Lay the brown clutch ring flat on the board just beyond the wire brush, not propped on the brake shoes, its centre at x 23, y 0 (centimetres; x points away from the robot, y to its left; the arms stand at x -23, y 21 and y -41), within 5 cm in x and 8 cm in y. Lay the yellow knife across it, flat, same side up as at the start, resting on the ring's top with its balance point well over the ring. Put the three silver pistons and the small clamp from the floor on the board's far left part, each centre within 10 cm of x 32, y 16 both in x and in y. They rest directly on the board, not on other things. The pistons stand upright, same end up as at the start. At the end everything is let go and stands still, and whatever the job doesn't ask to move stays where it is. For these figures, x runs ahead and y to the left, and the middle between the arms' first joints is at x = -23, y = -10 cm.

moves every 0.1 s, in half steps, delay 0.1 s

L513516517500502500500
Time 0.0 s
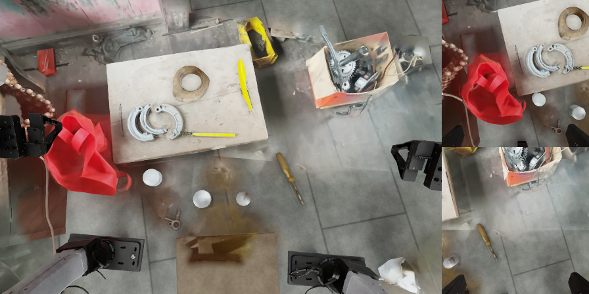C578 R593606267506588547599498490095 L417606281505588547600499493095

L528530534499506503500
L549556563499510503493
L563574588499512503493
L572586606501512502490
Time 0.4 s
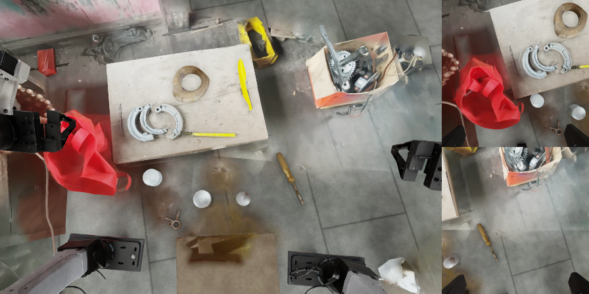C578 R593606267506588547599498490095 L425614286507590543599499486088

L576588617503510501494
L578586622504510500491
L579586624506512500494
L581586624506512500491
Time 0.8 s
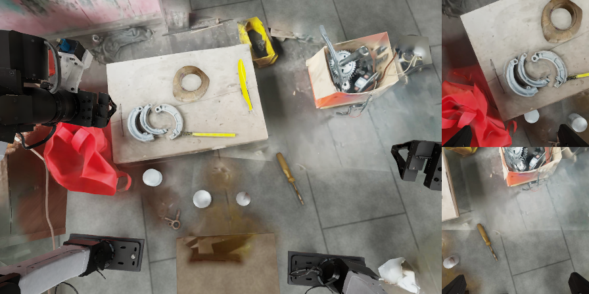C578 R593606267506588547599498490095 L436628301510592539598499478079

L582586621508512499494
L584580622508514499492
L586574626510514498494
L584574627512514498492
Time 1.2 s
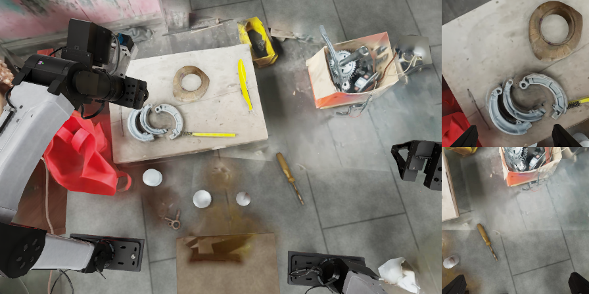C578 R593606267506588547599498490095 L451648319513593535595498469067

L584580620510516498494
L572580601506514500494
L563576588506512500500
L543558558506510500500
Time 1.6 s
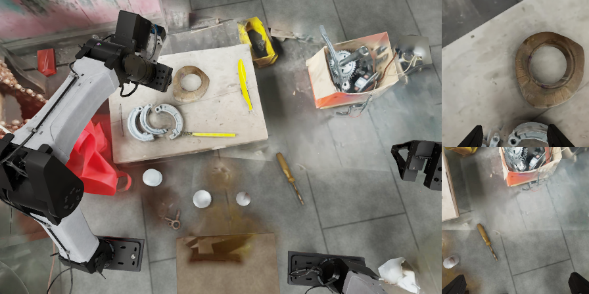C578 R593606267506588547599498490095 L462661334515592535593499464059

L527542539506508500500
L515520524504506500500
L511506519506504500500
L510500515504504500500
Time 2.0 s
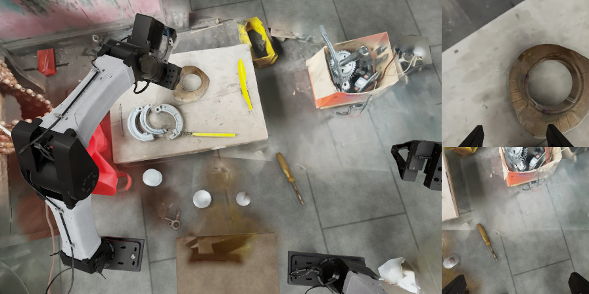C578 R593606267506588547599498490095 L465668339516592536593499462059

L508502510
L507502508
L507504506
L507506506
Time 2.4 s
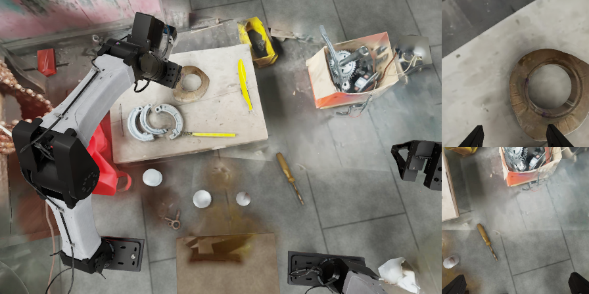C578 R593606267506588547599498490095 L465668339516592536592499462059

L507506506
L507506506
L507506506
L507506506
L506506504
L505506502
hold
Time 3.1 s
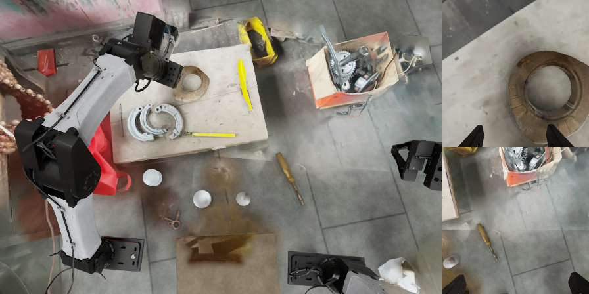C578 R593606267506588547599498490095 L466668340516592536592499461059

hold
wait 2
L506522511
L513544517
L515560522
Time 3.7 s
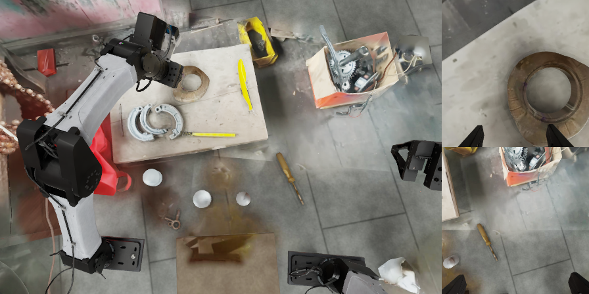C578 R593606267506588547599498490095 L467670341516592537592500460059

L515564522
L511546519
L508526521
L507512519506498498500
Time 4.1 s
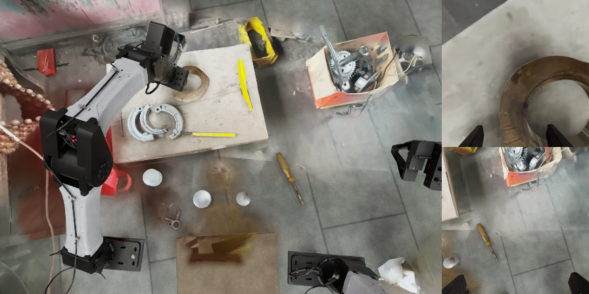C578 R593606267506588547599498490095 L468681343516593534591499460059

L507510519506498498500
L506514515
L504520511
L501516508
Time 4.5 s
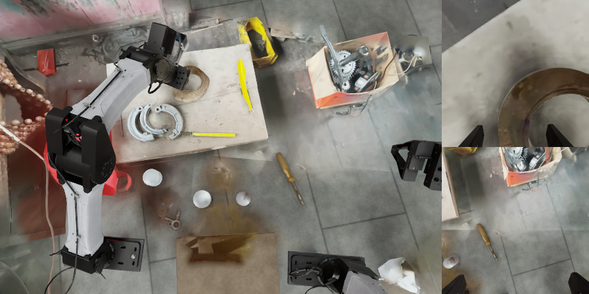C578 R593606267506588547599498490095 L469683346516592536591500459059

L500508504
L498508501
L499508498
L499508498
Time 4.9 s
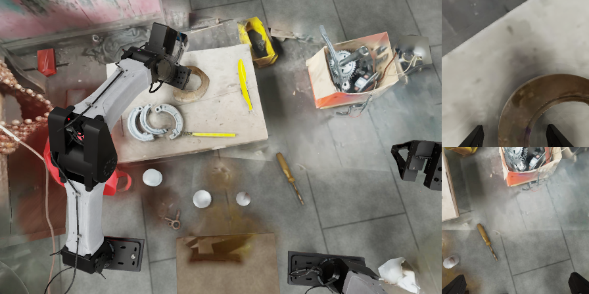C578 R593606267506588547599498490095 L470683346517591537591500460059

L499508498
L499508496
L499508496
L499508496
L499508496
L499508496
L499508496
L499508496
L499508496
L499508496
L499508496
L499508496
L499508496
L499508496
L498508494
L498508494
L498508494
L498508494
L498508494
L498508494
L499504498497500499460
L500500500499500498460
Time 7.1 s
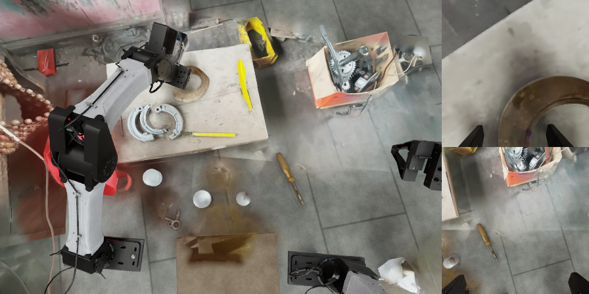C578 R593606267506588547599498490095 L470683347516591538592500460049

L500500500499500498461
L497500499499500498472
L496464495499500498472
L495430493499500498472
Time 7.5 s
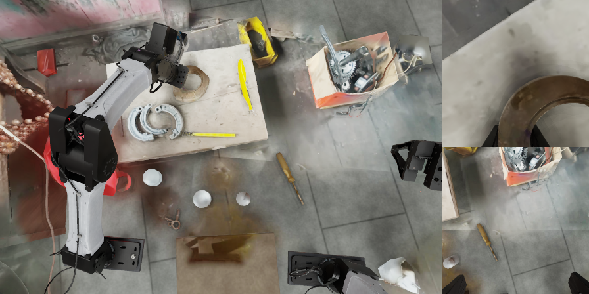C578 R593606267506588547599498490095 L470683347516591538592500460029

L494396489
L493362488
L511340489509502495490
L531322491516504492490
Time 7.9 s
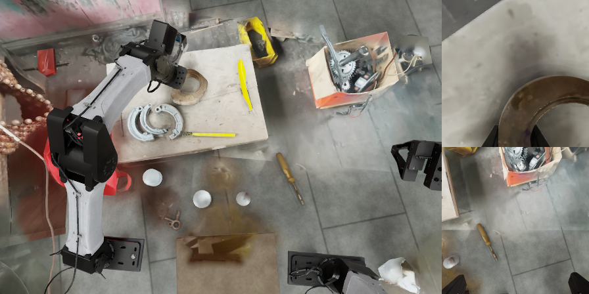C578 R593606267506588547599498490095 L468680343513595530592500460029

L561336479524508489490
L588346467530512484490
L598376476534512483490
L593412493533510481490
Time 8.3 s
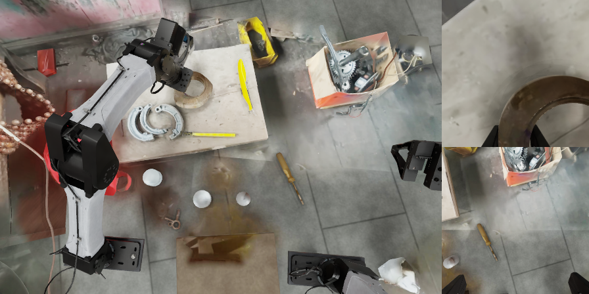C578 R593606267506588547599498490095 L475675336513595528590501456029

L563430525533504481490
L537438542532498482490
L515424550530494482490
L511416551528494483490
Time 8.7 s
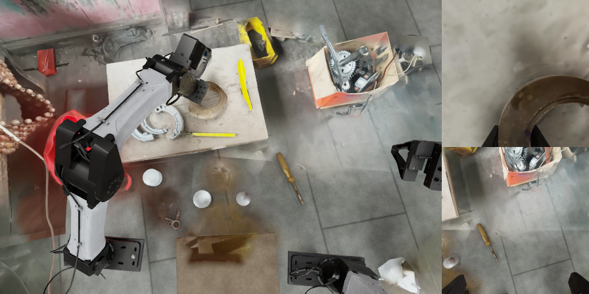C578 R593606267506588547599498490095 L485677332516594531588501452029

L510416543524496485490
L508418538522498485490
L510418537522498485490
L510418537522498485490
L509418535522498485490
L509420535522498485490
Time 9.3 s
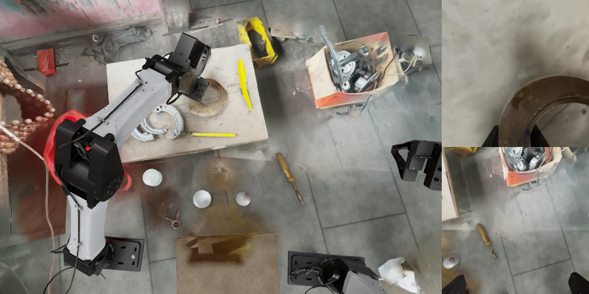C578 R593606267506588547599498490095 L485677333517593533588501452029

L509420535520498486490
L508418533520498486490
L508418533520498486490
L508418533520498486490
L508418533520498486490
L508418533520498486490
L508420533520498486490
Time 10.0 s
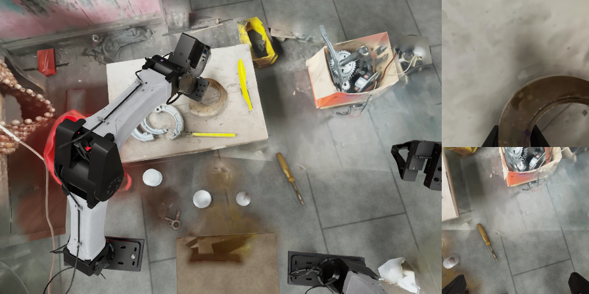C578 R593606267506588547599498490095 L485677333517593533588501453029

L511422528518498487490
L515426522517500489490
L517434517515502490490
L516440515514502491490
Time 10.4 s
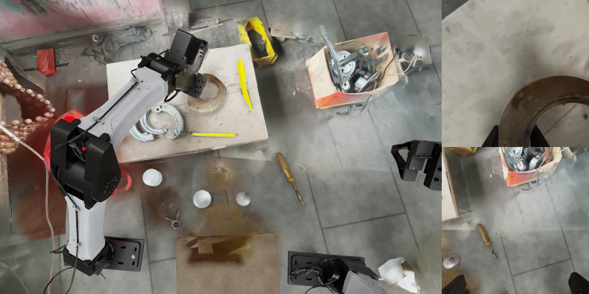C578 R593606267506588547599498490095 L484675335518591536589501454029

L516442513512502491490
L516442513512502491490
L516442513512502491490
L516442513512502491490
L516442513512502491490
L515448511512502491490
L511460507509502495490
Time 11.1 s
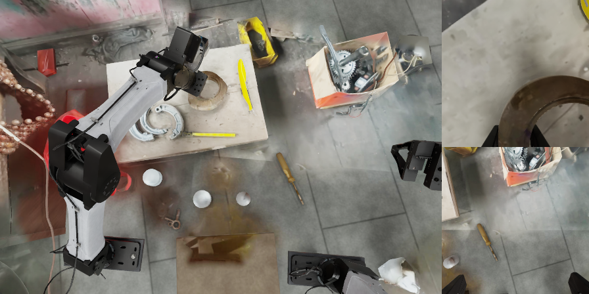C578 R593606267506588547599498490095 L485671337520590539589500454029

L508480504505502496490
L507498502
L504508500
L504508500
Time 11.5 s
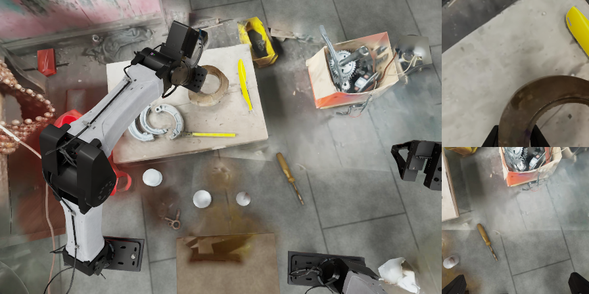C578 R593606267506588547599498490095 L486666337522588542589500454029

L504508500
L502524493496500501490
L498540488
L495554481493500505490
L491568476491500505490
L491564476489500506490
L490556480491500505490
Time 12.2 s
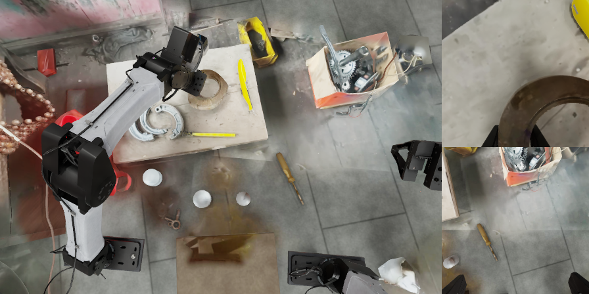C578 R593606267506588547599498490095 L485671335521589539589500454029

L494552485495500504490
L494554483495500504490
L493558481493500505490
L492554484493500505490
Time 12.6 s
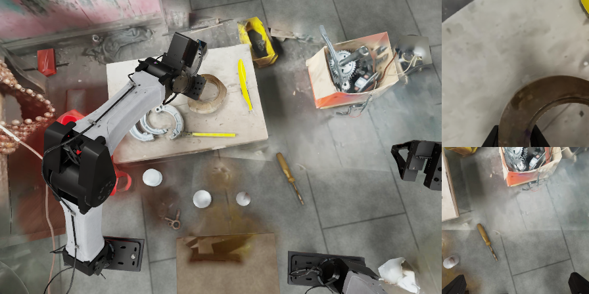C578 R593606267506588547599498490095 L484674334520590538589500454029

L496554489495500504490
L496558489495500504490
L495564487493500505490
L493568486491500505490
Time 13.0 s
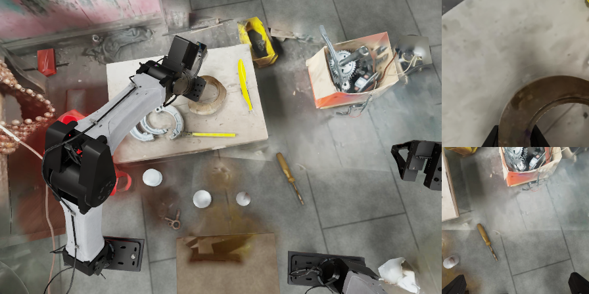C578 R593606267506588547599498490095 L484676334521590539589500454029

L493566486491500505490
L494564483491500505490
L493564481489500506490
L492564479489500506490
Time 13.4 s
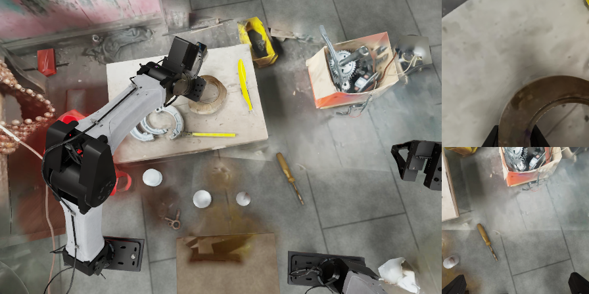C578 R593606267506588547599498490095 L484677335521589540589500454029

L493562481489500506490
L493562481489500506490
L493560481489500506490
L493560481489500506490
L493560481489500506490
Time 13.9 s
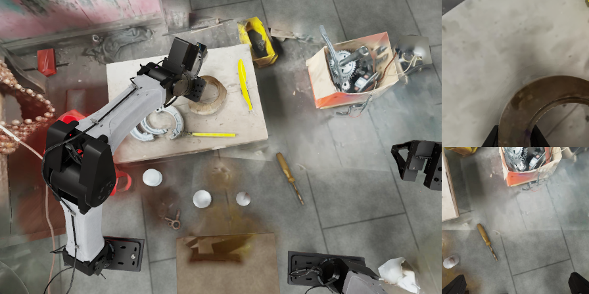C578 R593606267506588547599498490095 L484677335521589540589500454029

L491558482489500506490
L493550486491500505490
L495536491493500505490
L496520495
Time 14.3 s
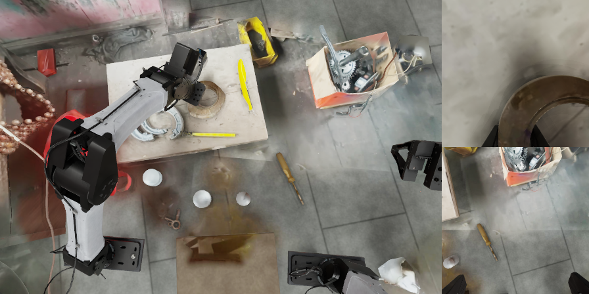C578 R593606267506588547599498490095 L483682333520591537589500454029

L497514499
L497512499
L497512499
L497512499
L499512498
L499512498
L497512499
L497514499
L497512499
L497512499
L497512499
L499512498
L499512498
L497512499
L496512500
L497512499
L497510499
L497510499
L498504501498500501520
L500500500500500500520
L500500500500500500518
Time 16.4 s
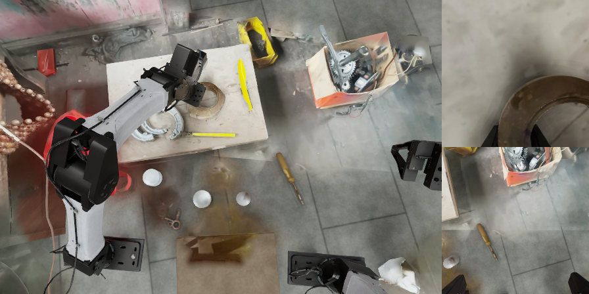C578 R593606267506588547599498490095 L484682333520591537589499454038

L495506493
L490460485495500504500
L487414477494500507500
L483374455494508507500
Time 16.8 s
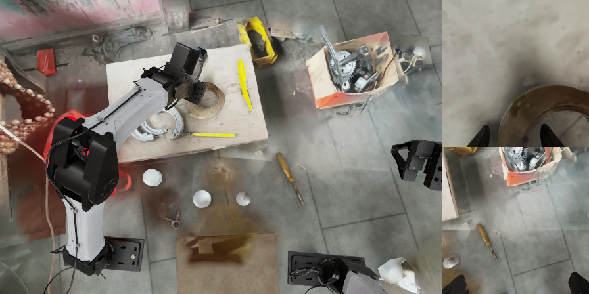C578 R593606267506588547599498490095 L484680334521590539589499454048

L480344435494514507500
L475374383492534507510
L475420343489552511510
L476484306484566515513
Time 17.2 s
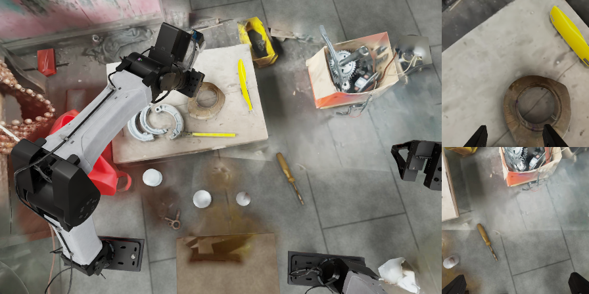C578 R593606267506588547599498490095 L483656328527587542586499448055

L483522295483574517508
L487544302486578514512
L488546310490578512508
L489554323495576508511
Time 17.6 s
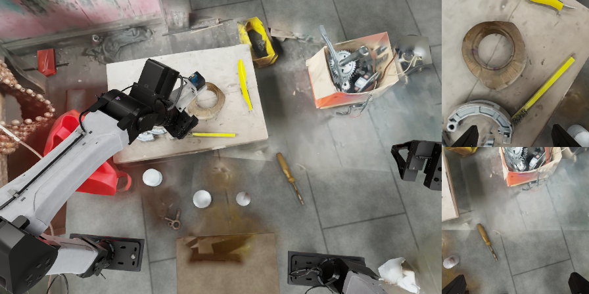C578 R593606267506588547599498490095 L481657295535590526561499421072

L492562330498576505507
L492578336498574505511
L492588343498570505507
L496598352497566503509
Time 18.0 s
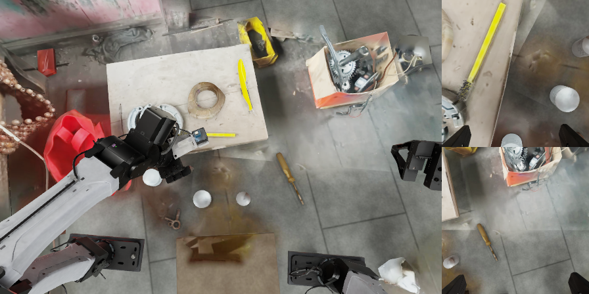C578 R593606267506588547599498490095 L480665273540591514534500406084

L499604360497562503506
L505602387499552503506
L509598411501542502500
L513580448500526500500
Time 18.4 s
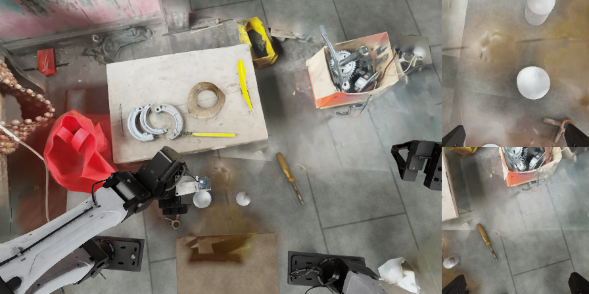C578 R593606267506588547599498490095 L481681251542591501503500400093

L509570467497516503500
L501546480497510503500
L493530481495506504500
L483524477494506507500
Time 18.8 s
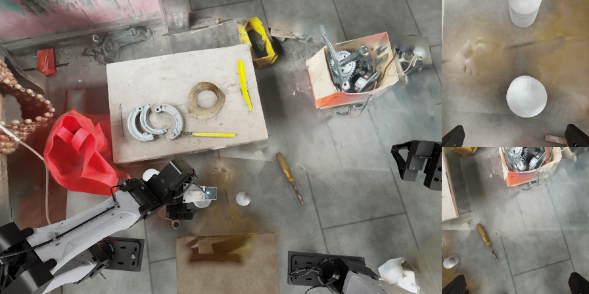C578 R593606267506588547599498490095 L485687250545589502498503400093

L476526471491504510500
L471528468490504512500
L470528466488504513500
L470528466488504513500
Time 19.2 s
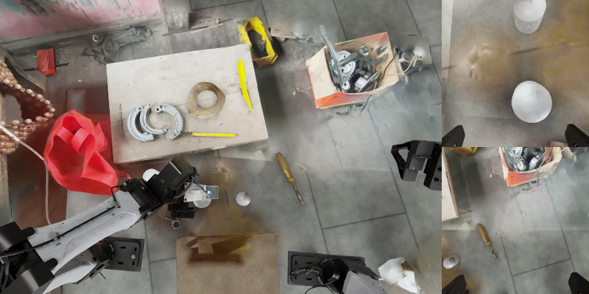C578 R593606267506588547599498490095 L486687251546589503498504400093

L470528464488504513500
L470528464488504513500
L468528465488504513500
L468528467488504513500
L470526466488504513500
L470526466488504513500
L470526466488504513500
L470526466488504513500
L470526466488504513500
L470526466488504513500
L472524470488504513500
L476520477489504511500
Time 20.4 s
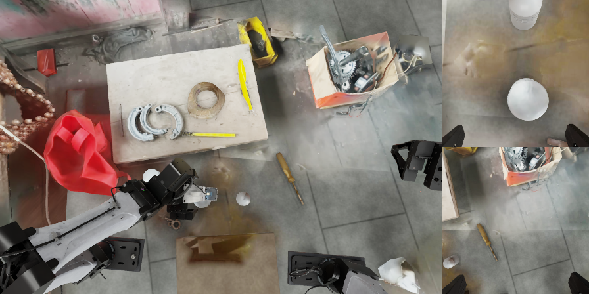C578 R593606267506588547599498490095 L485688249544590501498502400093

L485512484494504507500
L489508489495502504500
L491506493
L493506492
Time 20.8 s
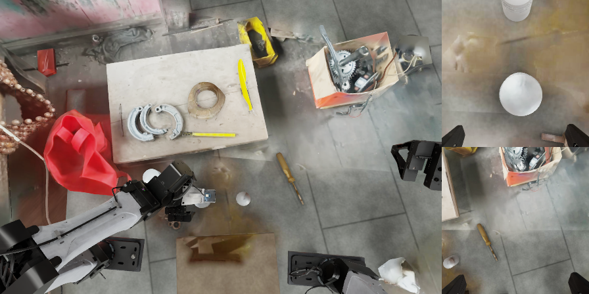C578 R593606267506588547599498490095 L483689248542591499497500400093

L493506492
L493506494
L507534491
L519564489
L530582489
L536578499
L537554514507496495500
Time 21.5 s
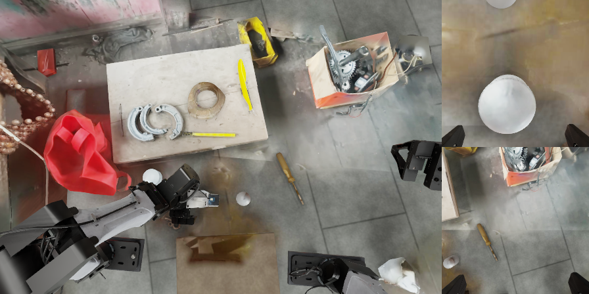C578 R593606267506588547599498490095 L485700244538592493494495400093

L537536520510496492500
L531514525512496491500
L525502527511496494500
L517496523509494495500
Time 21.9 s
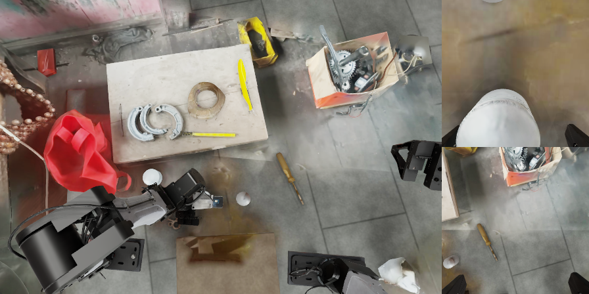C578 R593606267506588547599498490095 L488707243539592493494495400093

L511498519506496498500
L508500516506496500500
L505500513504496500500
L505500513
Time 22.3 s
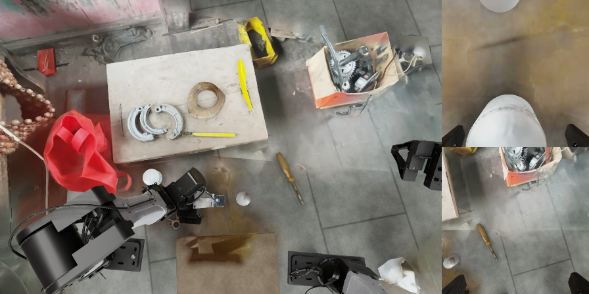C578 R593606267506588547599498490095 L489706244541591495495497400093

L505500513
L505502513
L505502513
L505500513
L503502514
L503502514
L503502514
L502502512
L503502514
L504500511
L504500511
L504500511
L504500511
L504500509
L502500510
L501502508
L502500510
L502502510
L500500504503498501460
L498500501503500501460
L498500501503500501460
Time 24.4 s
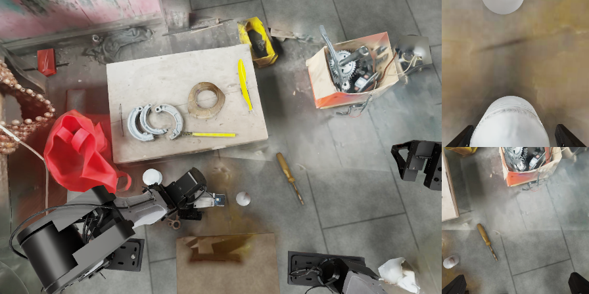C578 R593606267506588547599498490095 L489706245541591496495498400066

L498500501503500501460
L485452499503500501460
L470404500503500501460
L458358518502494499490
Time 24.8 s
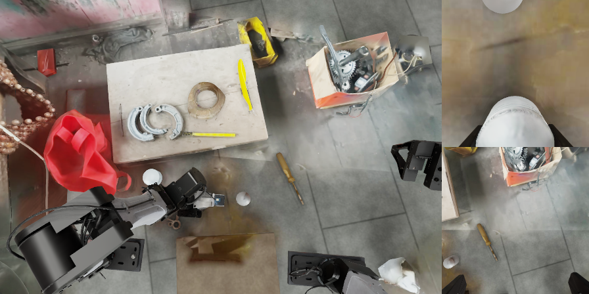C578 R593606267506588547599498490095 L489704244541591496495497400058

L453340533502490499490
L443358558496478506490
L441374569491472510490
L441392586488464509490
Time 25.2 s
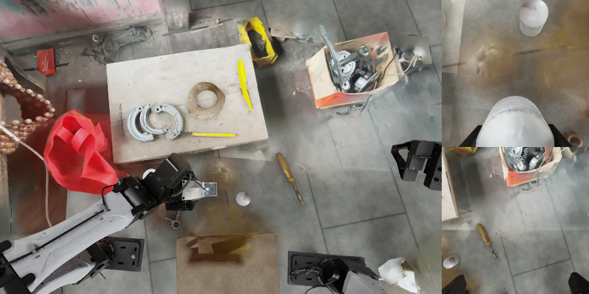C578 R593606267506588547599498490095 L484676256545589506507503400058

L443400598488458507490
L446416612491452505490
L451430625491448504490
L448458635489442504490
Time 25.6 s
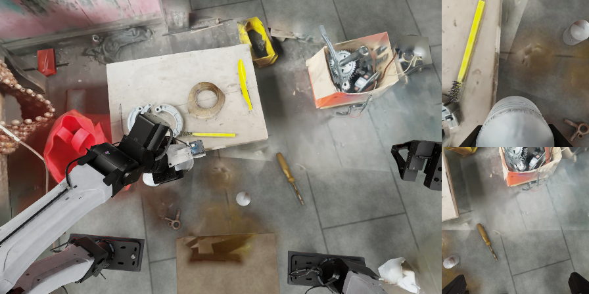C578 R593606267506588547599498490095 L477662274542590514528502404058

L447472644491438504490
L446480651495434504490
L448484656497434503490
L448488663499432503490
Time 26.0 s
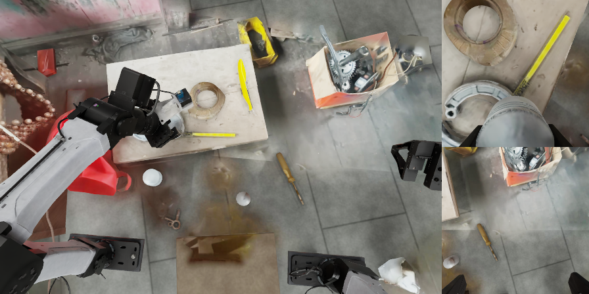C578 R593606267506588547599498490095 L470659302534591524559499419058

L447494665499430503490
L444500664499428503490
L443506662499428503490
L441520657499430503490
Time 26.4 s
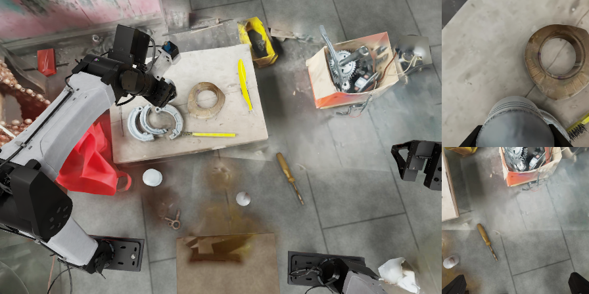C578 R593606267506588547599498490095 L465660327526591533580499440058

L441534650499430503490
L447556614497442503490
L454572583495452504490
L465566539495468504490
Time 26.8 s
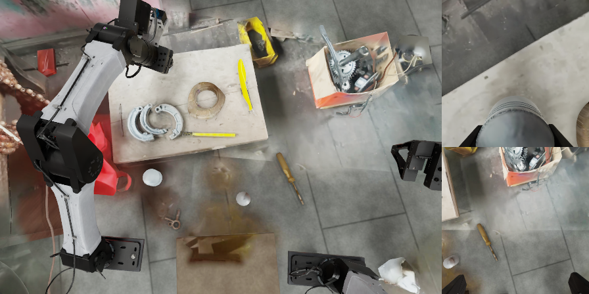C578 R593606267506588547599498490095 L459667351516591540594498466058

L477550519497480503490
L483528513501488504490
L485520516505492502490
L487528516505494502490
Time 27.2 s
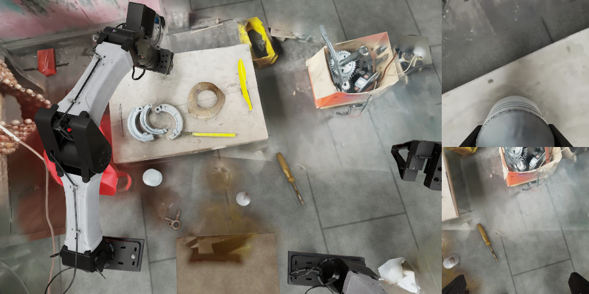C578 R593606267506588547599498490095 L457675353512592537597498475058

L485536512503494503490
L485528512503494503490
L486518514505496502490
L486510514505496502490
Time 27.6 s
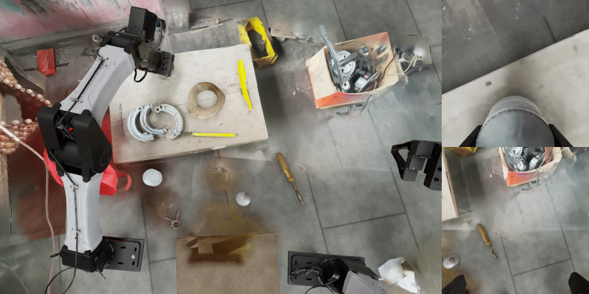C578 R593606267506588547599498490095 L457679353512592537597497475058

L485510512503496503490
L484510508501496504490
L484510508501496504490
L484510508501496504490
L484510508501496504490
L484510508501496504490
L486510507501496504490
L486510507501496504490
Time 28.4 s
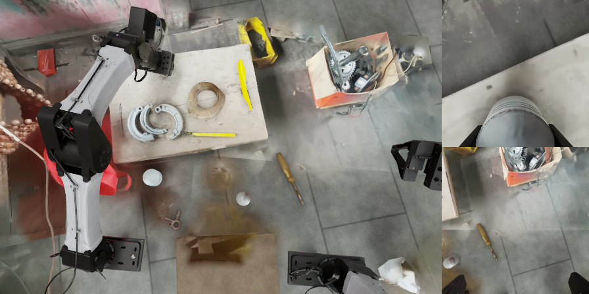C578 R593606267506588547599498490095 L457679354512591539597498475058

L487510505
L490510502
L490510502
L492510501
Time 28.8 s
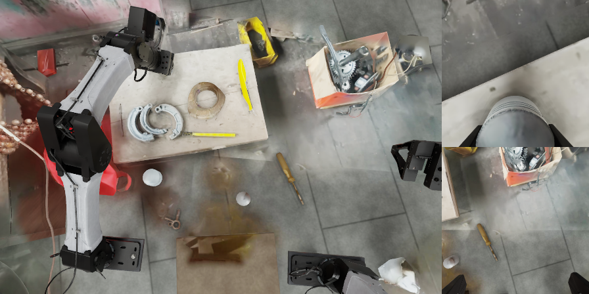C578 R593606267506588547599498490095 L456679355511591540597499476058

L492510501
L492510501
L492510501
L492510501
L492510501
L492510501
L492510501
L492510501
L493510498
L493510498
L493510498
L495510498
L495510498
L496510495
L497504497499500503521
L499500498499500503521
L499500498498500501519
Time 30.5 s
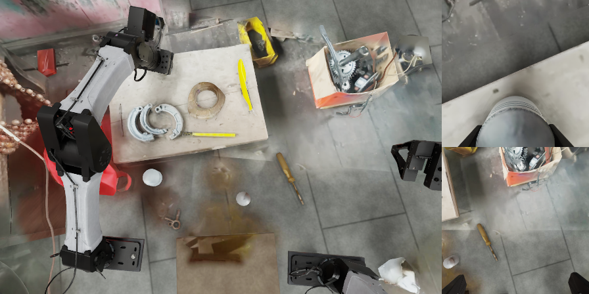C578 R593606267506588547599498490095 L456679355510591540597499477068

L506492498
L508432493
L508376488
L512342459499502498500
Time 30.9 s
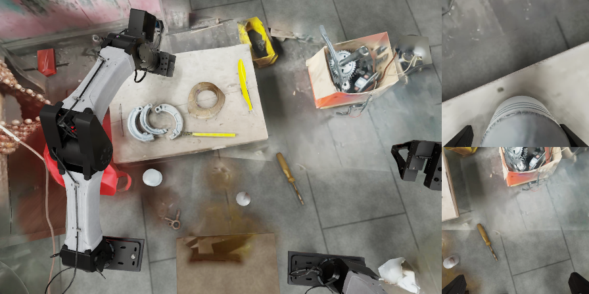C578 R593606267506588547599498490095 L455678355509592539597500478078

L513330427494500500500
L516362366481496501500
L520382330477492502500
L531414305473492502500
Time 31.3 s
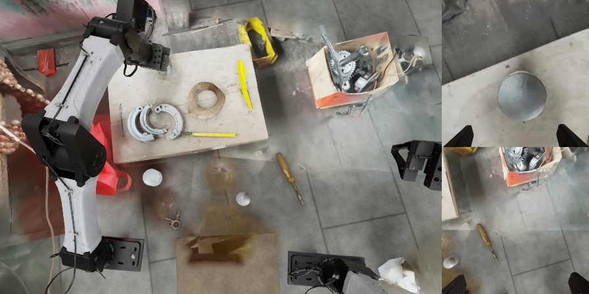C578 R593606267506588547599498490095 L453665347506594534598501481078

L538434304473490502500
L534458312472488500500
L525474311470486500500
L521486312470484500500
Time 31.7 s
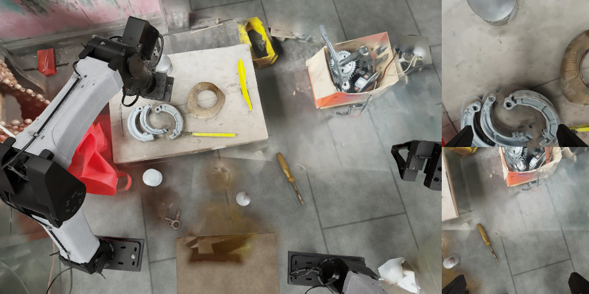C578 R593606267506588547599498490095 L458660318502598518599501484078

L521490312472484500500
L523500316474484499500
L524510318473484497500
L524524324474484495500
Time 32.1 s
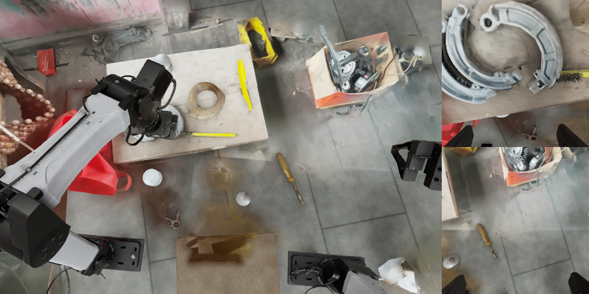C578 R593606267506588547599498490095 L460665290497600502599504490078

L526534330474482493500
L528542336475482490500
L532548341475482490500
L532556347477482489500
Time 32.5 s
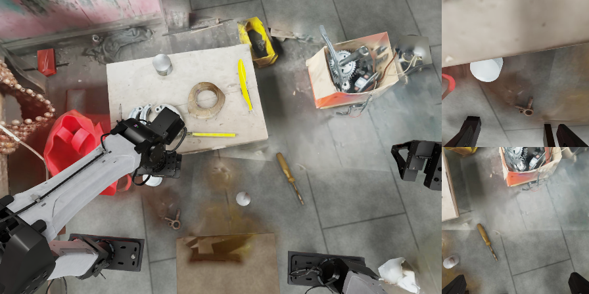C578 R593606267506588547599498490095 L461675264494599487600505495078

L532564351479482489500
L529564374482482487500
L531562394486484486500
L533546434493486486500
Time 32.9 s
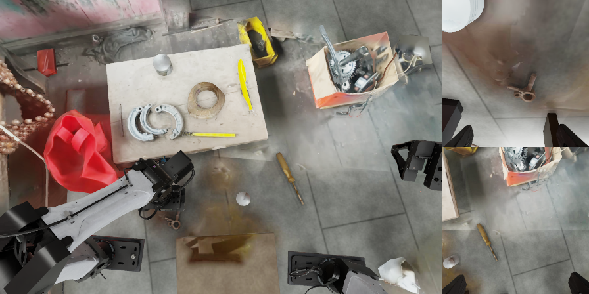C578 R593606267506588547599498490095 L462689241494597475600506500078

L529538457493490488500
L521518475495492491500
L512504481495494493500
L507492480496498495500
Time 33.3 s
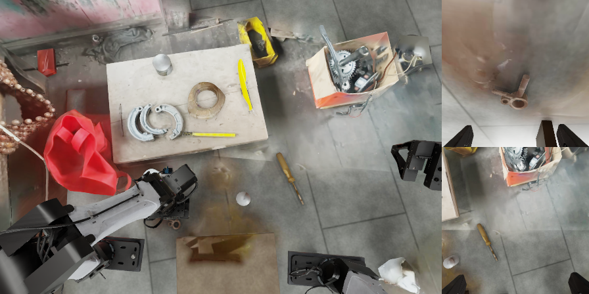C578 R593606267506588547599498490095 L465696236500597474600502505078

L502488476493500498500
L498488473491500499500
L496486474491500499500
L496486474491502499500
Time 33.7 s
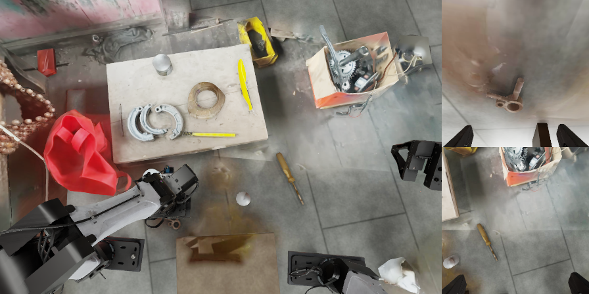C578 R593606267506588547599498490095 L467697237501597476600500506078

L495486474491502499500
L494486472491502499500
L495486474491502499500
L495486474491502499500
L495486474491502499500
L495486474492502501500
L495486474492502501500
L495486474492502501500
L495486474492502501500
L495486474492502501500
L493486475492500501500
L493488481494500500500
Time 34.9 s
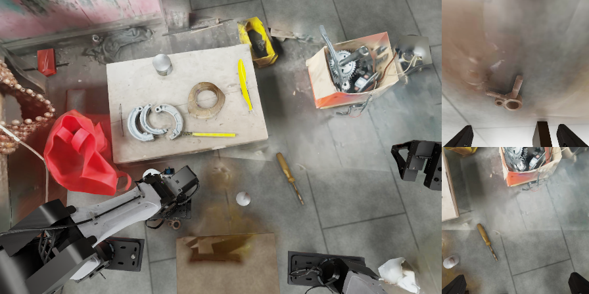C578 R593606267506588547599498490095 L467697236501597474600500505078

L496490489
L498492494
L498492494
L499492496
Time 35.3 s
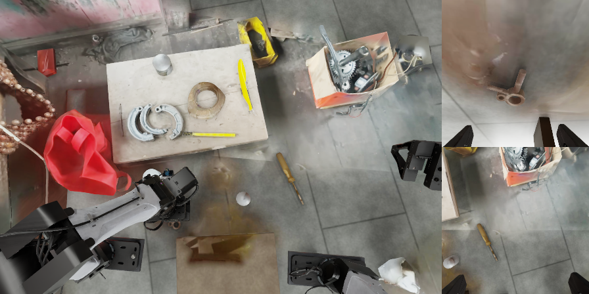C578 R593606267506588547599498490095 L466696234501596473600501505078

L499492496
L499492496
L494516485
L491538476499502498500
L491556471
L500566478
L509556490
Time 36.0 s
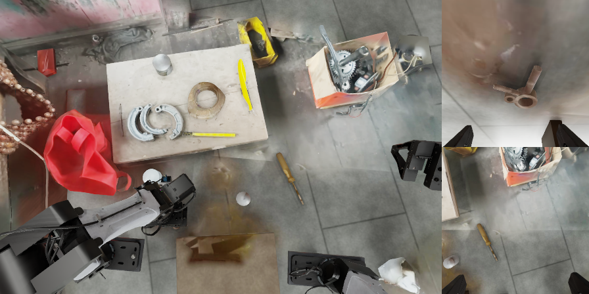C578 R593606267506588547599498490095 L463702229498595470600503504078

L515544501504500494500
L519534506504500492500
L516532503504500494500
L510530498
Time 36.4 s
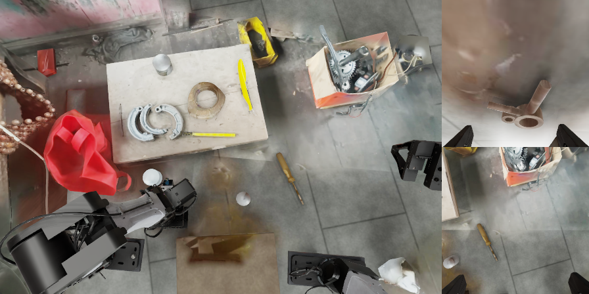C578 R593606267506588547599498490095 L463708228499596471600502503078

L507530495
L506522498
L504516500
L504510500
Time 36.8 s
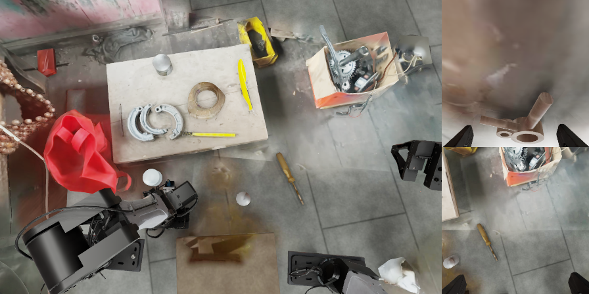C578 R593606267506588547599498490095 L464711227500596472600501503078

L502508499
L499508498
L499506498
L499506498
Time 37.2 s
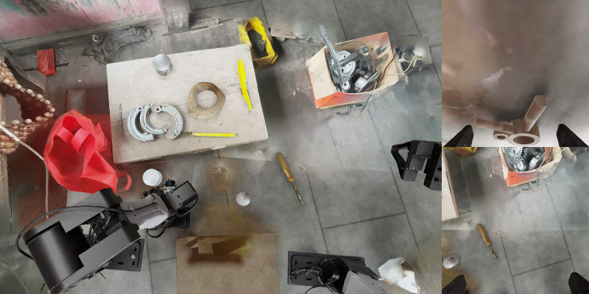C578 R593606267506588547599498490095 L465711228501596473600500504078

L499506498
L499506496
L499506498
L499506498
L499506498
L499506498
L499504498
L499504498
L499504498
L499504498
L499504498
L499504498
L499504498
hold
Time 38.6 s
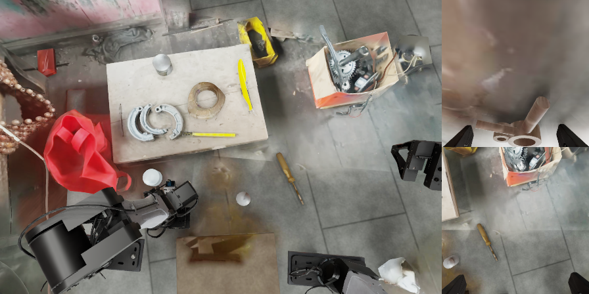C578 R593606267506588547599498490095 L464711227501596472600500504078

hold
hold
hold
L499500496500500500460
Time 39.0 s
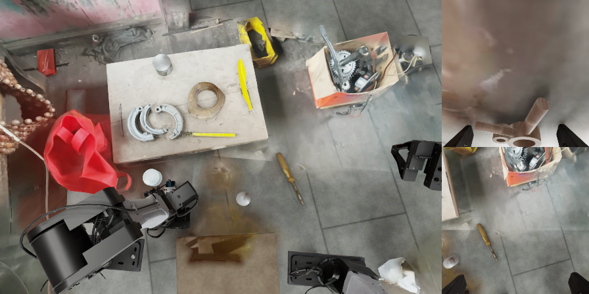C578 R593606267506588547599498490095 L465712227501596472600500504078

L498500494500500500460
L498500494500500500460
L499498496500500500460
L498450505500500500460
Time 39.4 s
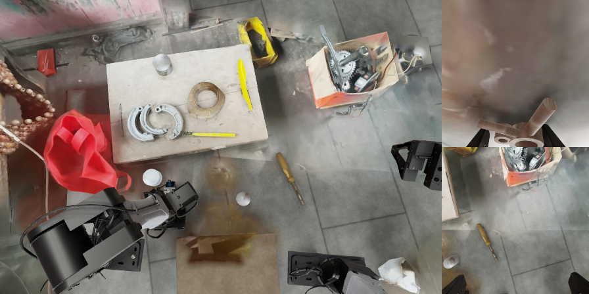C578 R593606267506588547599498490095 L465712227501596472600500504048

L497404516500500500460
L494356534500496500490
L491334550500492500490
L471336558496484506490
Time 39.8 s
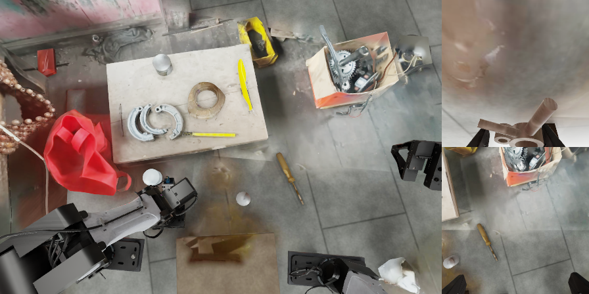C578 R593606267506588547599498490095 L468695233507597476600494507048

L449342553492482512490
L436350556489476515490
L435350561488474513490
L436358573491468510490
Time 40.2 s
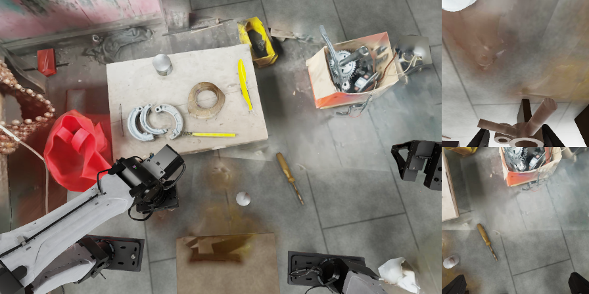C578 R593606267506588547599498490095 L464672247511596476597495524048

L435366582493464509490
L433386596496458506490
L432408604499452503490
L432432615502448499490
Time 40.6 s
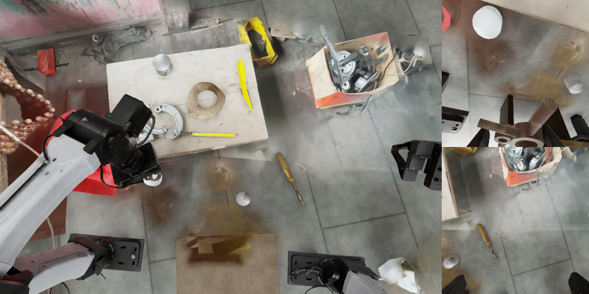C578 R593606267506588547599498490095 L457655265516597481589494545048

L436444625507444495490
L439460634505440496490
L444470641501436497490
L446484646498420494490
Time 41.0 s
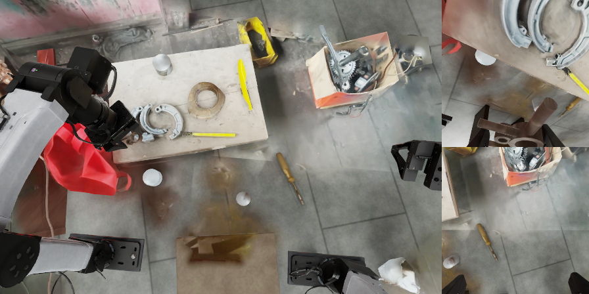C578 R593606267506588547599498490095 L446648288522597490571491569048

L447492648497406493490
L446512642496408491490
L449526643497416493490
L457560631500432494490
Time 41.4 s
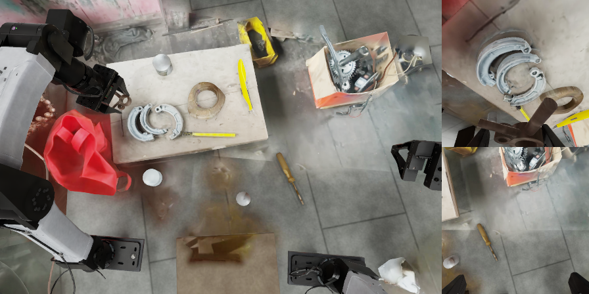C578 R593606267506588547599498490095 L437651312526596499536491593048

L463588618502442493490
L473604583502456495490
L482604566507468495490
L488580547504480499490
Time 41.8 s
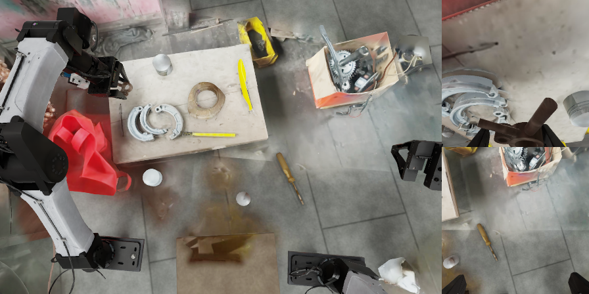C578 R593606267506588547599498490095 L432668326528596502509495599048

L491562533500488500490
L493542526500492500490
L491522522
L491510522506498500490
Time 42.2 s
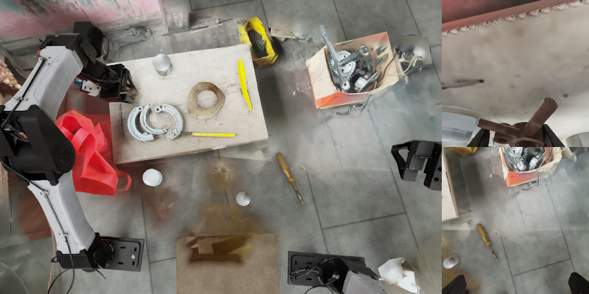C578 R593606267506588547599498490095 L431681328528596500503499600048

L493510520509498501490
L493516515501512502490
L493522509492526501490
L492516507492526501490
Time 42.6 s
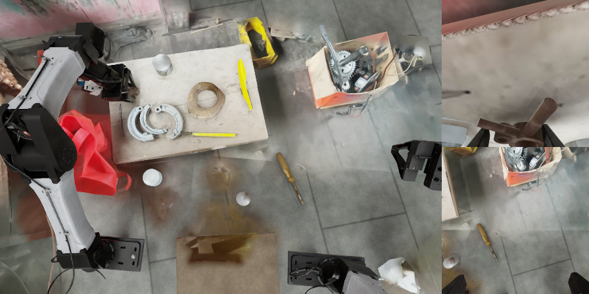C578 R593606267506588547599498490095 L431683330528596501504498600048

L492508495494518502490
L491508488496510501490
L489508489497506503490
L489508489497506503490
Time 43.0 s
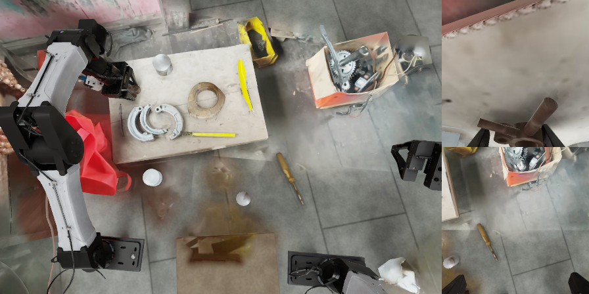C578 R593606267506588547599498490095 L432683332528596498512499599048

L489508489495504504490
L489508489495504504490
L489508489494504502490
L490508491496504501490
L490508491
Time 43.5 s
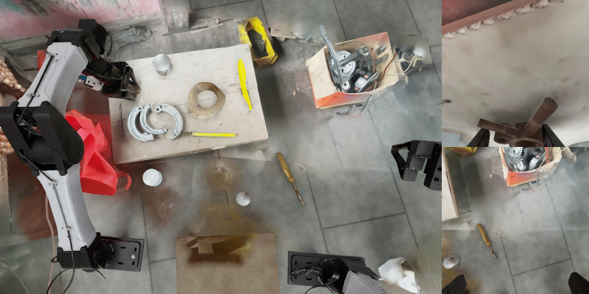C578 R593606267506588547599498490095 L432683332528596498513498599048

L490508491495502504490
L490508491495502504490
L489508489495502504490
L488508490
L488508490
L489508489
L490508491
L490508491
L488508490
L488508490
L488508490
L490508491
L490508491
L492508490
L492508490
L496504495496502501519
L497500499496500500519
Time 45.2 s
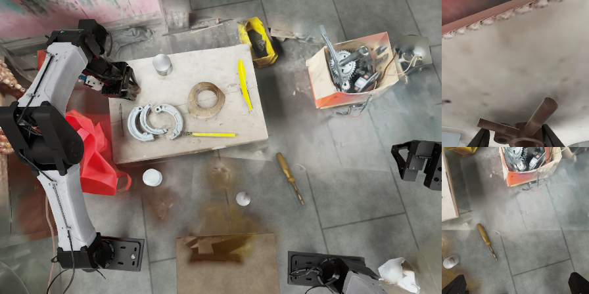C578 R593606267506588547599498490095 L432683332529596498513498599048

L497500499496500501518
L496498501
L492450501503500501500
L485402501509500501500
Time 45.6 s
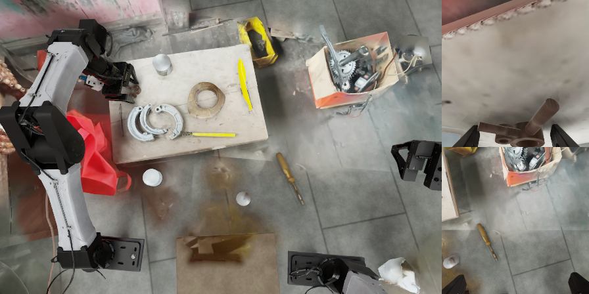C578 R593606267506588547599498490095 L432684332529596496513500599066

L495362493517512504500
L507336480522524509500
L525342459525544514500
L540360447525560521500
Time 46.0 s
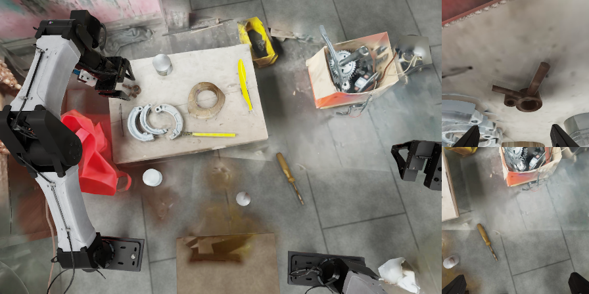C578 R593606267506588547599498490095 L432672330527596498518497598066

L556396432522572524500
L557428425517578528500
L550448428517578528500
L543446437523578528500
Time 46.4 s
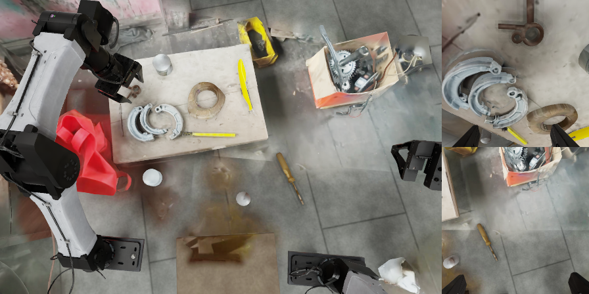C578 R593606267506588547599498490095 L445658318516599496555494583066

L540442442522578526505
L543438450524580523505
L546444453520580520500
L544456445516580520500
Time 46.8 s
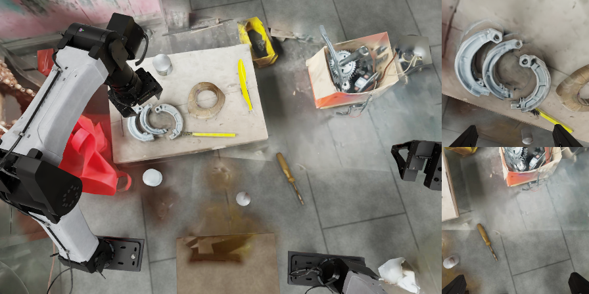C578 R593606267506588547599498490095 L455654307505600497584497554071

L543464443521580516500
L543466443526580512500
L547468448534580504500
L555468460540580498500
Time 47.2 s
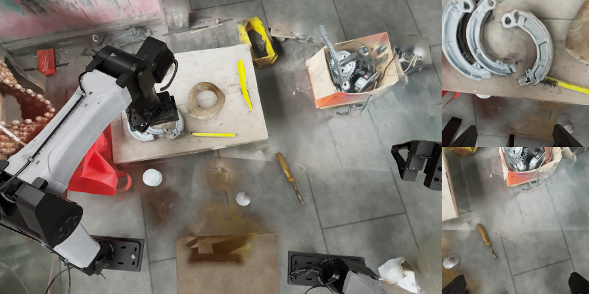C578 R593606267506588547599498490095 L463654296498600498598503522071

L559476465540580493500
L563482470541578491500
L568492470540578487505
L570494471540578483505
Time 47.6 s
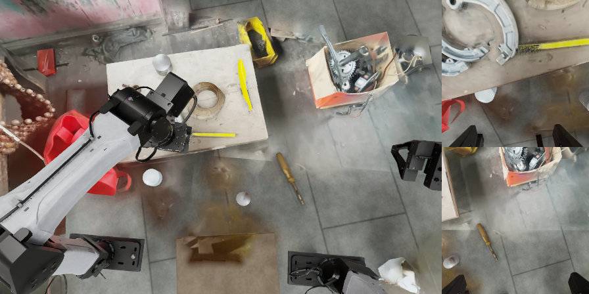C578 R593606267506588547599498490095 L473656281501600509597501476073

L576498474539580479500
L580500474538580477500
L588506471536580471500
L591510468535580468500
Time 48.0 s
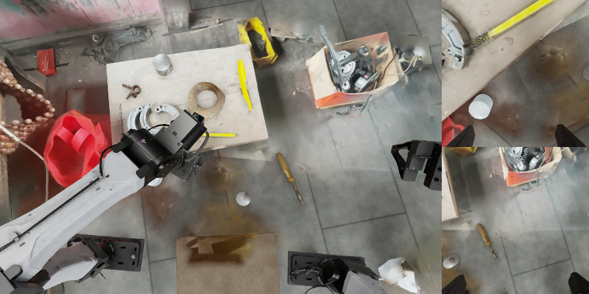C578 R593606267506588547599498490095 L480662272510598516583501445075

L596512466532580465500
L601512466530580461500
L608514464527582458505
L611516460524582455505
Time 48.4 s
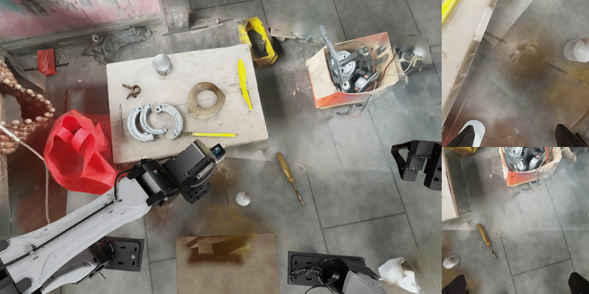C578 R593606267506588547599498490095 L489671261525596514556498417076

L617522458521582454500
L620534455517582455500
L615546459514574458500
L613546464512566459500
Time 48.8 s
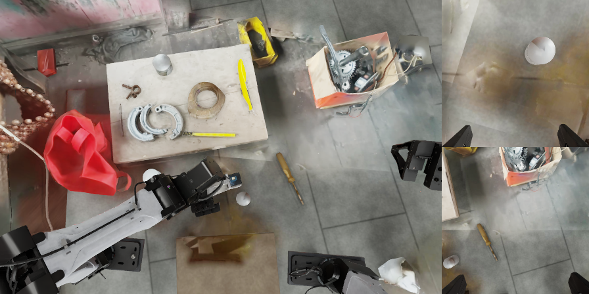C578 R593606267506588547599498490095 L501681251541591504520495402079

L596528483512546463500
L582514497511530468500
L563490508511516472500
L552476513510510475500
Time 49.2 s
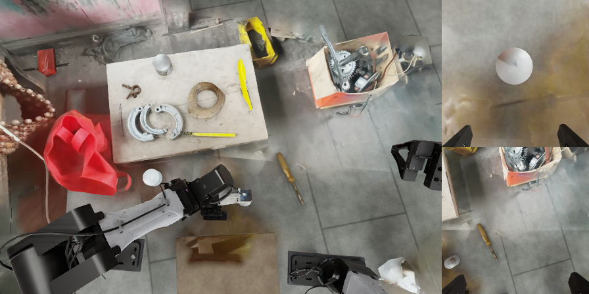C578 R593606267506588547599498490095 L509692246547588495499495400079

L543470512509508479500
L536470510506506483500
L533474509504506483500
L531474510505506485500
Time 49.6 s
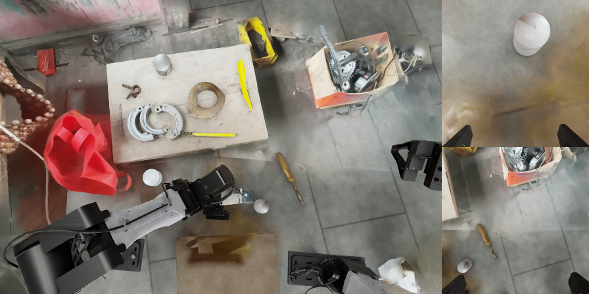C578 R593606267506588547599498490095 L511691246550587495497496400079

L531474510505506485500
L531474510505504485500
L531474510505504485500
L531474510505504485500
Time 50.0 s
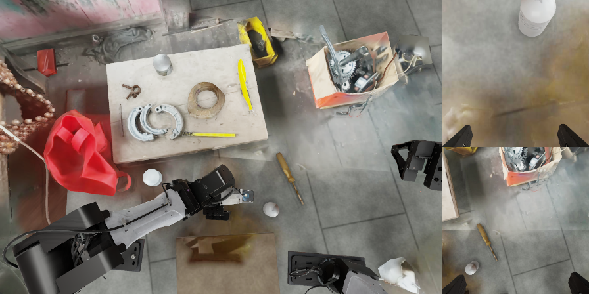C578 R593606267506588547599498490095 L511691246550586495497496400079

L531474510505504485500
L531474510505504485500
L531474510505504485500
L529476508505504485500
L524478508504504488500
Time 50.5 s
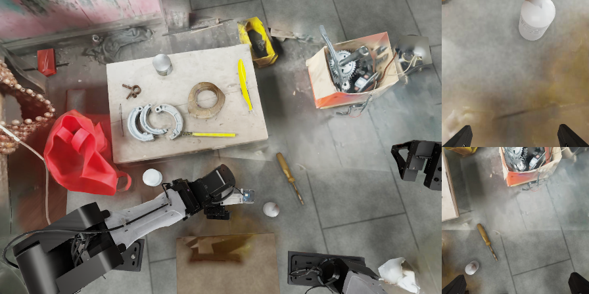C578 R593606267506588547599498490095 L512691247552585495496497400079

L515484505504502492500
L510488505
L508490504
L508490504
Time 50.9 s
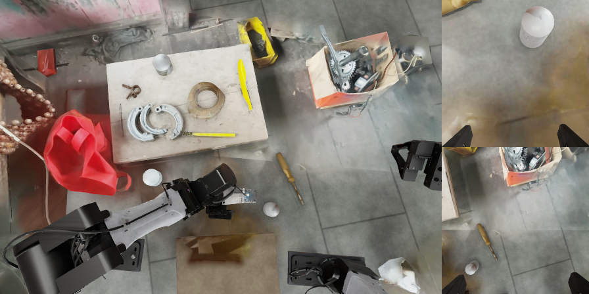C578 R593606267506588547599498490095 L514689247554584495495498400079

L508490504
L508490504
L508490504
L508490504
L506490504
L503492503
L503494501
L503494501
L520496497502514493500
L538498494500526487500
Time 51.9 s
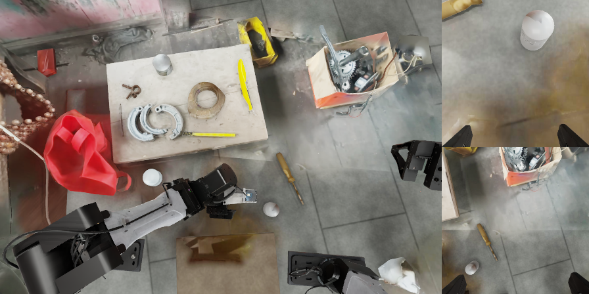C578 R593606267506588547599498490095 L515689247555583495494498400079

L568502487496544478500
L582514480493556475500
L589520471489568472500
L593520463486574469500
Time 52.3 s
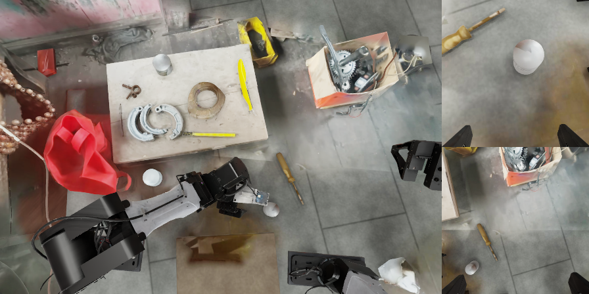C578 R593606267506588547599498490095 L526689247562577483475499403079

L588542450485564476500
L577568437485552482500
L549582430485534495500
L530580437487520500500
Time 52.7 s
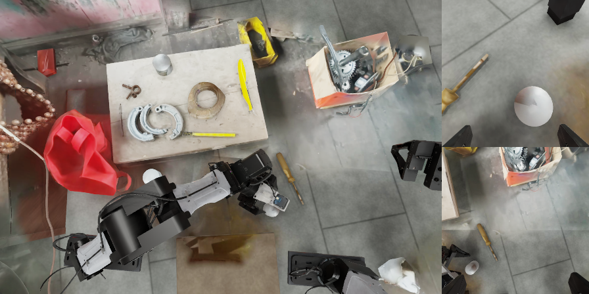C578 R593606267506588547599498490095 L543695243564567462448502415079

L519558461492508501500
L518538480
L512520491
L503514497
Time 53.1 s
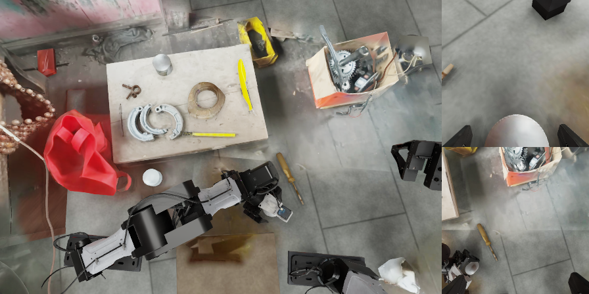C578 R593606267506588547599498490095 L547704236561566456442500419079

L497514497495498504500
L494516496495498504500
L494516496495500504500
L492518495494500507500
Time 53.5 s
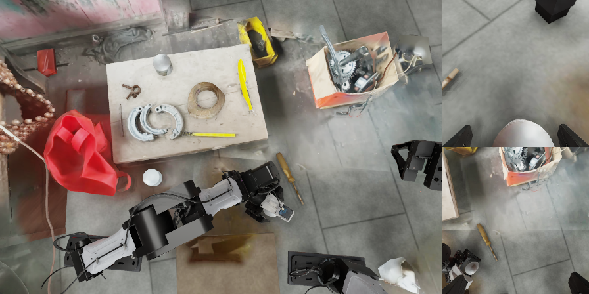C578 R593606267506588547599498490095 L548703237562565457442502419079

L492518495494500507500
L488520492494498507500
L484522491493498509500
L484524491493498509500
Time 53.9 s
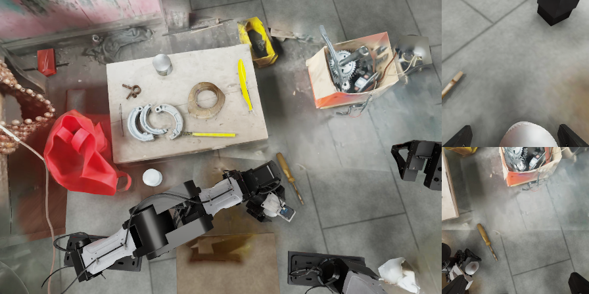C578 R593606267506588547599498490095 L549703237563565457442503419079

L484524491493500509500
L484524491493500509500
L484524491493500509500
L484524491493498509500
L484524491493498509500
L484520491494500507500
L486516492494500507500
L486516492494500507500
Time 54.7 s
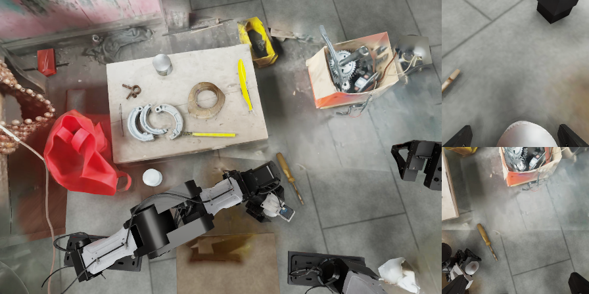C578 R593606267506588547599498490095 L549704237563565457442502419079

L486516492494500507500
L486516492494500507500
L486516492494500507500
L487514494496498506500
L490508495
L493504498
L493504498
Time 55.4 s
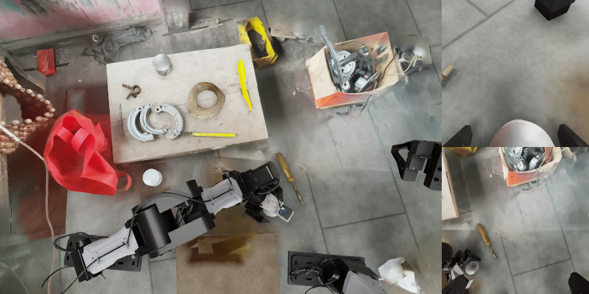C578 R593606267506588547599498490095 L548705236562565456442499419079

L496502500499500503460
L498500501498500501460
L500500500498500501460
L501500502498500501460
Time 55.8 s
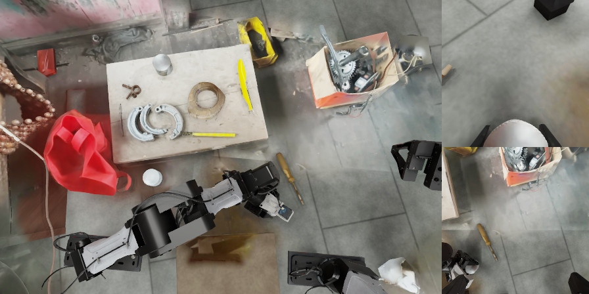C578 R593606267506588547599498490095 L548705236561565455442499419044

L482454515498500501460
L462408529500500500460
L437368547500494500490
L424330571502486495490
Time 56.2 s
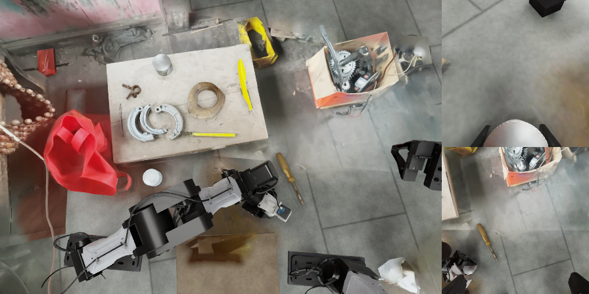C578 R593606267506588547599498490095 L542701237558567454443493418044

L417326597505470490490
L406350604505460490490
L390386605502448495490
L386410607499440498490
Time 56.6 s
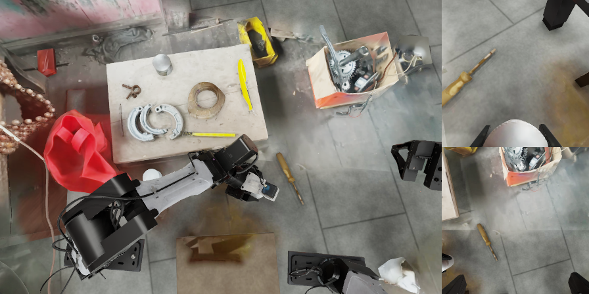C578 R593606267506588547599498490095 L530680252567566466457498410044

L385416616502434499490
L389414625506430498490
L389416631509426496490
L385420633508424499490
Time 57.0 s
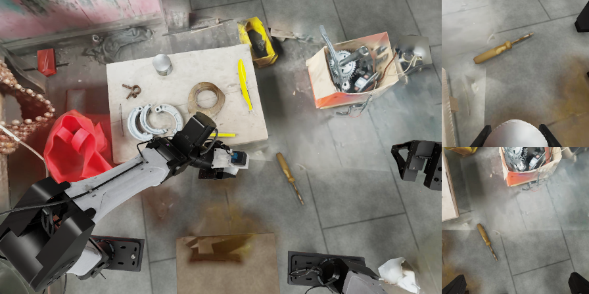C578 R593606267506588547599498490095 L509668272575566492494495400044

L382430634508422499490
L380434637509422501490
L373446633509420501490
L371450634509420501490
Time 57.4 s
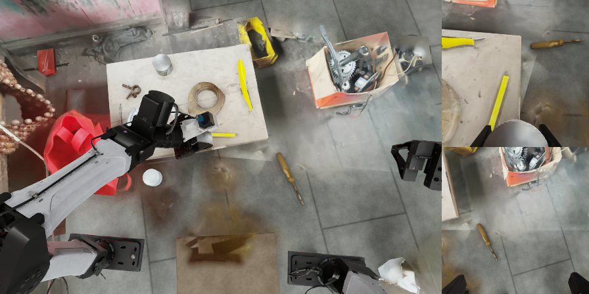C578 R593606267506588547599498490095 L493662290573567517527494404044

L370452638511418500490
L369450645513418501490
L370448654518416502490
L368450661520416501490
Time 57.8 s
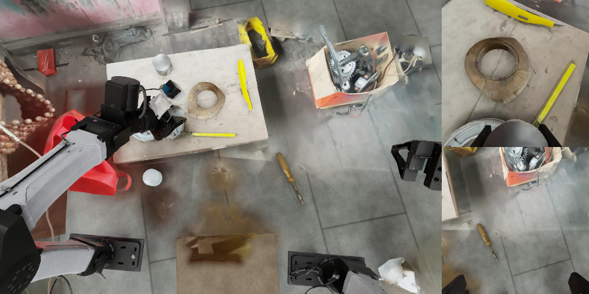C578 R593606267506588547599498490095 L470660310557569544566493425044

L364468660518414502490
L360482655514414503490
L359492653517414504490
L359496653517416504490
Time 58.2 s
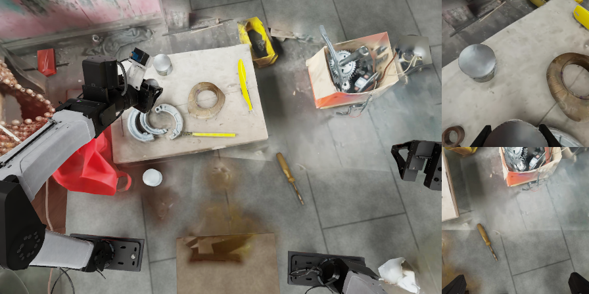C578 R593606267506588547599498490095 L454662329537571560588495452044

L379514633518428504490
L397528613519438506490
L431526577519458506490
L455514557521472505490
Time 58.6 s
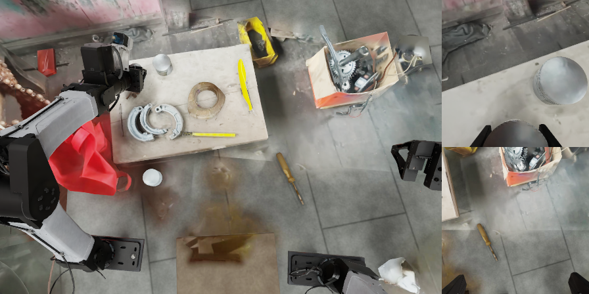C578 R593606267506588547599498490095 L438673345515572567598497482044

L471490547523482504490
L476486539520486503490
L477490534518488504490
L478490532518490504490
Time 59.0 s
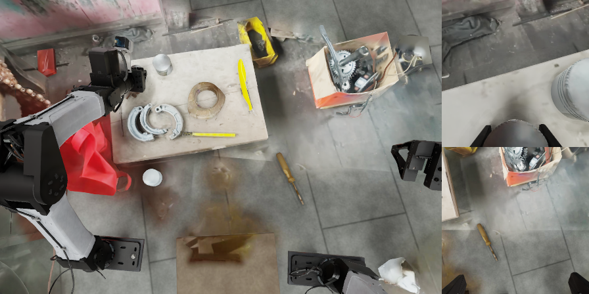C578 R593606267506588547599498490095 L437679349512571570599497487044

L478488527517490504490
L476488522513490506490
L477488517510490505490
L478488515508490505490
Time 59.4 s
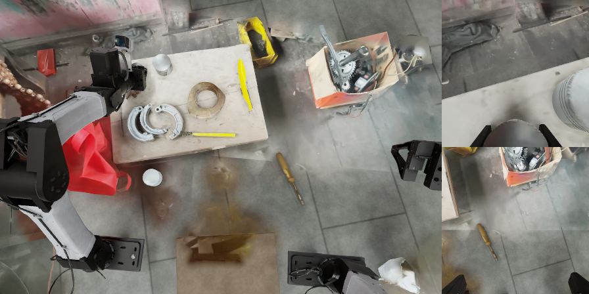C578 R593606267506588547599498490095 L437679350512569572599497487044

L478488515508490505490
L476488515508490505490
L476488515508490505490
L478488515508490505490
L478488515508490505490
L476488515508490505490
L476488515508490505490
L478488515508490505490
L478488515508490505490
L478488515508490505490
L476488515508490505490
L476488515508490505490
L479488512508490505490
L481488511508492504490
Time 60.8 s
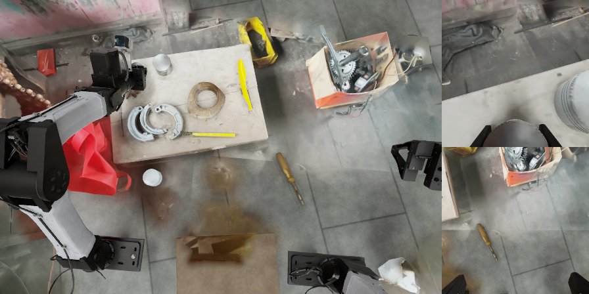C578 R593606267506588547599498490095 L437679351511568572599497487044

L481488511508492504490
L481488511508492504490
L481488511508492504490
L483488511508492504490
L483488511508492504490
L483488511508494504490
L483488511508494504490
L483488511506494504490
L483488511506494504490
L483488511506494504490
L483488511506494504490
L483488511506494504490
L485488510508494504490
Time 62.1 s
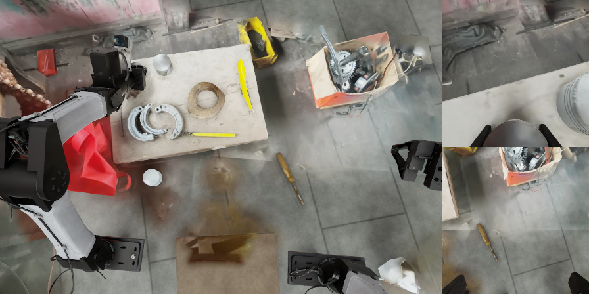C578 R593606267506588547599498490095 L436679351510568573599498489044

L486488509507494502490
L494488507504496500490
L500488506
L502488506
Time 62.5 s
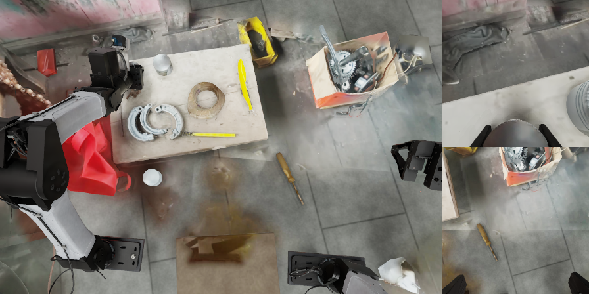C578 R593606267506588547599498490095 L434679351506568573600500491044

L502488506
L504488505
L504488505
L504488505
L501494502502500499522
L497500499500500500522
L499500498500500500520
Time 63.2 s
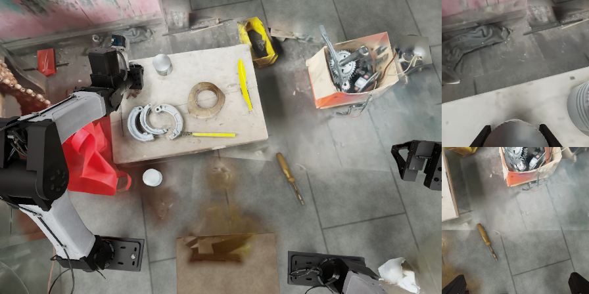C578 R593606267506588547599498490095 L434679352506568573600500492054

hold
L500452494
L500402487
L500352472
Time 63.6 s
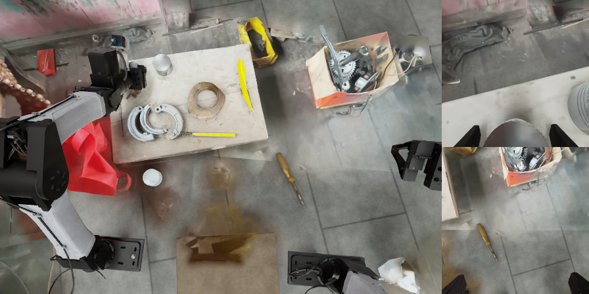C578 R593606267506588547599498490095 L434679351506569572600500492064

L501302463504498499500
L510306424506494498500
L518344382500490500500
L524416337491486499508
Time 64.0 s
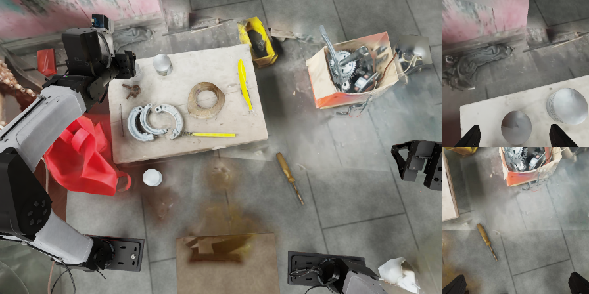C578 R593606267506588547599498490095 L433652347505565576600500494064

L535470314483486500508
L533502308483484500508
L526506313485480501500
L521502317490476502506
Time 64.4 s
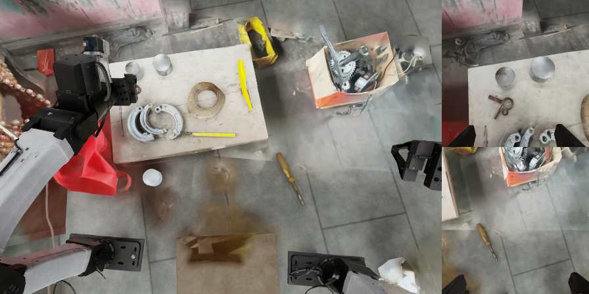C578 R593606267506588547599498490095 L439643320501567574600499499074

L518498320494474500505
L513504320494472500507
L506510316490470502500
L499520315489470504506
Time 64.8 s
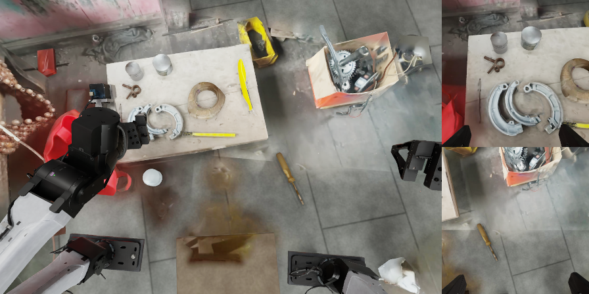C578 R593606267506588547599498490095 L448640290497567574600497506084

L490530314488466507500
L478562322488464509506
L465586334489460511500
L449624370492460514500
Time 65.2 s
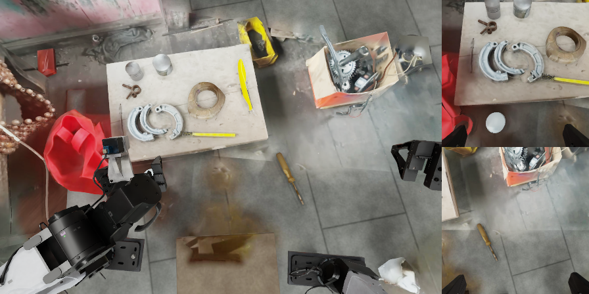C578 R593606267506588547599498490095 L456643266496571571599495510090

L443642406498460511500
L439654452504466509500
L453654483507474502500
L473636508511482494500
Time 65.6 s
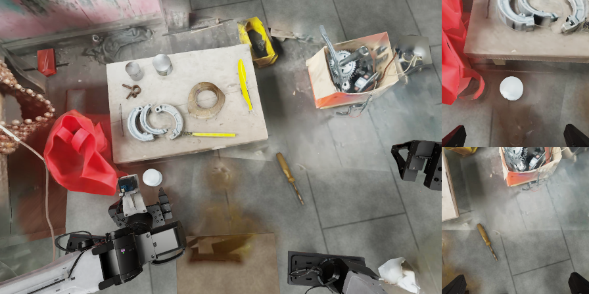C578 R593606267506588547599498490095 L451668251481574565597505523091

L491620521511490489500
L504582526512494487500
L509556524512500487500
L510524520512504491500
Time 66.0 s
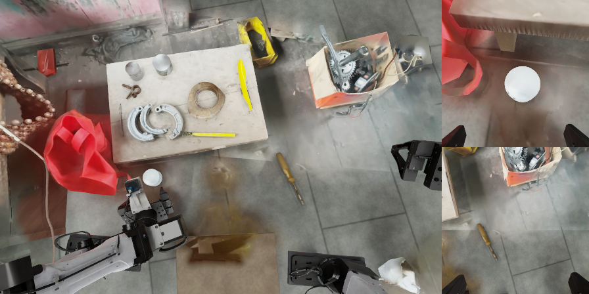C578 R593606267506588547599498490095 L448688252477574564595504530091

L500506511508504499500
L489496506506504504500
L478496500504502509500
L473496497502502512500
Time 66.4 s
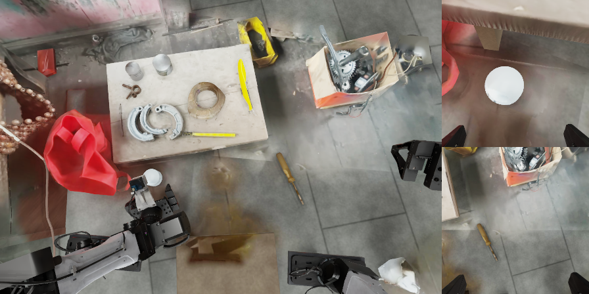C578 R593606267506588547599498490095 L452691254484573566595495529091

L469498497501502515500
L469498497501502515500
L468498495501502515500
L466498496502502516500
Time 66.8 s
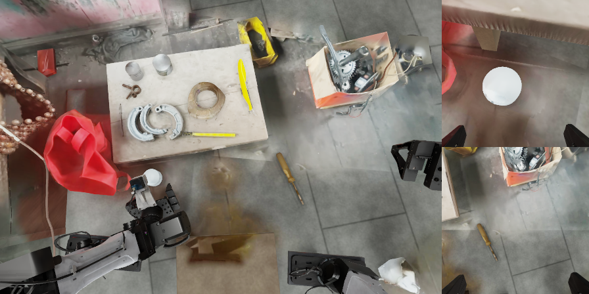C578 R593606267506588547599498490095 L452690254484573566595494529091

L466498494502502516500
L466498494502502516500
L466498494502502516500
L466498494500502517500
L466498494499502515500
L467498493499502515500
L467498493501502515500
L467498493501502515500
L467498493501502515500
L467498493501502515500
L467498493501502515500
L467498493499502515500
L467498493499502515500
L467498493501502515500
L467498493501502515500
L467498493501502515500
L463518510501502515500
L458536524499502515500
L453558541499502515500
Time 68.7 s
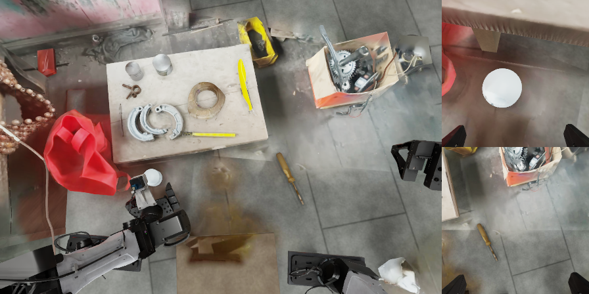C578 R593606267506588547599498490095 L451692256483573567595495530091

L465566549500506513500
L485558544502510506500
L500544540504512499500
L510526533505514496500
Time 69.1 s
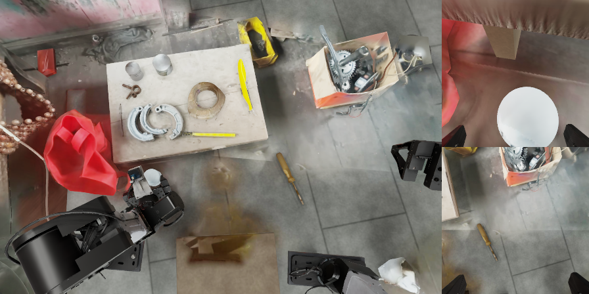C578 R593606267506588547599498490095 L444704263475572565594502533091

L507518523503512497500
L502510510500510500500
L501504502499508503500
L496502495498506505500
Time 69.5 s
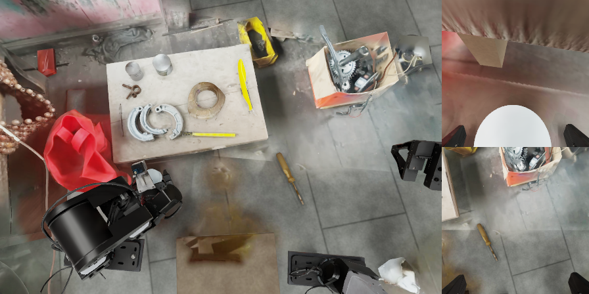C578 R593606267506588547599498490095 L445706267480571567595498531091

L491502488496504506500
L486504486495504508500
L484504485493504509500
L484504485493504509500
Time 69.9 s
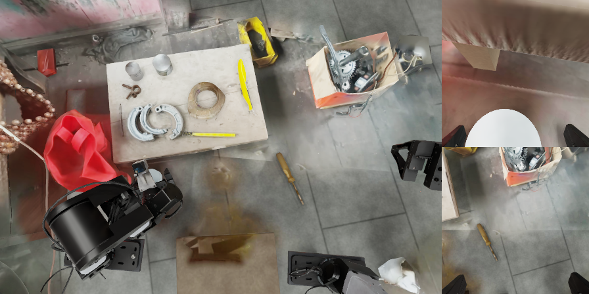C578 R593606267506588547599498490095 L446706268481570568595496530091

L483504483493504509500
L483504483495502508500
L483504483494502507500
L483504483494502507500
L483504483493502509500
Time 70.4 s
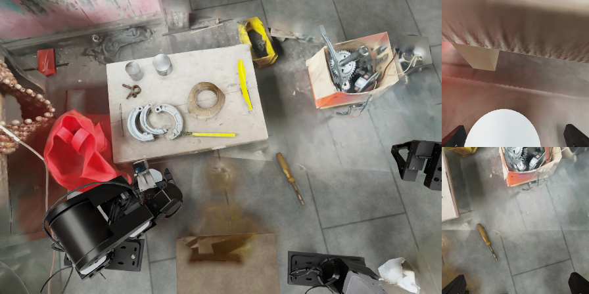C578 R593606267506588547599498490095 L447706268481570569595496530091

L483506483493502509500
L483506483493502509500
L483506483493502509500
L480506482493502509500
L480506482493502509500
L480506482493502509500
L482506481493502509500
L482506481493502509500
L486504486494502507500
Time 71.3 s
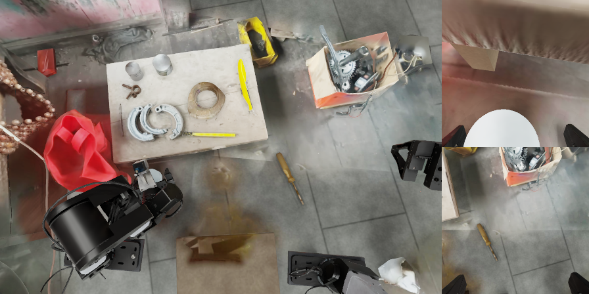C578 R593606267506588547599498490095 L446706268481571568595497530091

L487502488496502506500
L488502490496502506500
L490502491496502506500
L492502490495502504500
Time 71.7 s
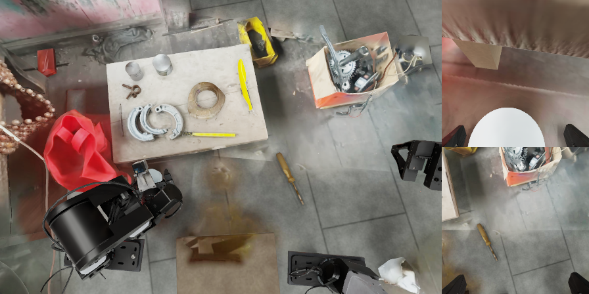C578 R593606267506588547599498490095 L446706267480571568596498529091

L492502490495502504500
L489502489496502506500
L490502491
L490502491
L490502491
L490500491
L490502491
L490502491
L490500491
L490502491
L490502491
L490500491
L489502489
L489502489
L490500491
L490500491
L490500491
L490500491
L490500491
L491500493
L491500493
L491500493
L490500491
L491500493
L493500492
L493500492
L494500496497500503460
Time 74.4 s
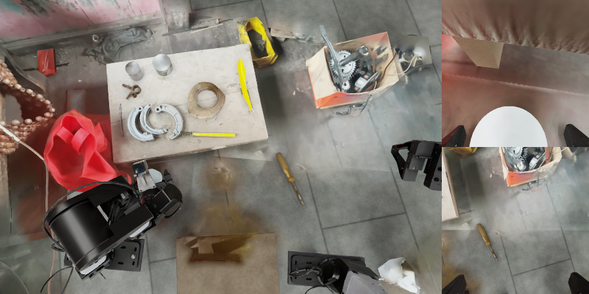C578 R593606267506588547599498490095 L446706267480571567596499529091

L497500499500500504460
L497500499500500504460
L498500501499500503460
L497450486500500504460
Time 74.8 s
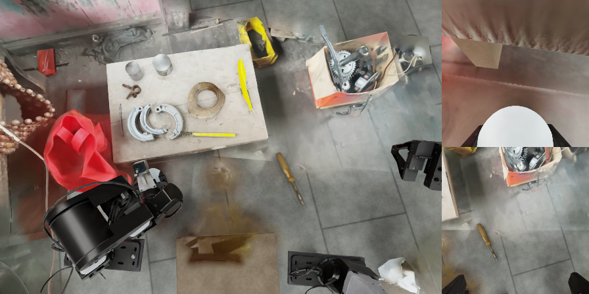C578 R593606267506588547599498490095 L446707268480571567596499529056

L501402474500500504460
L506350470
L497334463498500507490
L473344474491500521490
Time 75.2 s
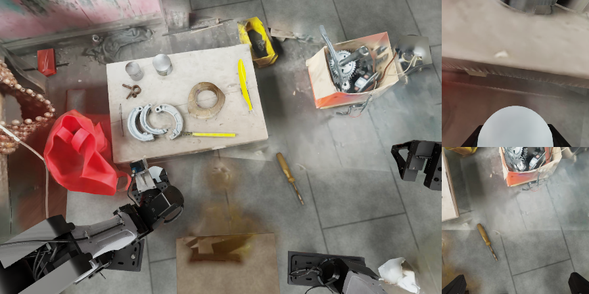C578 R593606267506588547599498490095 L452689267488570571596489527056

L458354486486504531490
L462374529487514533490
L474390567488524530490
L490426609490536525490
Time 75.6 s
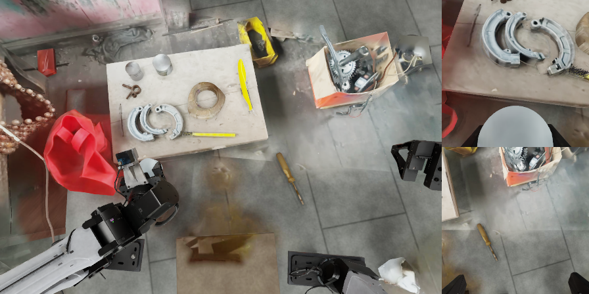C578 R593606267506588547599498490095 L453663271488569571596491526056

L514450634492548518490
L532476654495556510490
L549478670501560504490
L560476683509562496490
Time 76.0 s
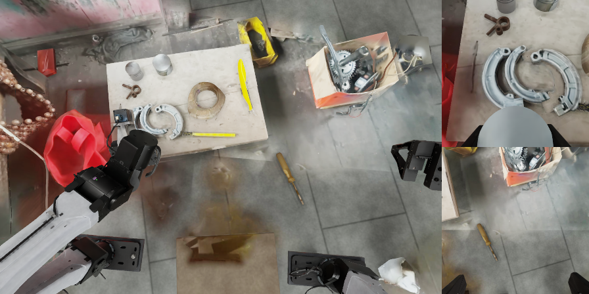C578 R593606267506588547599498490095 L449660291489575565599503514056

L564470687514560493490
L561484686516558492490
L557500681516554492490
L550526646516546492490
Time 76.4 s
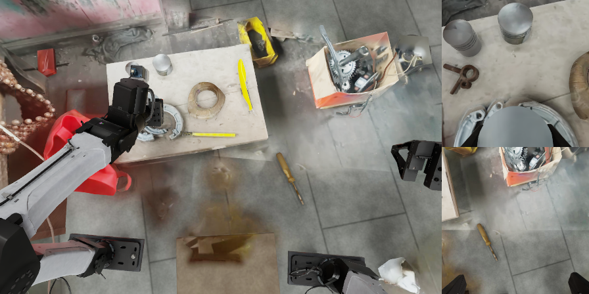C578 R593606267506588547599498490095 L454664319505577564600502491056

L543544610516538492490
L535536566517526494490
L530518546517518494490
L526494541521512492490
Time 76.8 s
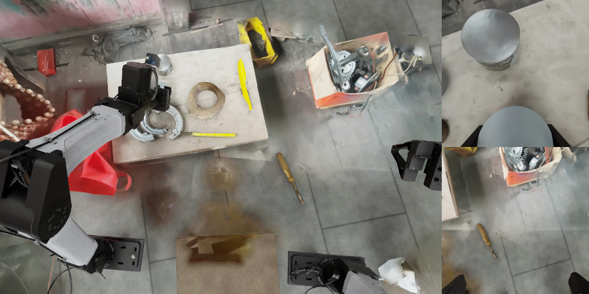C578 R593606267506588547599498490095 L457677332514578561597501477056

L522494535517508494490
L517502528512506493490
L514510520509506495490
L512508515507506495490
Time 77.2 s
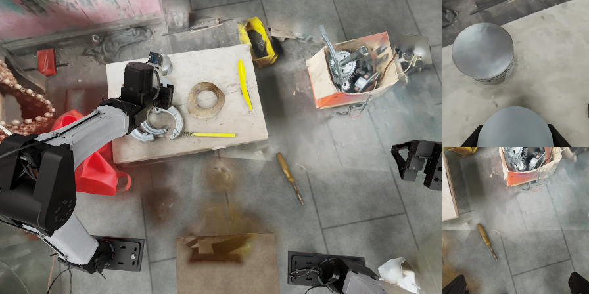C578 R593606267506588547599498490095 L459678335517573566597501474056

L510508509505504496490
L508508505
L507508502
L507508502
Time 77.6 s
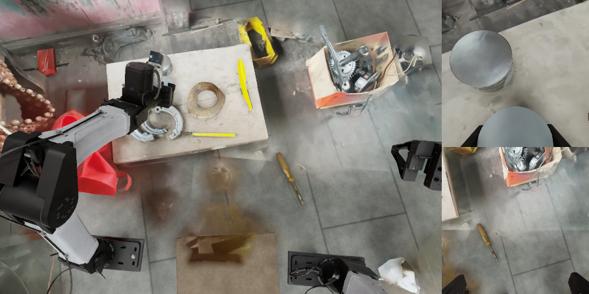C578 R593606267506588547599498490095 L459678337518572567597500474056

L506508500
L506508500
L506508500
L506508500
L506508500
L506508500
L504508499
L503506497
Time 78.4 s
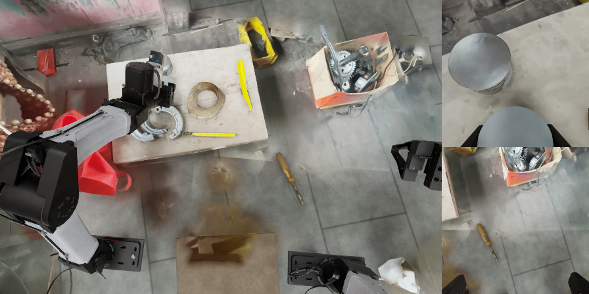C578 R593606267506588547599498490095 L460678337518571568596500474056

L503508497
L503508497
R482514515501498502500 L499504498498502501524
R466526530501496504500 L497500499498500501524
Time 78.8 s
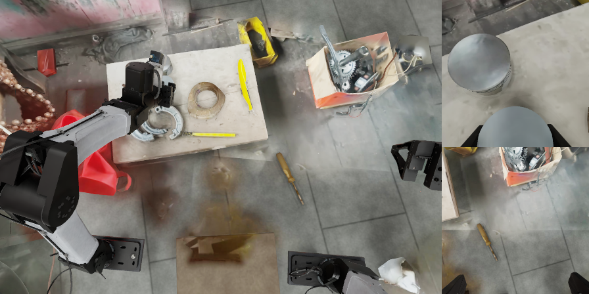C578 R593606267506588547599498490095 L460678337519571568596500474056

R438550557501496504495 L497500499500500500521
R424562576505496502495 L498494501
R412572595506498500493 L497446497
R412578608508502499495 L495402491
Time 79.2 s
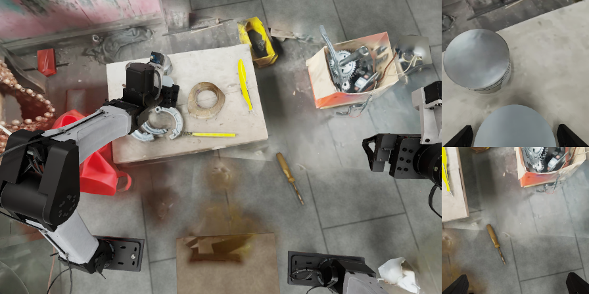C578 R581614274500589545600500498089 L460679337519572567596500473078

R411578615511504500493 L493352488
R411576617513504500495 L496300495507498497500
R409574617515504501494 L478284482507498497500
R405572617515502501500 L456306457500496500500
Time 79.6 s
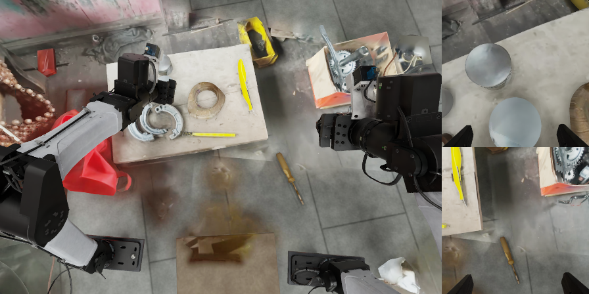C578 R565628289498589545600500503081 L460664335518573566596500473078

R404576615515502501494 L422356418484496504500
R402576614515500501495 L403390400475496507500
R402572616515500501493 L394410388472496506500
R400562621518500502500 L396416383472498506500
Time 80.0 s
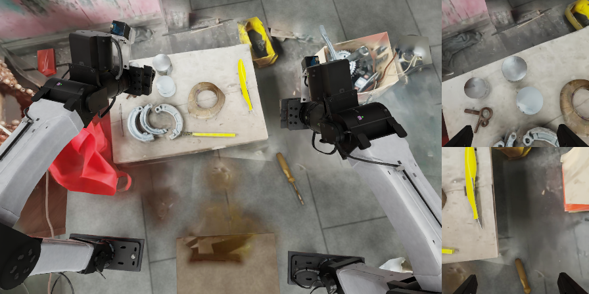C578 R549645303497589545600500507073 L448642328515576564597500477078

R399558623518500504494 L412420390476500505500
R401564618518498504500 L426426400481502505500
R415566603516498503500 L450440418486504503500
R429564589513500501500 L466452432488506502500
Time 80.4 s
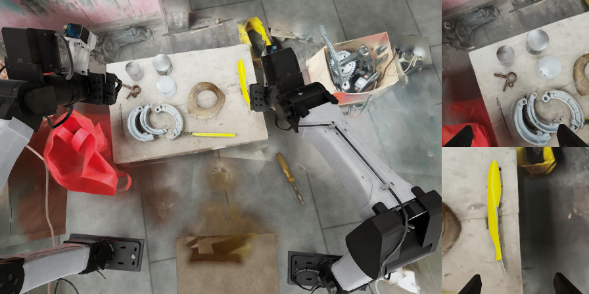C578 R531660322494587549599500512067 L431633314511584554598500481078

R454550564511502500500 L486460452494506500500
R471536549509502501500 L497462469
R486516531507504502500 L502462478
R492502524507504502500 L503460484506504500500
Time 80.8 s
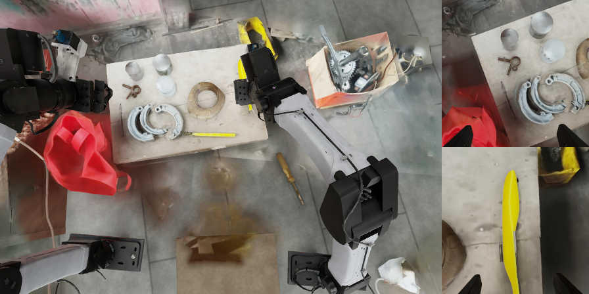C578 R525668328494586550599500513067 L429633310511587549598499480078

R494498519506504500500 L501458487508502499500
R497500514506504500500 L500458489508502499500
R498502511 L501458491510502498500
R498504511 L501458491511502500500
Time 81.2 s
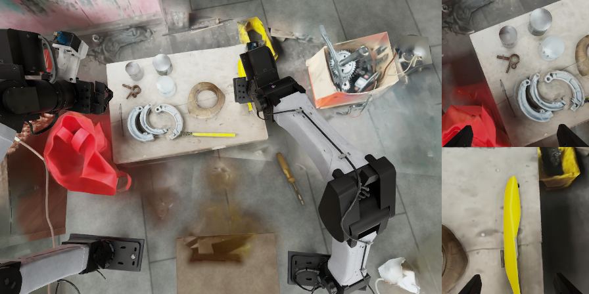C578 R525667330493585552599501512067 L429633310512587548598499479078

R499506509 L501458491511500500500
R498506507 L501458491511500500500
R498506507 L501458491511500500500
R498506507 L501458491511500500500
R498506507 L501458491511500500500
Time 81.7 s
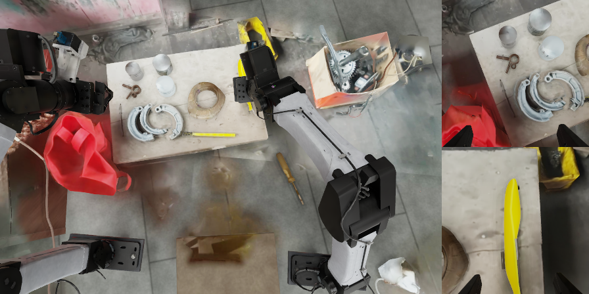C578 R525667330493585552599501512067 L429633310512587548598499479078

R498506507 L499462492508500499500
R498506507 L500474494
R498508505 L499492498
R498508505 L499504498
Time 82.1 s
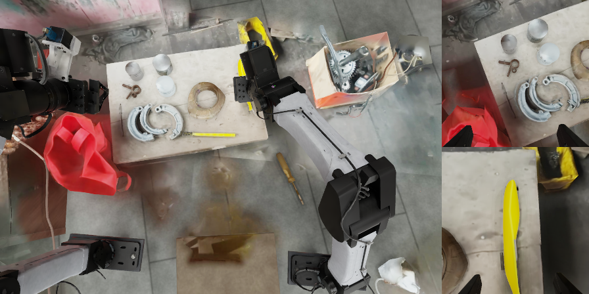C578 R525667330493585553599501512067 L429627309512584552598500479078

R498508505 L501506497
R498508505 L499504498
R497508503 L499504498
R497508503 L499504498
R497506503 L499504498
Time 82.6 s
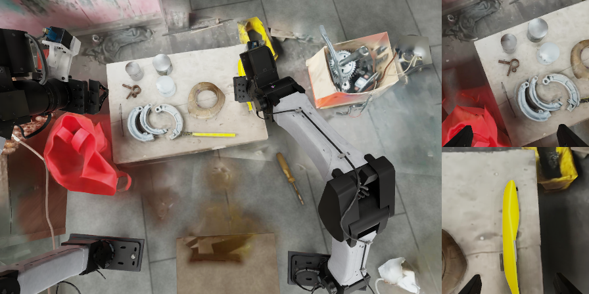C578 R525667330494585553599500511067 L429627309512585552598500479078

R497504503
R497504503
R497506503
R497506503
R497506503
R497506503
R497506503
R499504503
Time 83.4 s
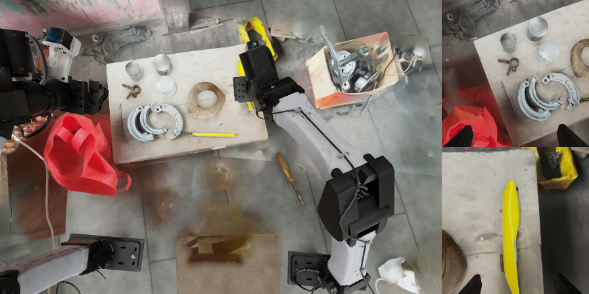C578 R525668330494585553599500511067 L429627308512585551598499479078

hold
R499494503
R499494503
R499494503
R491514521
R484534536500502500500
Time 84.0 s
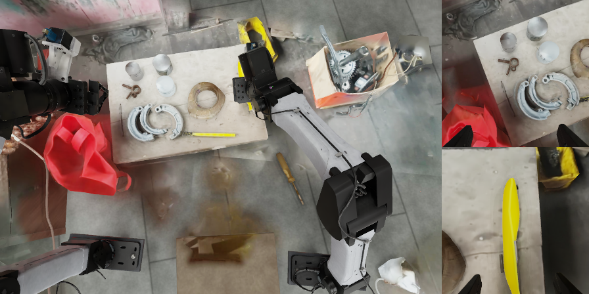C578 R525668331494585553599500511067 L429627308512585551598499479078

R482556548
R486570542497504499500
R493556528
R498536522
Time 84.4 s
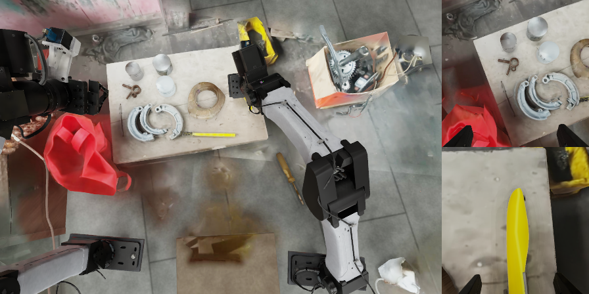C578 R521679338496585552600499510067 L429627308512585551598499479078

R499516520
R498508522
R501512521
R503518518
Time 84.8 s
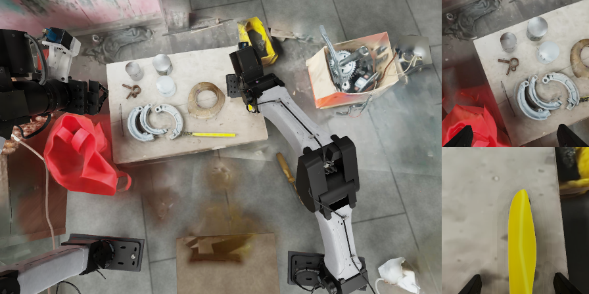C578 R520682340495585553600500509067 L429627308512585551598499479078

R506516511
R507510506
R509510501
R511510500
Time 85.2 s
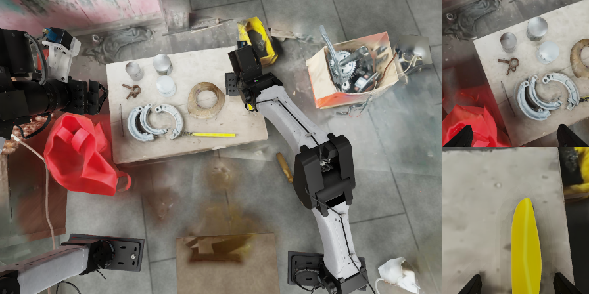C578 R520683342495584554600500509067 L429628308512585551598499479078

R511510500
R508510499
R508510499
R508510499
R511510500
R511510500
R508510499
R506510498
R506510498
R506510498
R507510497
R507510497
R506510498
R506510498
R506510498
R507510497
R507510497
R506510498
R506510498
R506510498
R507510495
R507510495
R507510495
R507510495
R507510495
R507510495
R507510495
R507510495
R507508495
R507508495
R507508495
R507510495
R507510495
R505508496
R505510496
R505508496
R507508495
R503504497499500498460
R500500500500500500460
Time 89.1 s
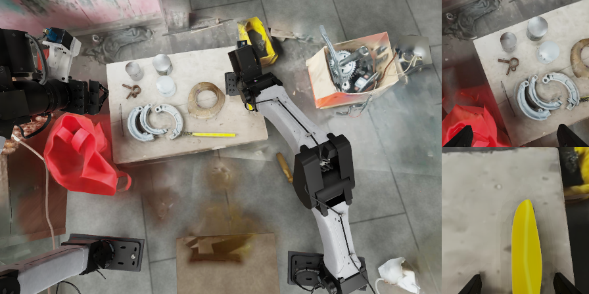C578 R520683342495584554600500509057 L429628308512585551598499479078

R499500498500500500460
R499500498500500500472
R500452489499500498476
R501406480499498498476
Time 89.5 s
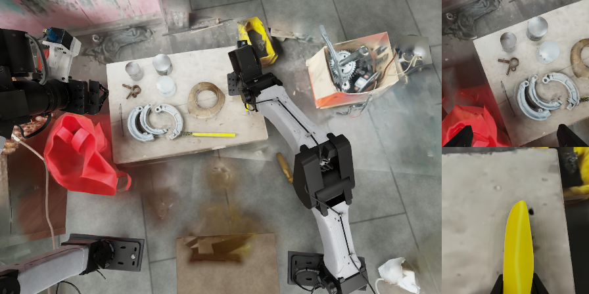C578 R520683343495584554600500509025 L429628308512585551598499479078

R467382457499488498476
R429358437502478499490
R382364429508464504490
R341380423512454508490
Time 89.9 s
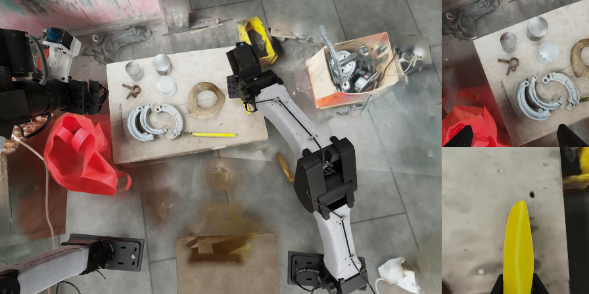C578 R516677335495587548599497515025 L429628308512585551598499479078

R340418432512454510490
R361454443510458509490
R410472472510472509490
R447486496512482508490
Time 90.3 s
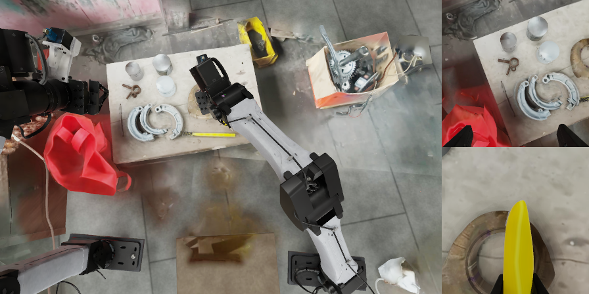C578 R493674323483587546593498536024 L429628308512585551598499479078

R472496511510492509490
R481506511509494507490
R484512508507496506490
R486512507507496506490
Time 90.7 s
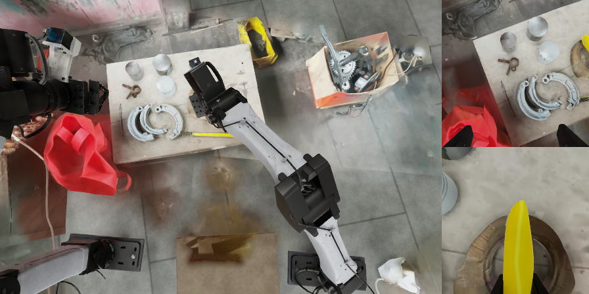C578 R491676324482586548592499538024 L429628308512585551598499479078

R484506508507496506490
R484506508507496506490
R485504506504496505490
R488502502501496504490
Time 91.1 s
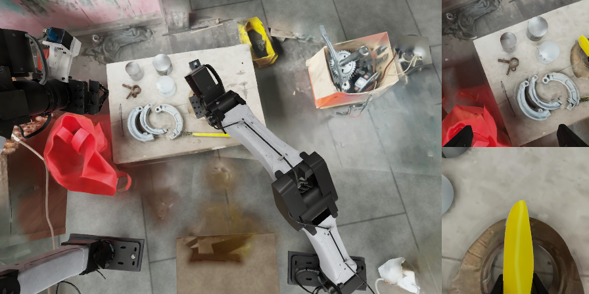C578 R491679325480585550592499538024 L429628308512585551598499479078

R491502499
R491502499
R491502499
R491502499
R491502499
R491502499
R491502499
R491502499
R494502500
R494502500
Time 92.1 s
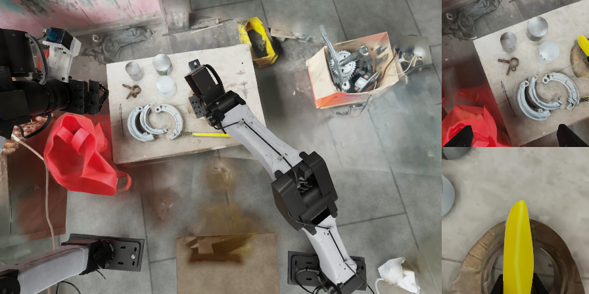C578 R490679325480584550592499539024 L429628308512585551598499479078

R494502500
R496502500
R496502500
R496502500
R496502500
R496502500
R496502500
R496502500
R496502500
R496502500
R496502500
R496502500
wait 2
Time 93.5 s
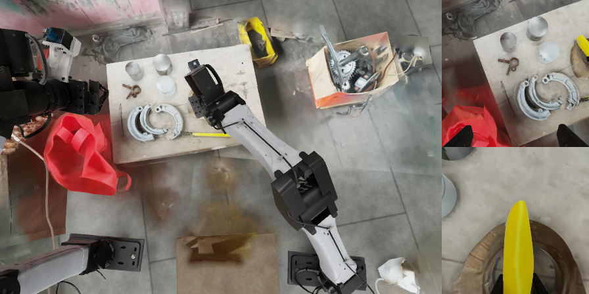C578 R490679325479584550592499539024 L429628308512585551598499479078

hold
hold
hold
R501500497500500500523
R501500497499500498523
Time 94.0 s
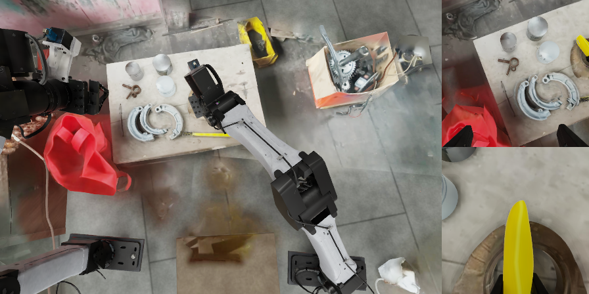C578 R490679326479584550592500539025 L429628308512585551598499479078

R504500499499500498521
R501494497
R503444490
R505394485
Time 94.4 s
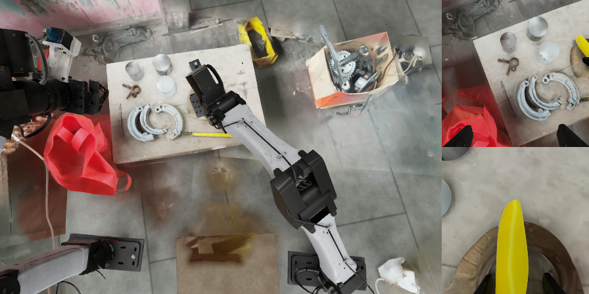C578 R490680326479584550592499539047 L429628308512585551598499479078

R510344475
R513298472
R516280462506500504500
R518280452508500505500
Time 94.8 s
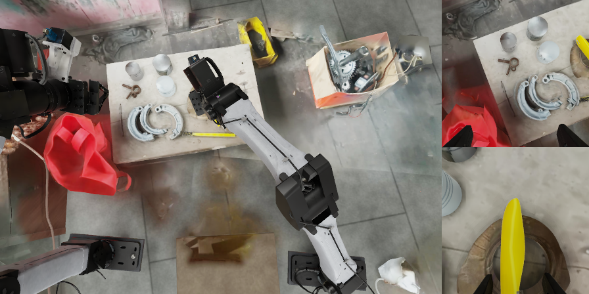C578 R491667324480586547592499540047 L429628308512585551598499479078

R522320449508500504500
R520362450
R516406462
R514430474
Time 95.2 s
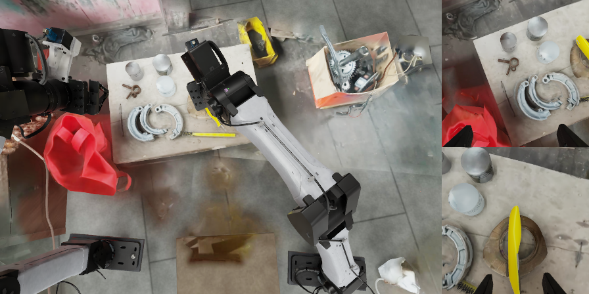C578 R493651319479586547591500541047 L429628308512585551598499479078

R511432483505502502500
R508428488508504505500
R507426491508504505500
R505426492509502507500
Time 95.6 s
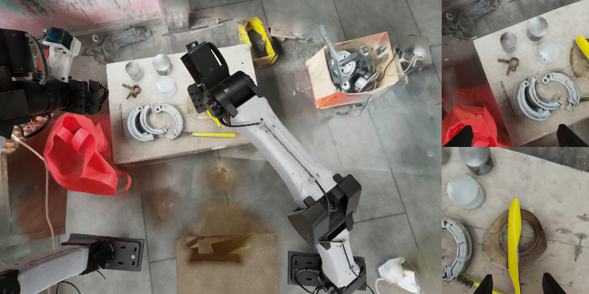C578 R493651318480587546591499541047 L429628308512585551598499479078

R505426492508502505500
R505424492511502507500
R506424493511502507500
R504426494511502507500
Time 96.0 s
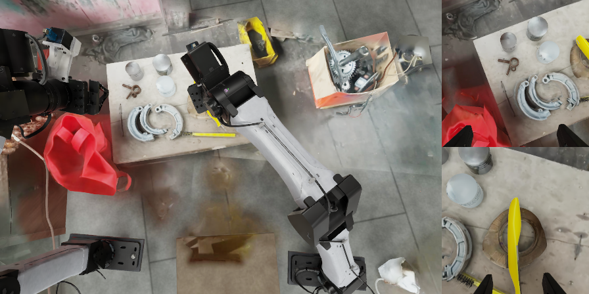C578 R494651318481587545591499541047 L429628308512585551598499479078

R504426494511502507500
R504426494511502507500
R504426494511502507500
R504426494511502507500
R504428494511502507500
R504440494508502505500
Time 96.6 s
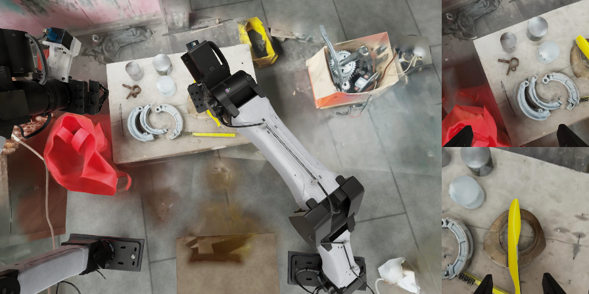C578 R494648317480586546591500541047 L429628308512585551598499479078

R503462497505502502500
R501486497
hold
hold
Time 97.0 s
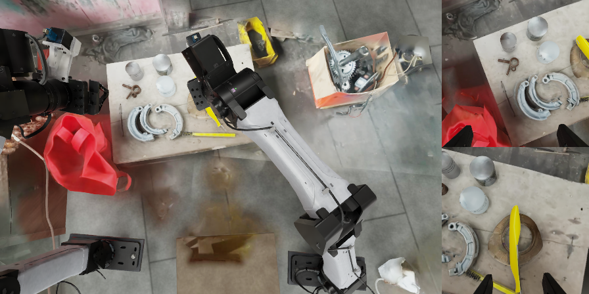C578 R494642317478584549592501540047 L429628308512585551598499479078

hold
hold
hold
hold
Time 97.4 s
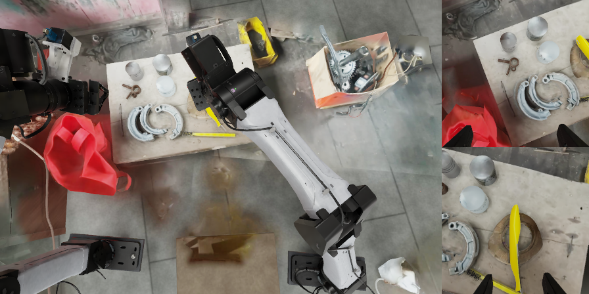C578 R494642317478584549592500540047 L429628308512585551598499479078

R501504502
R501504502
R501504502
R500506500
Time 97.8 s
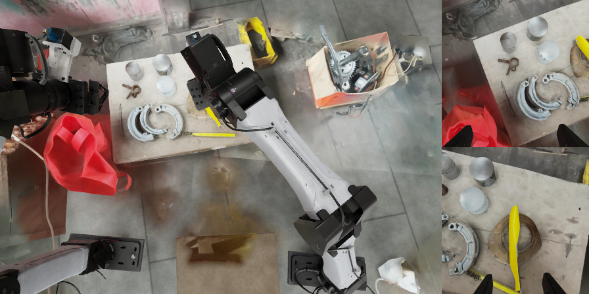C578 R494641317479584550592500540047 L429628308512585551598499479078

R500508500
R500508500
R500508500
R500508500
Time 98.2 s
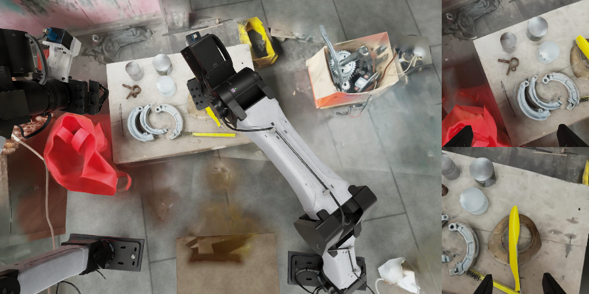C578 R494641317479584550592500540047 L429628308512585551598499479078

R500508500
R500508500
R500508500
R500508500
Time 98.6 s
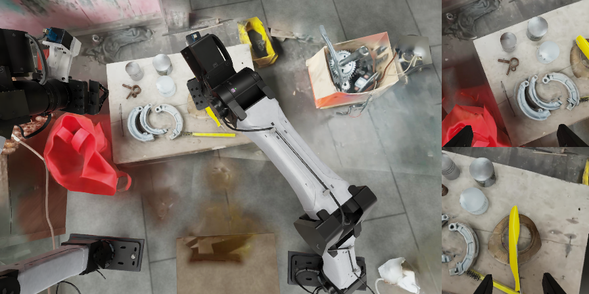C578 R494641317479584550592500540047 L429628308512585551598499479078

R500508500
R500508500
R500508500
R500508500
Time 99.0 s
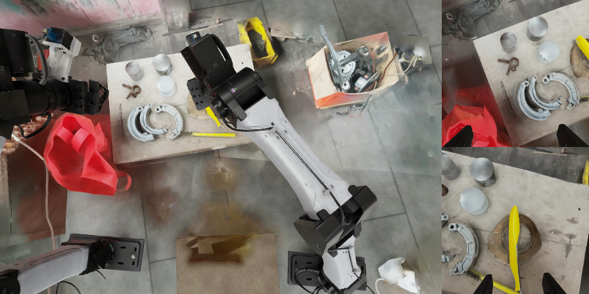C578 R494641317479584550592500540047 L429628308512585551598499479078

done
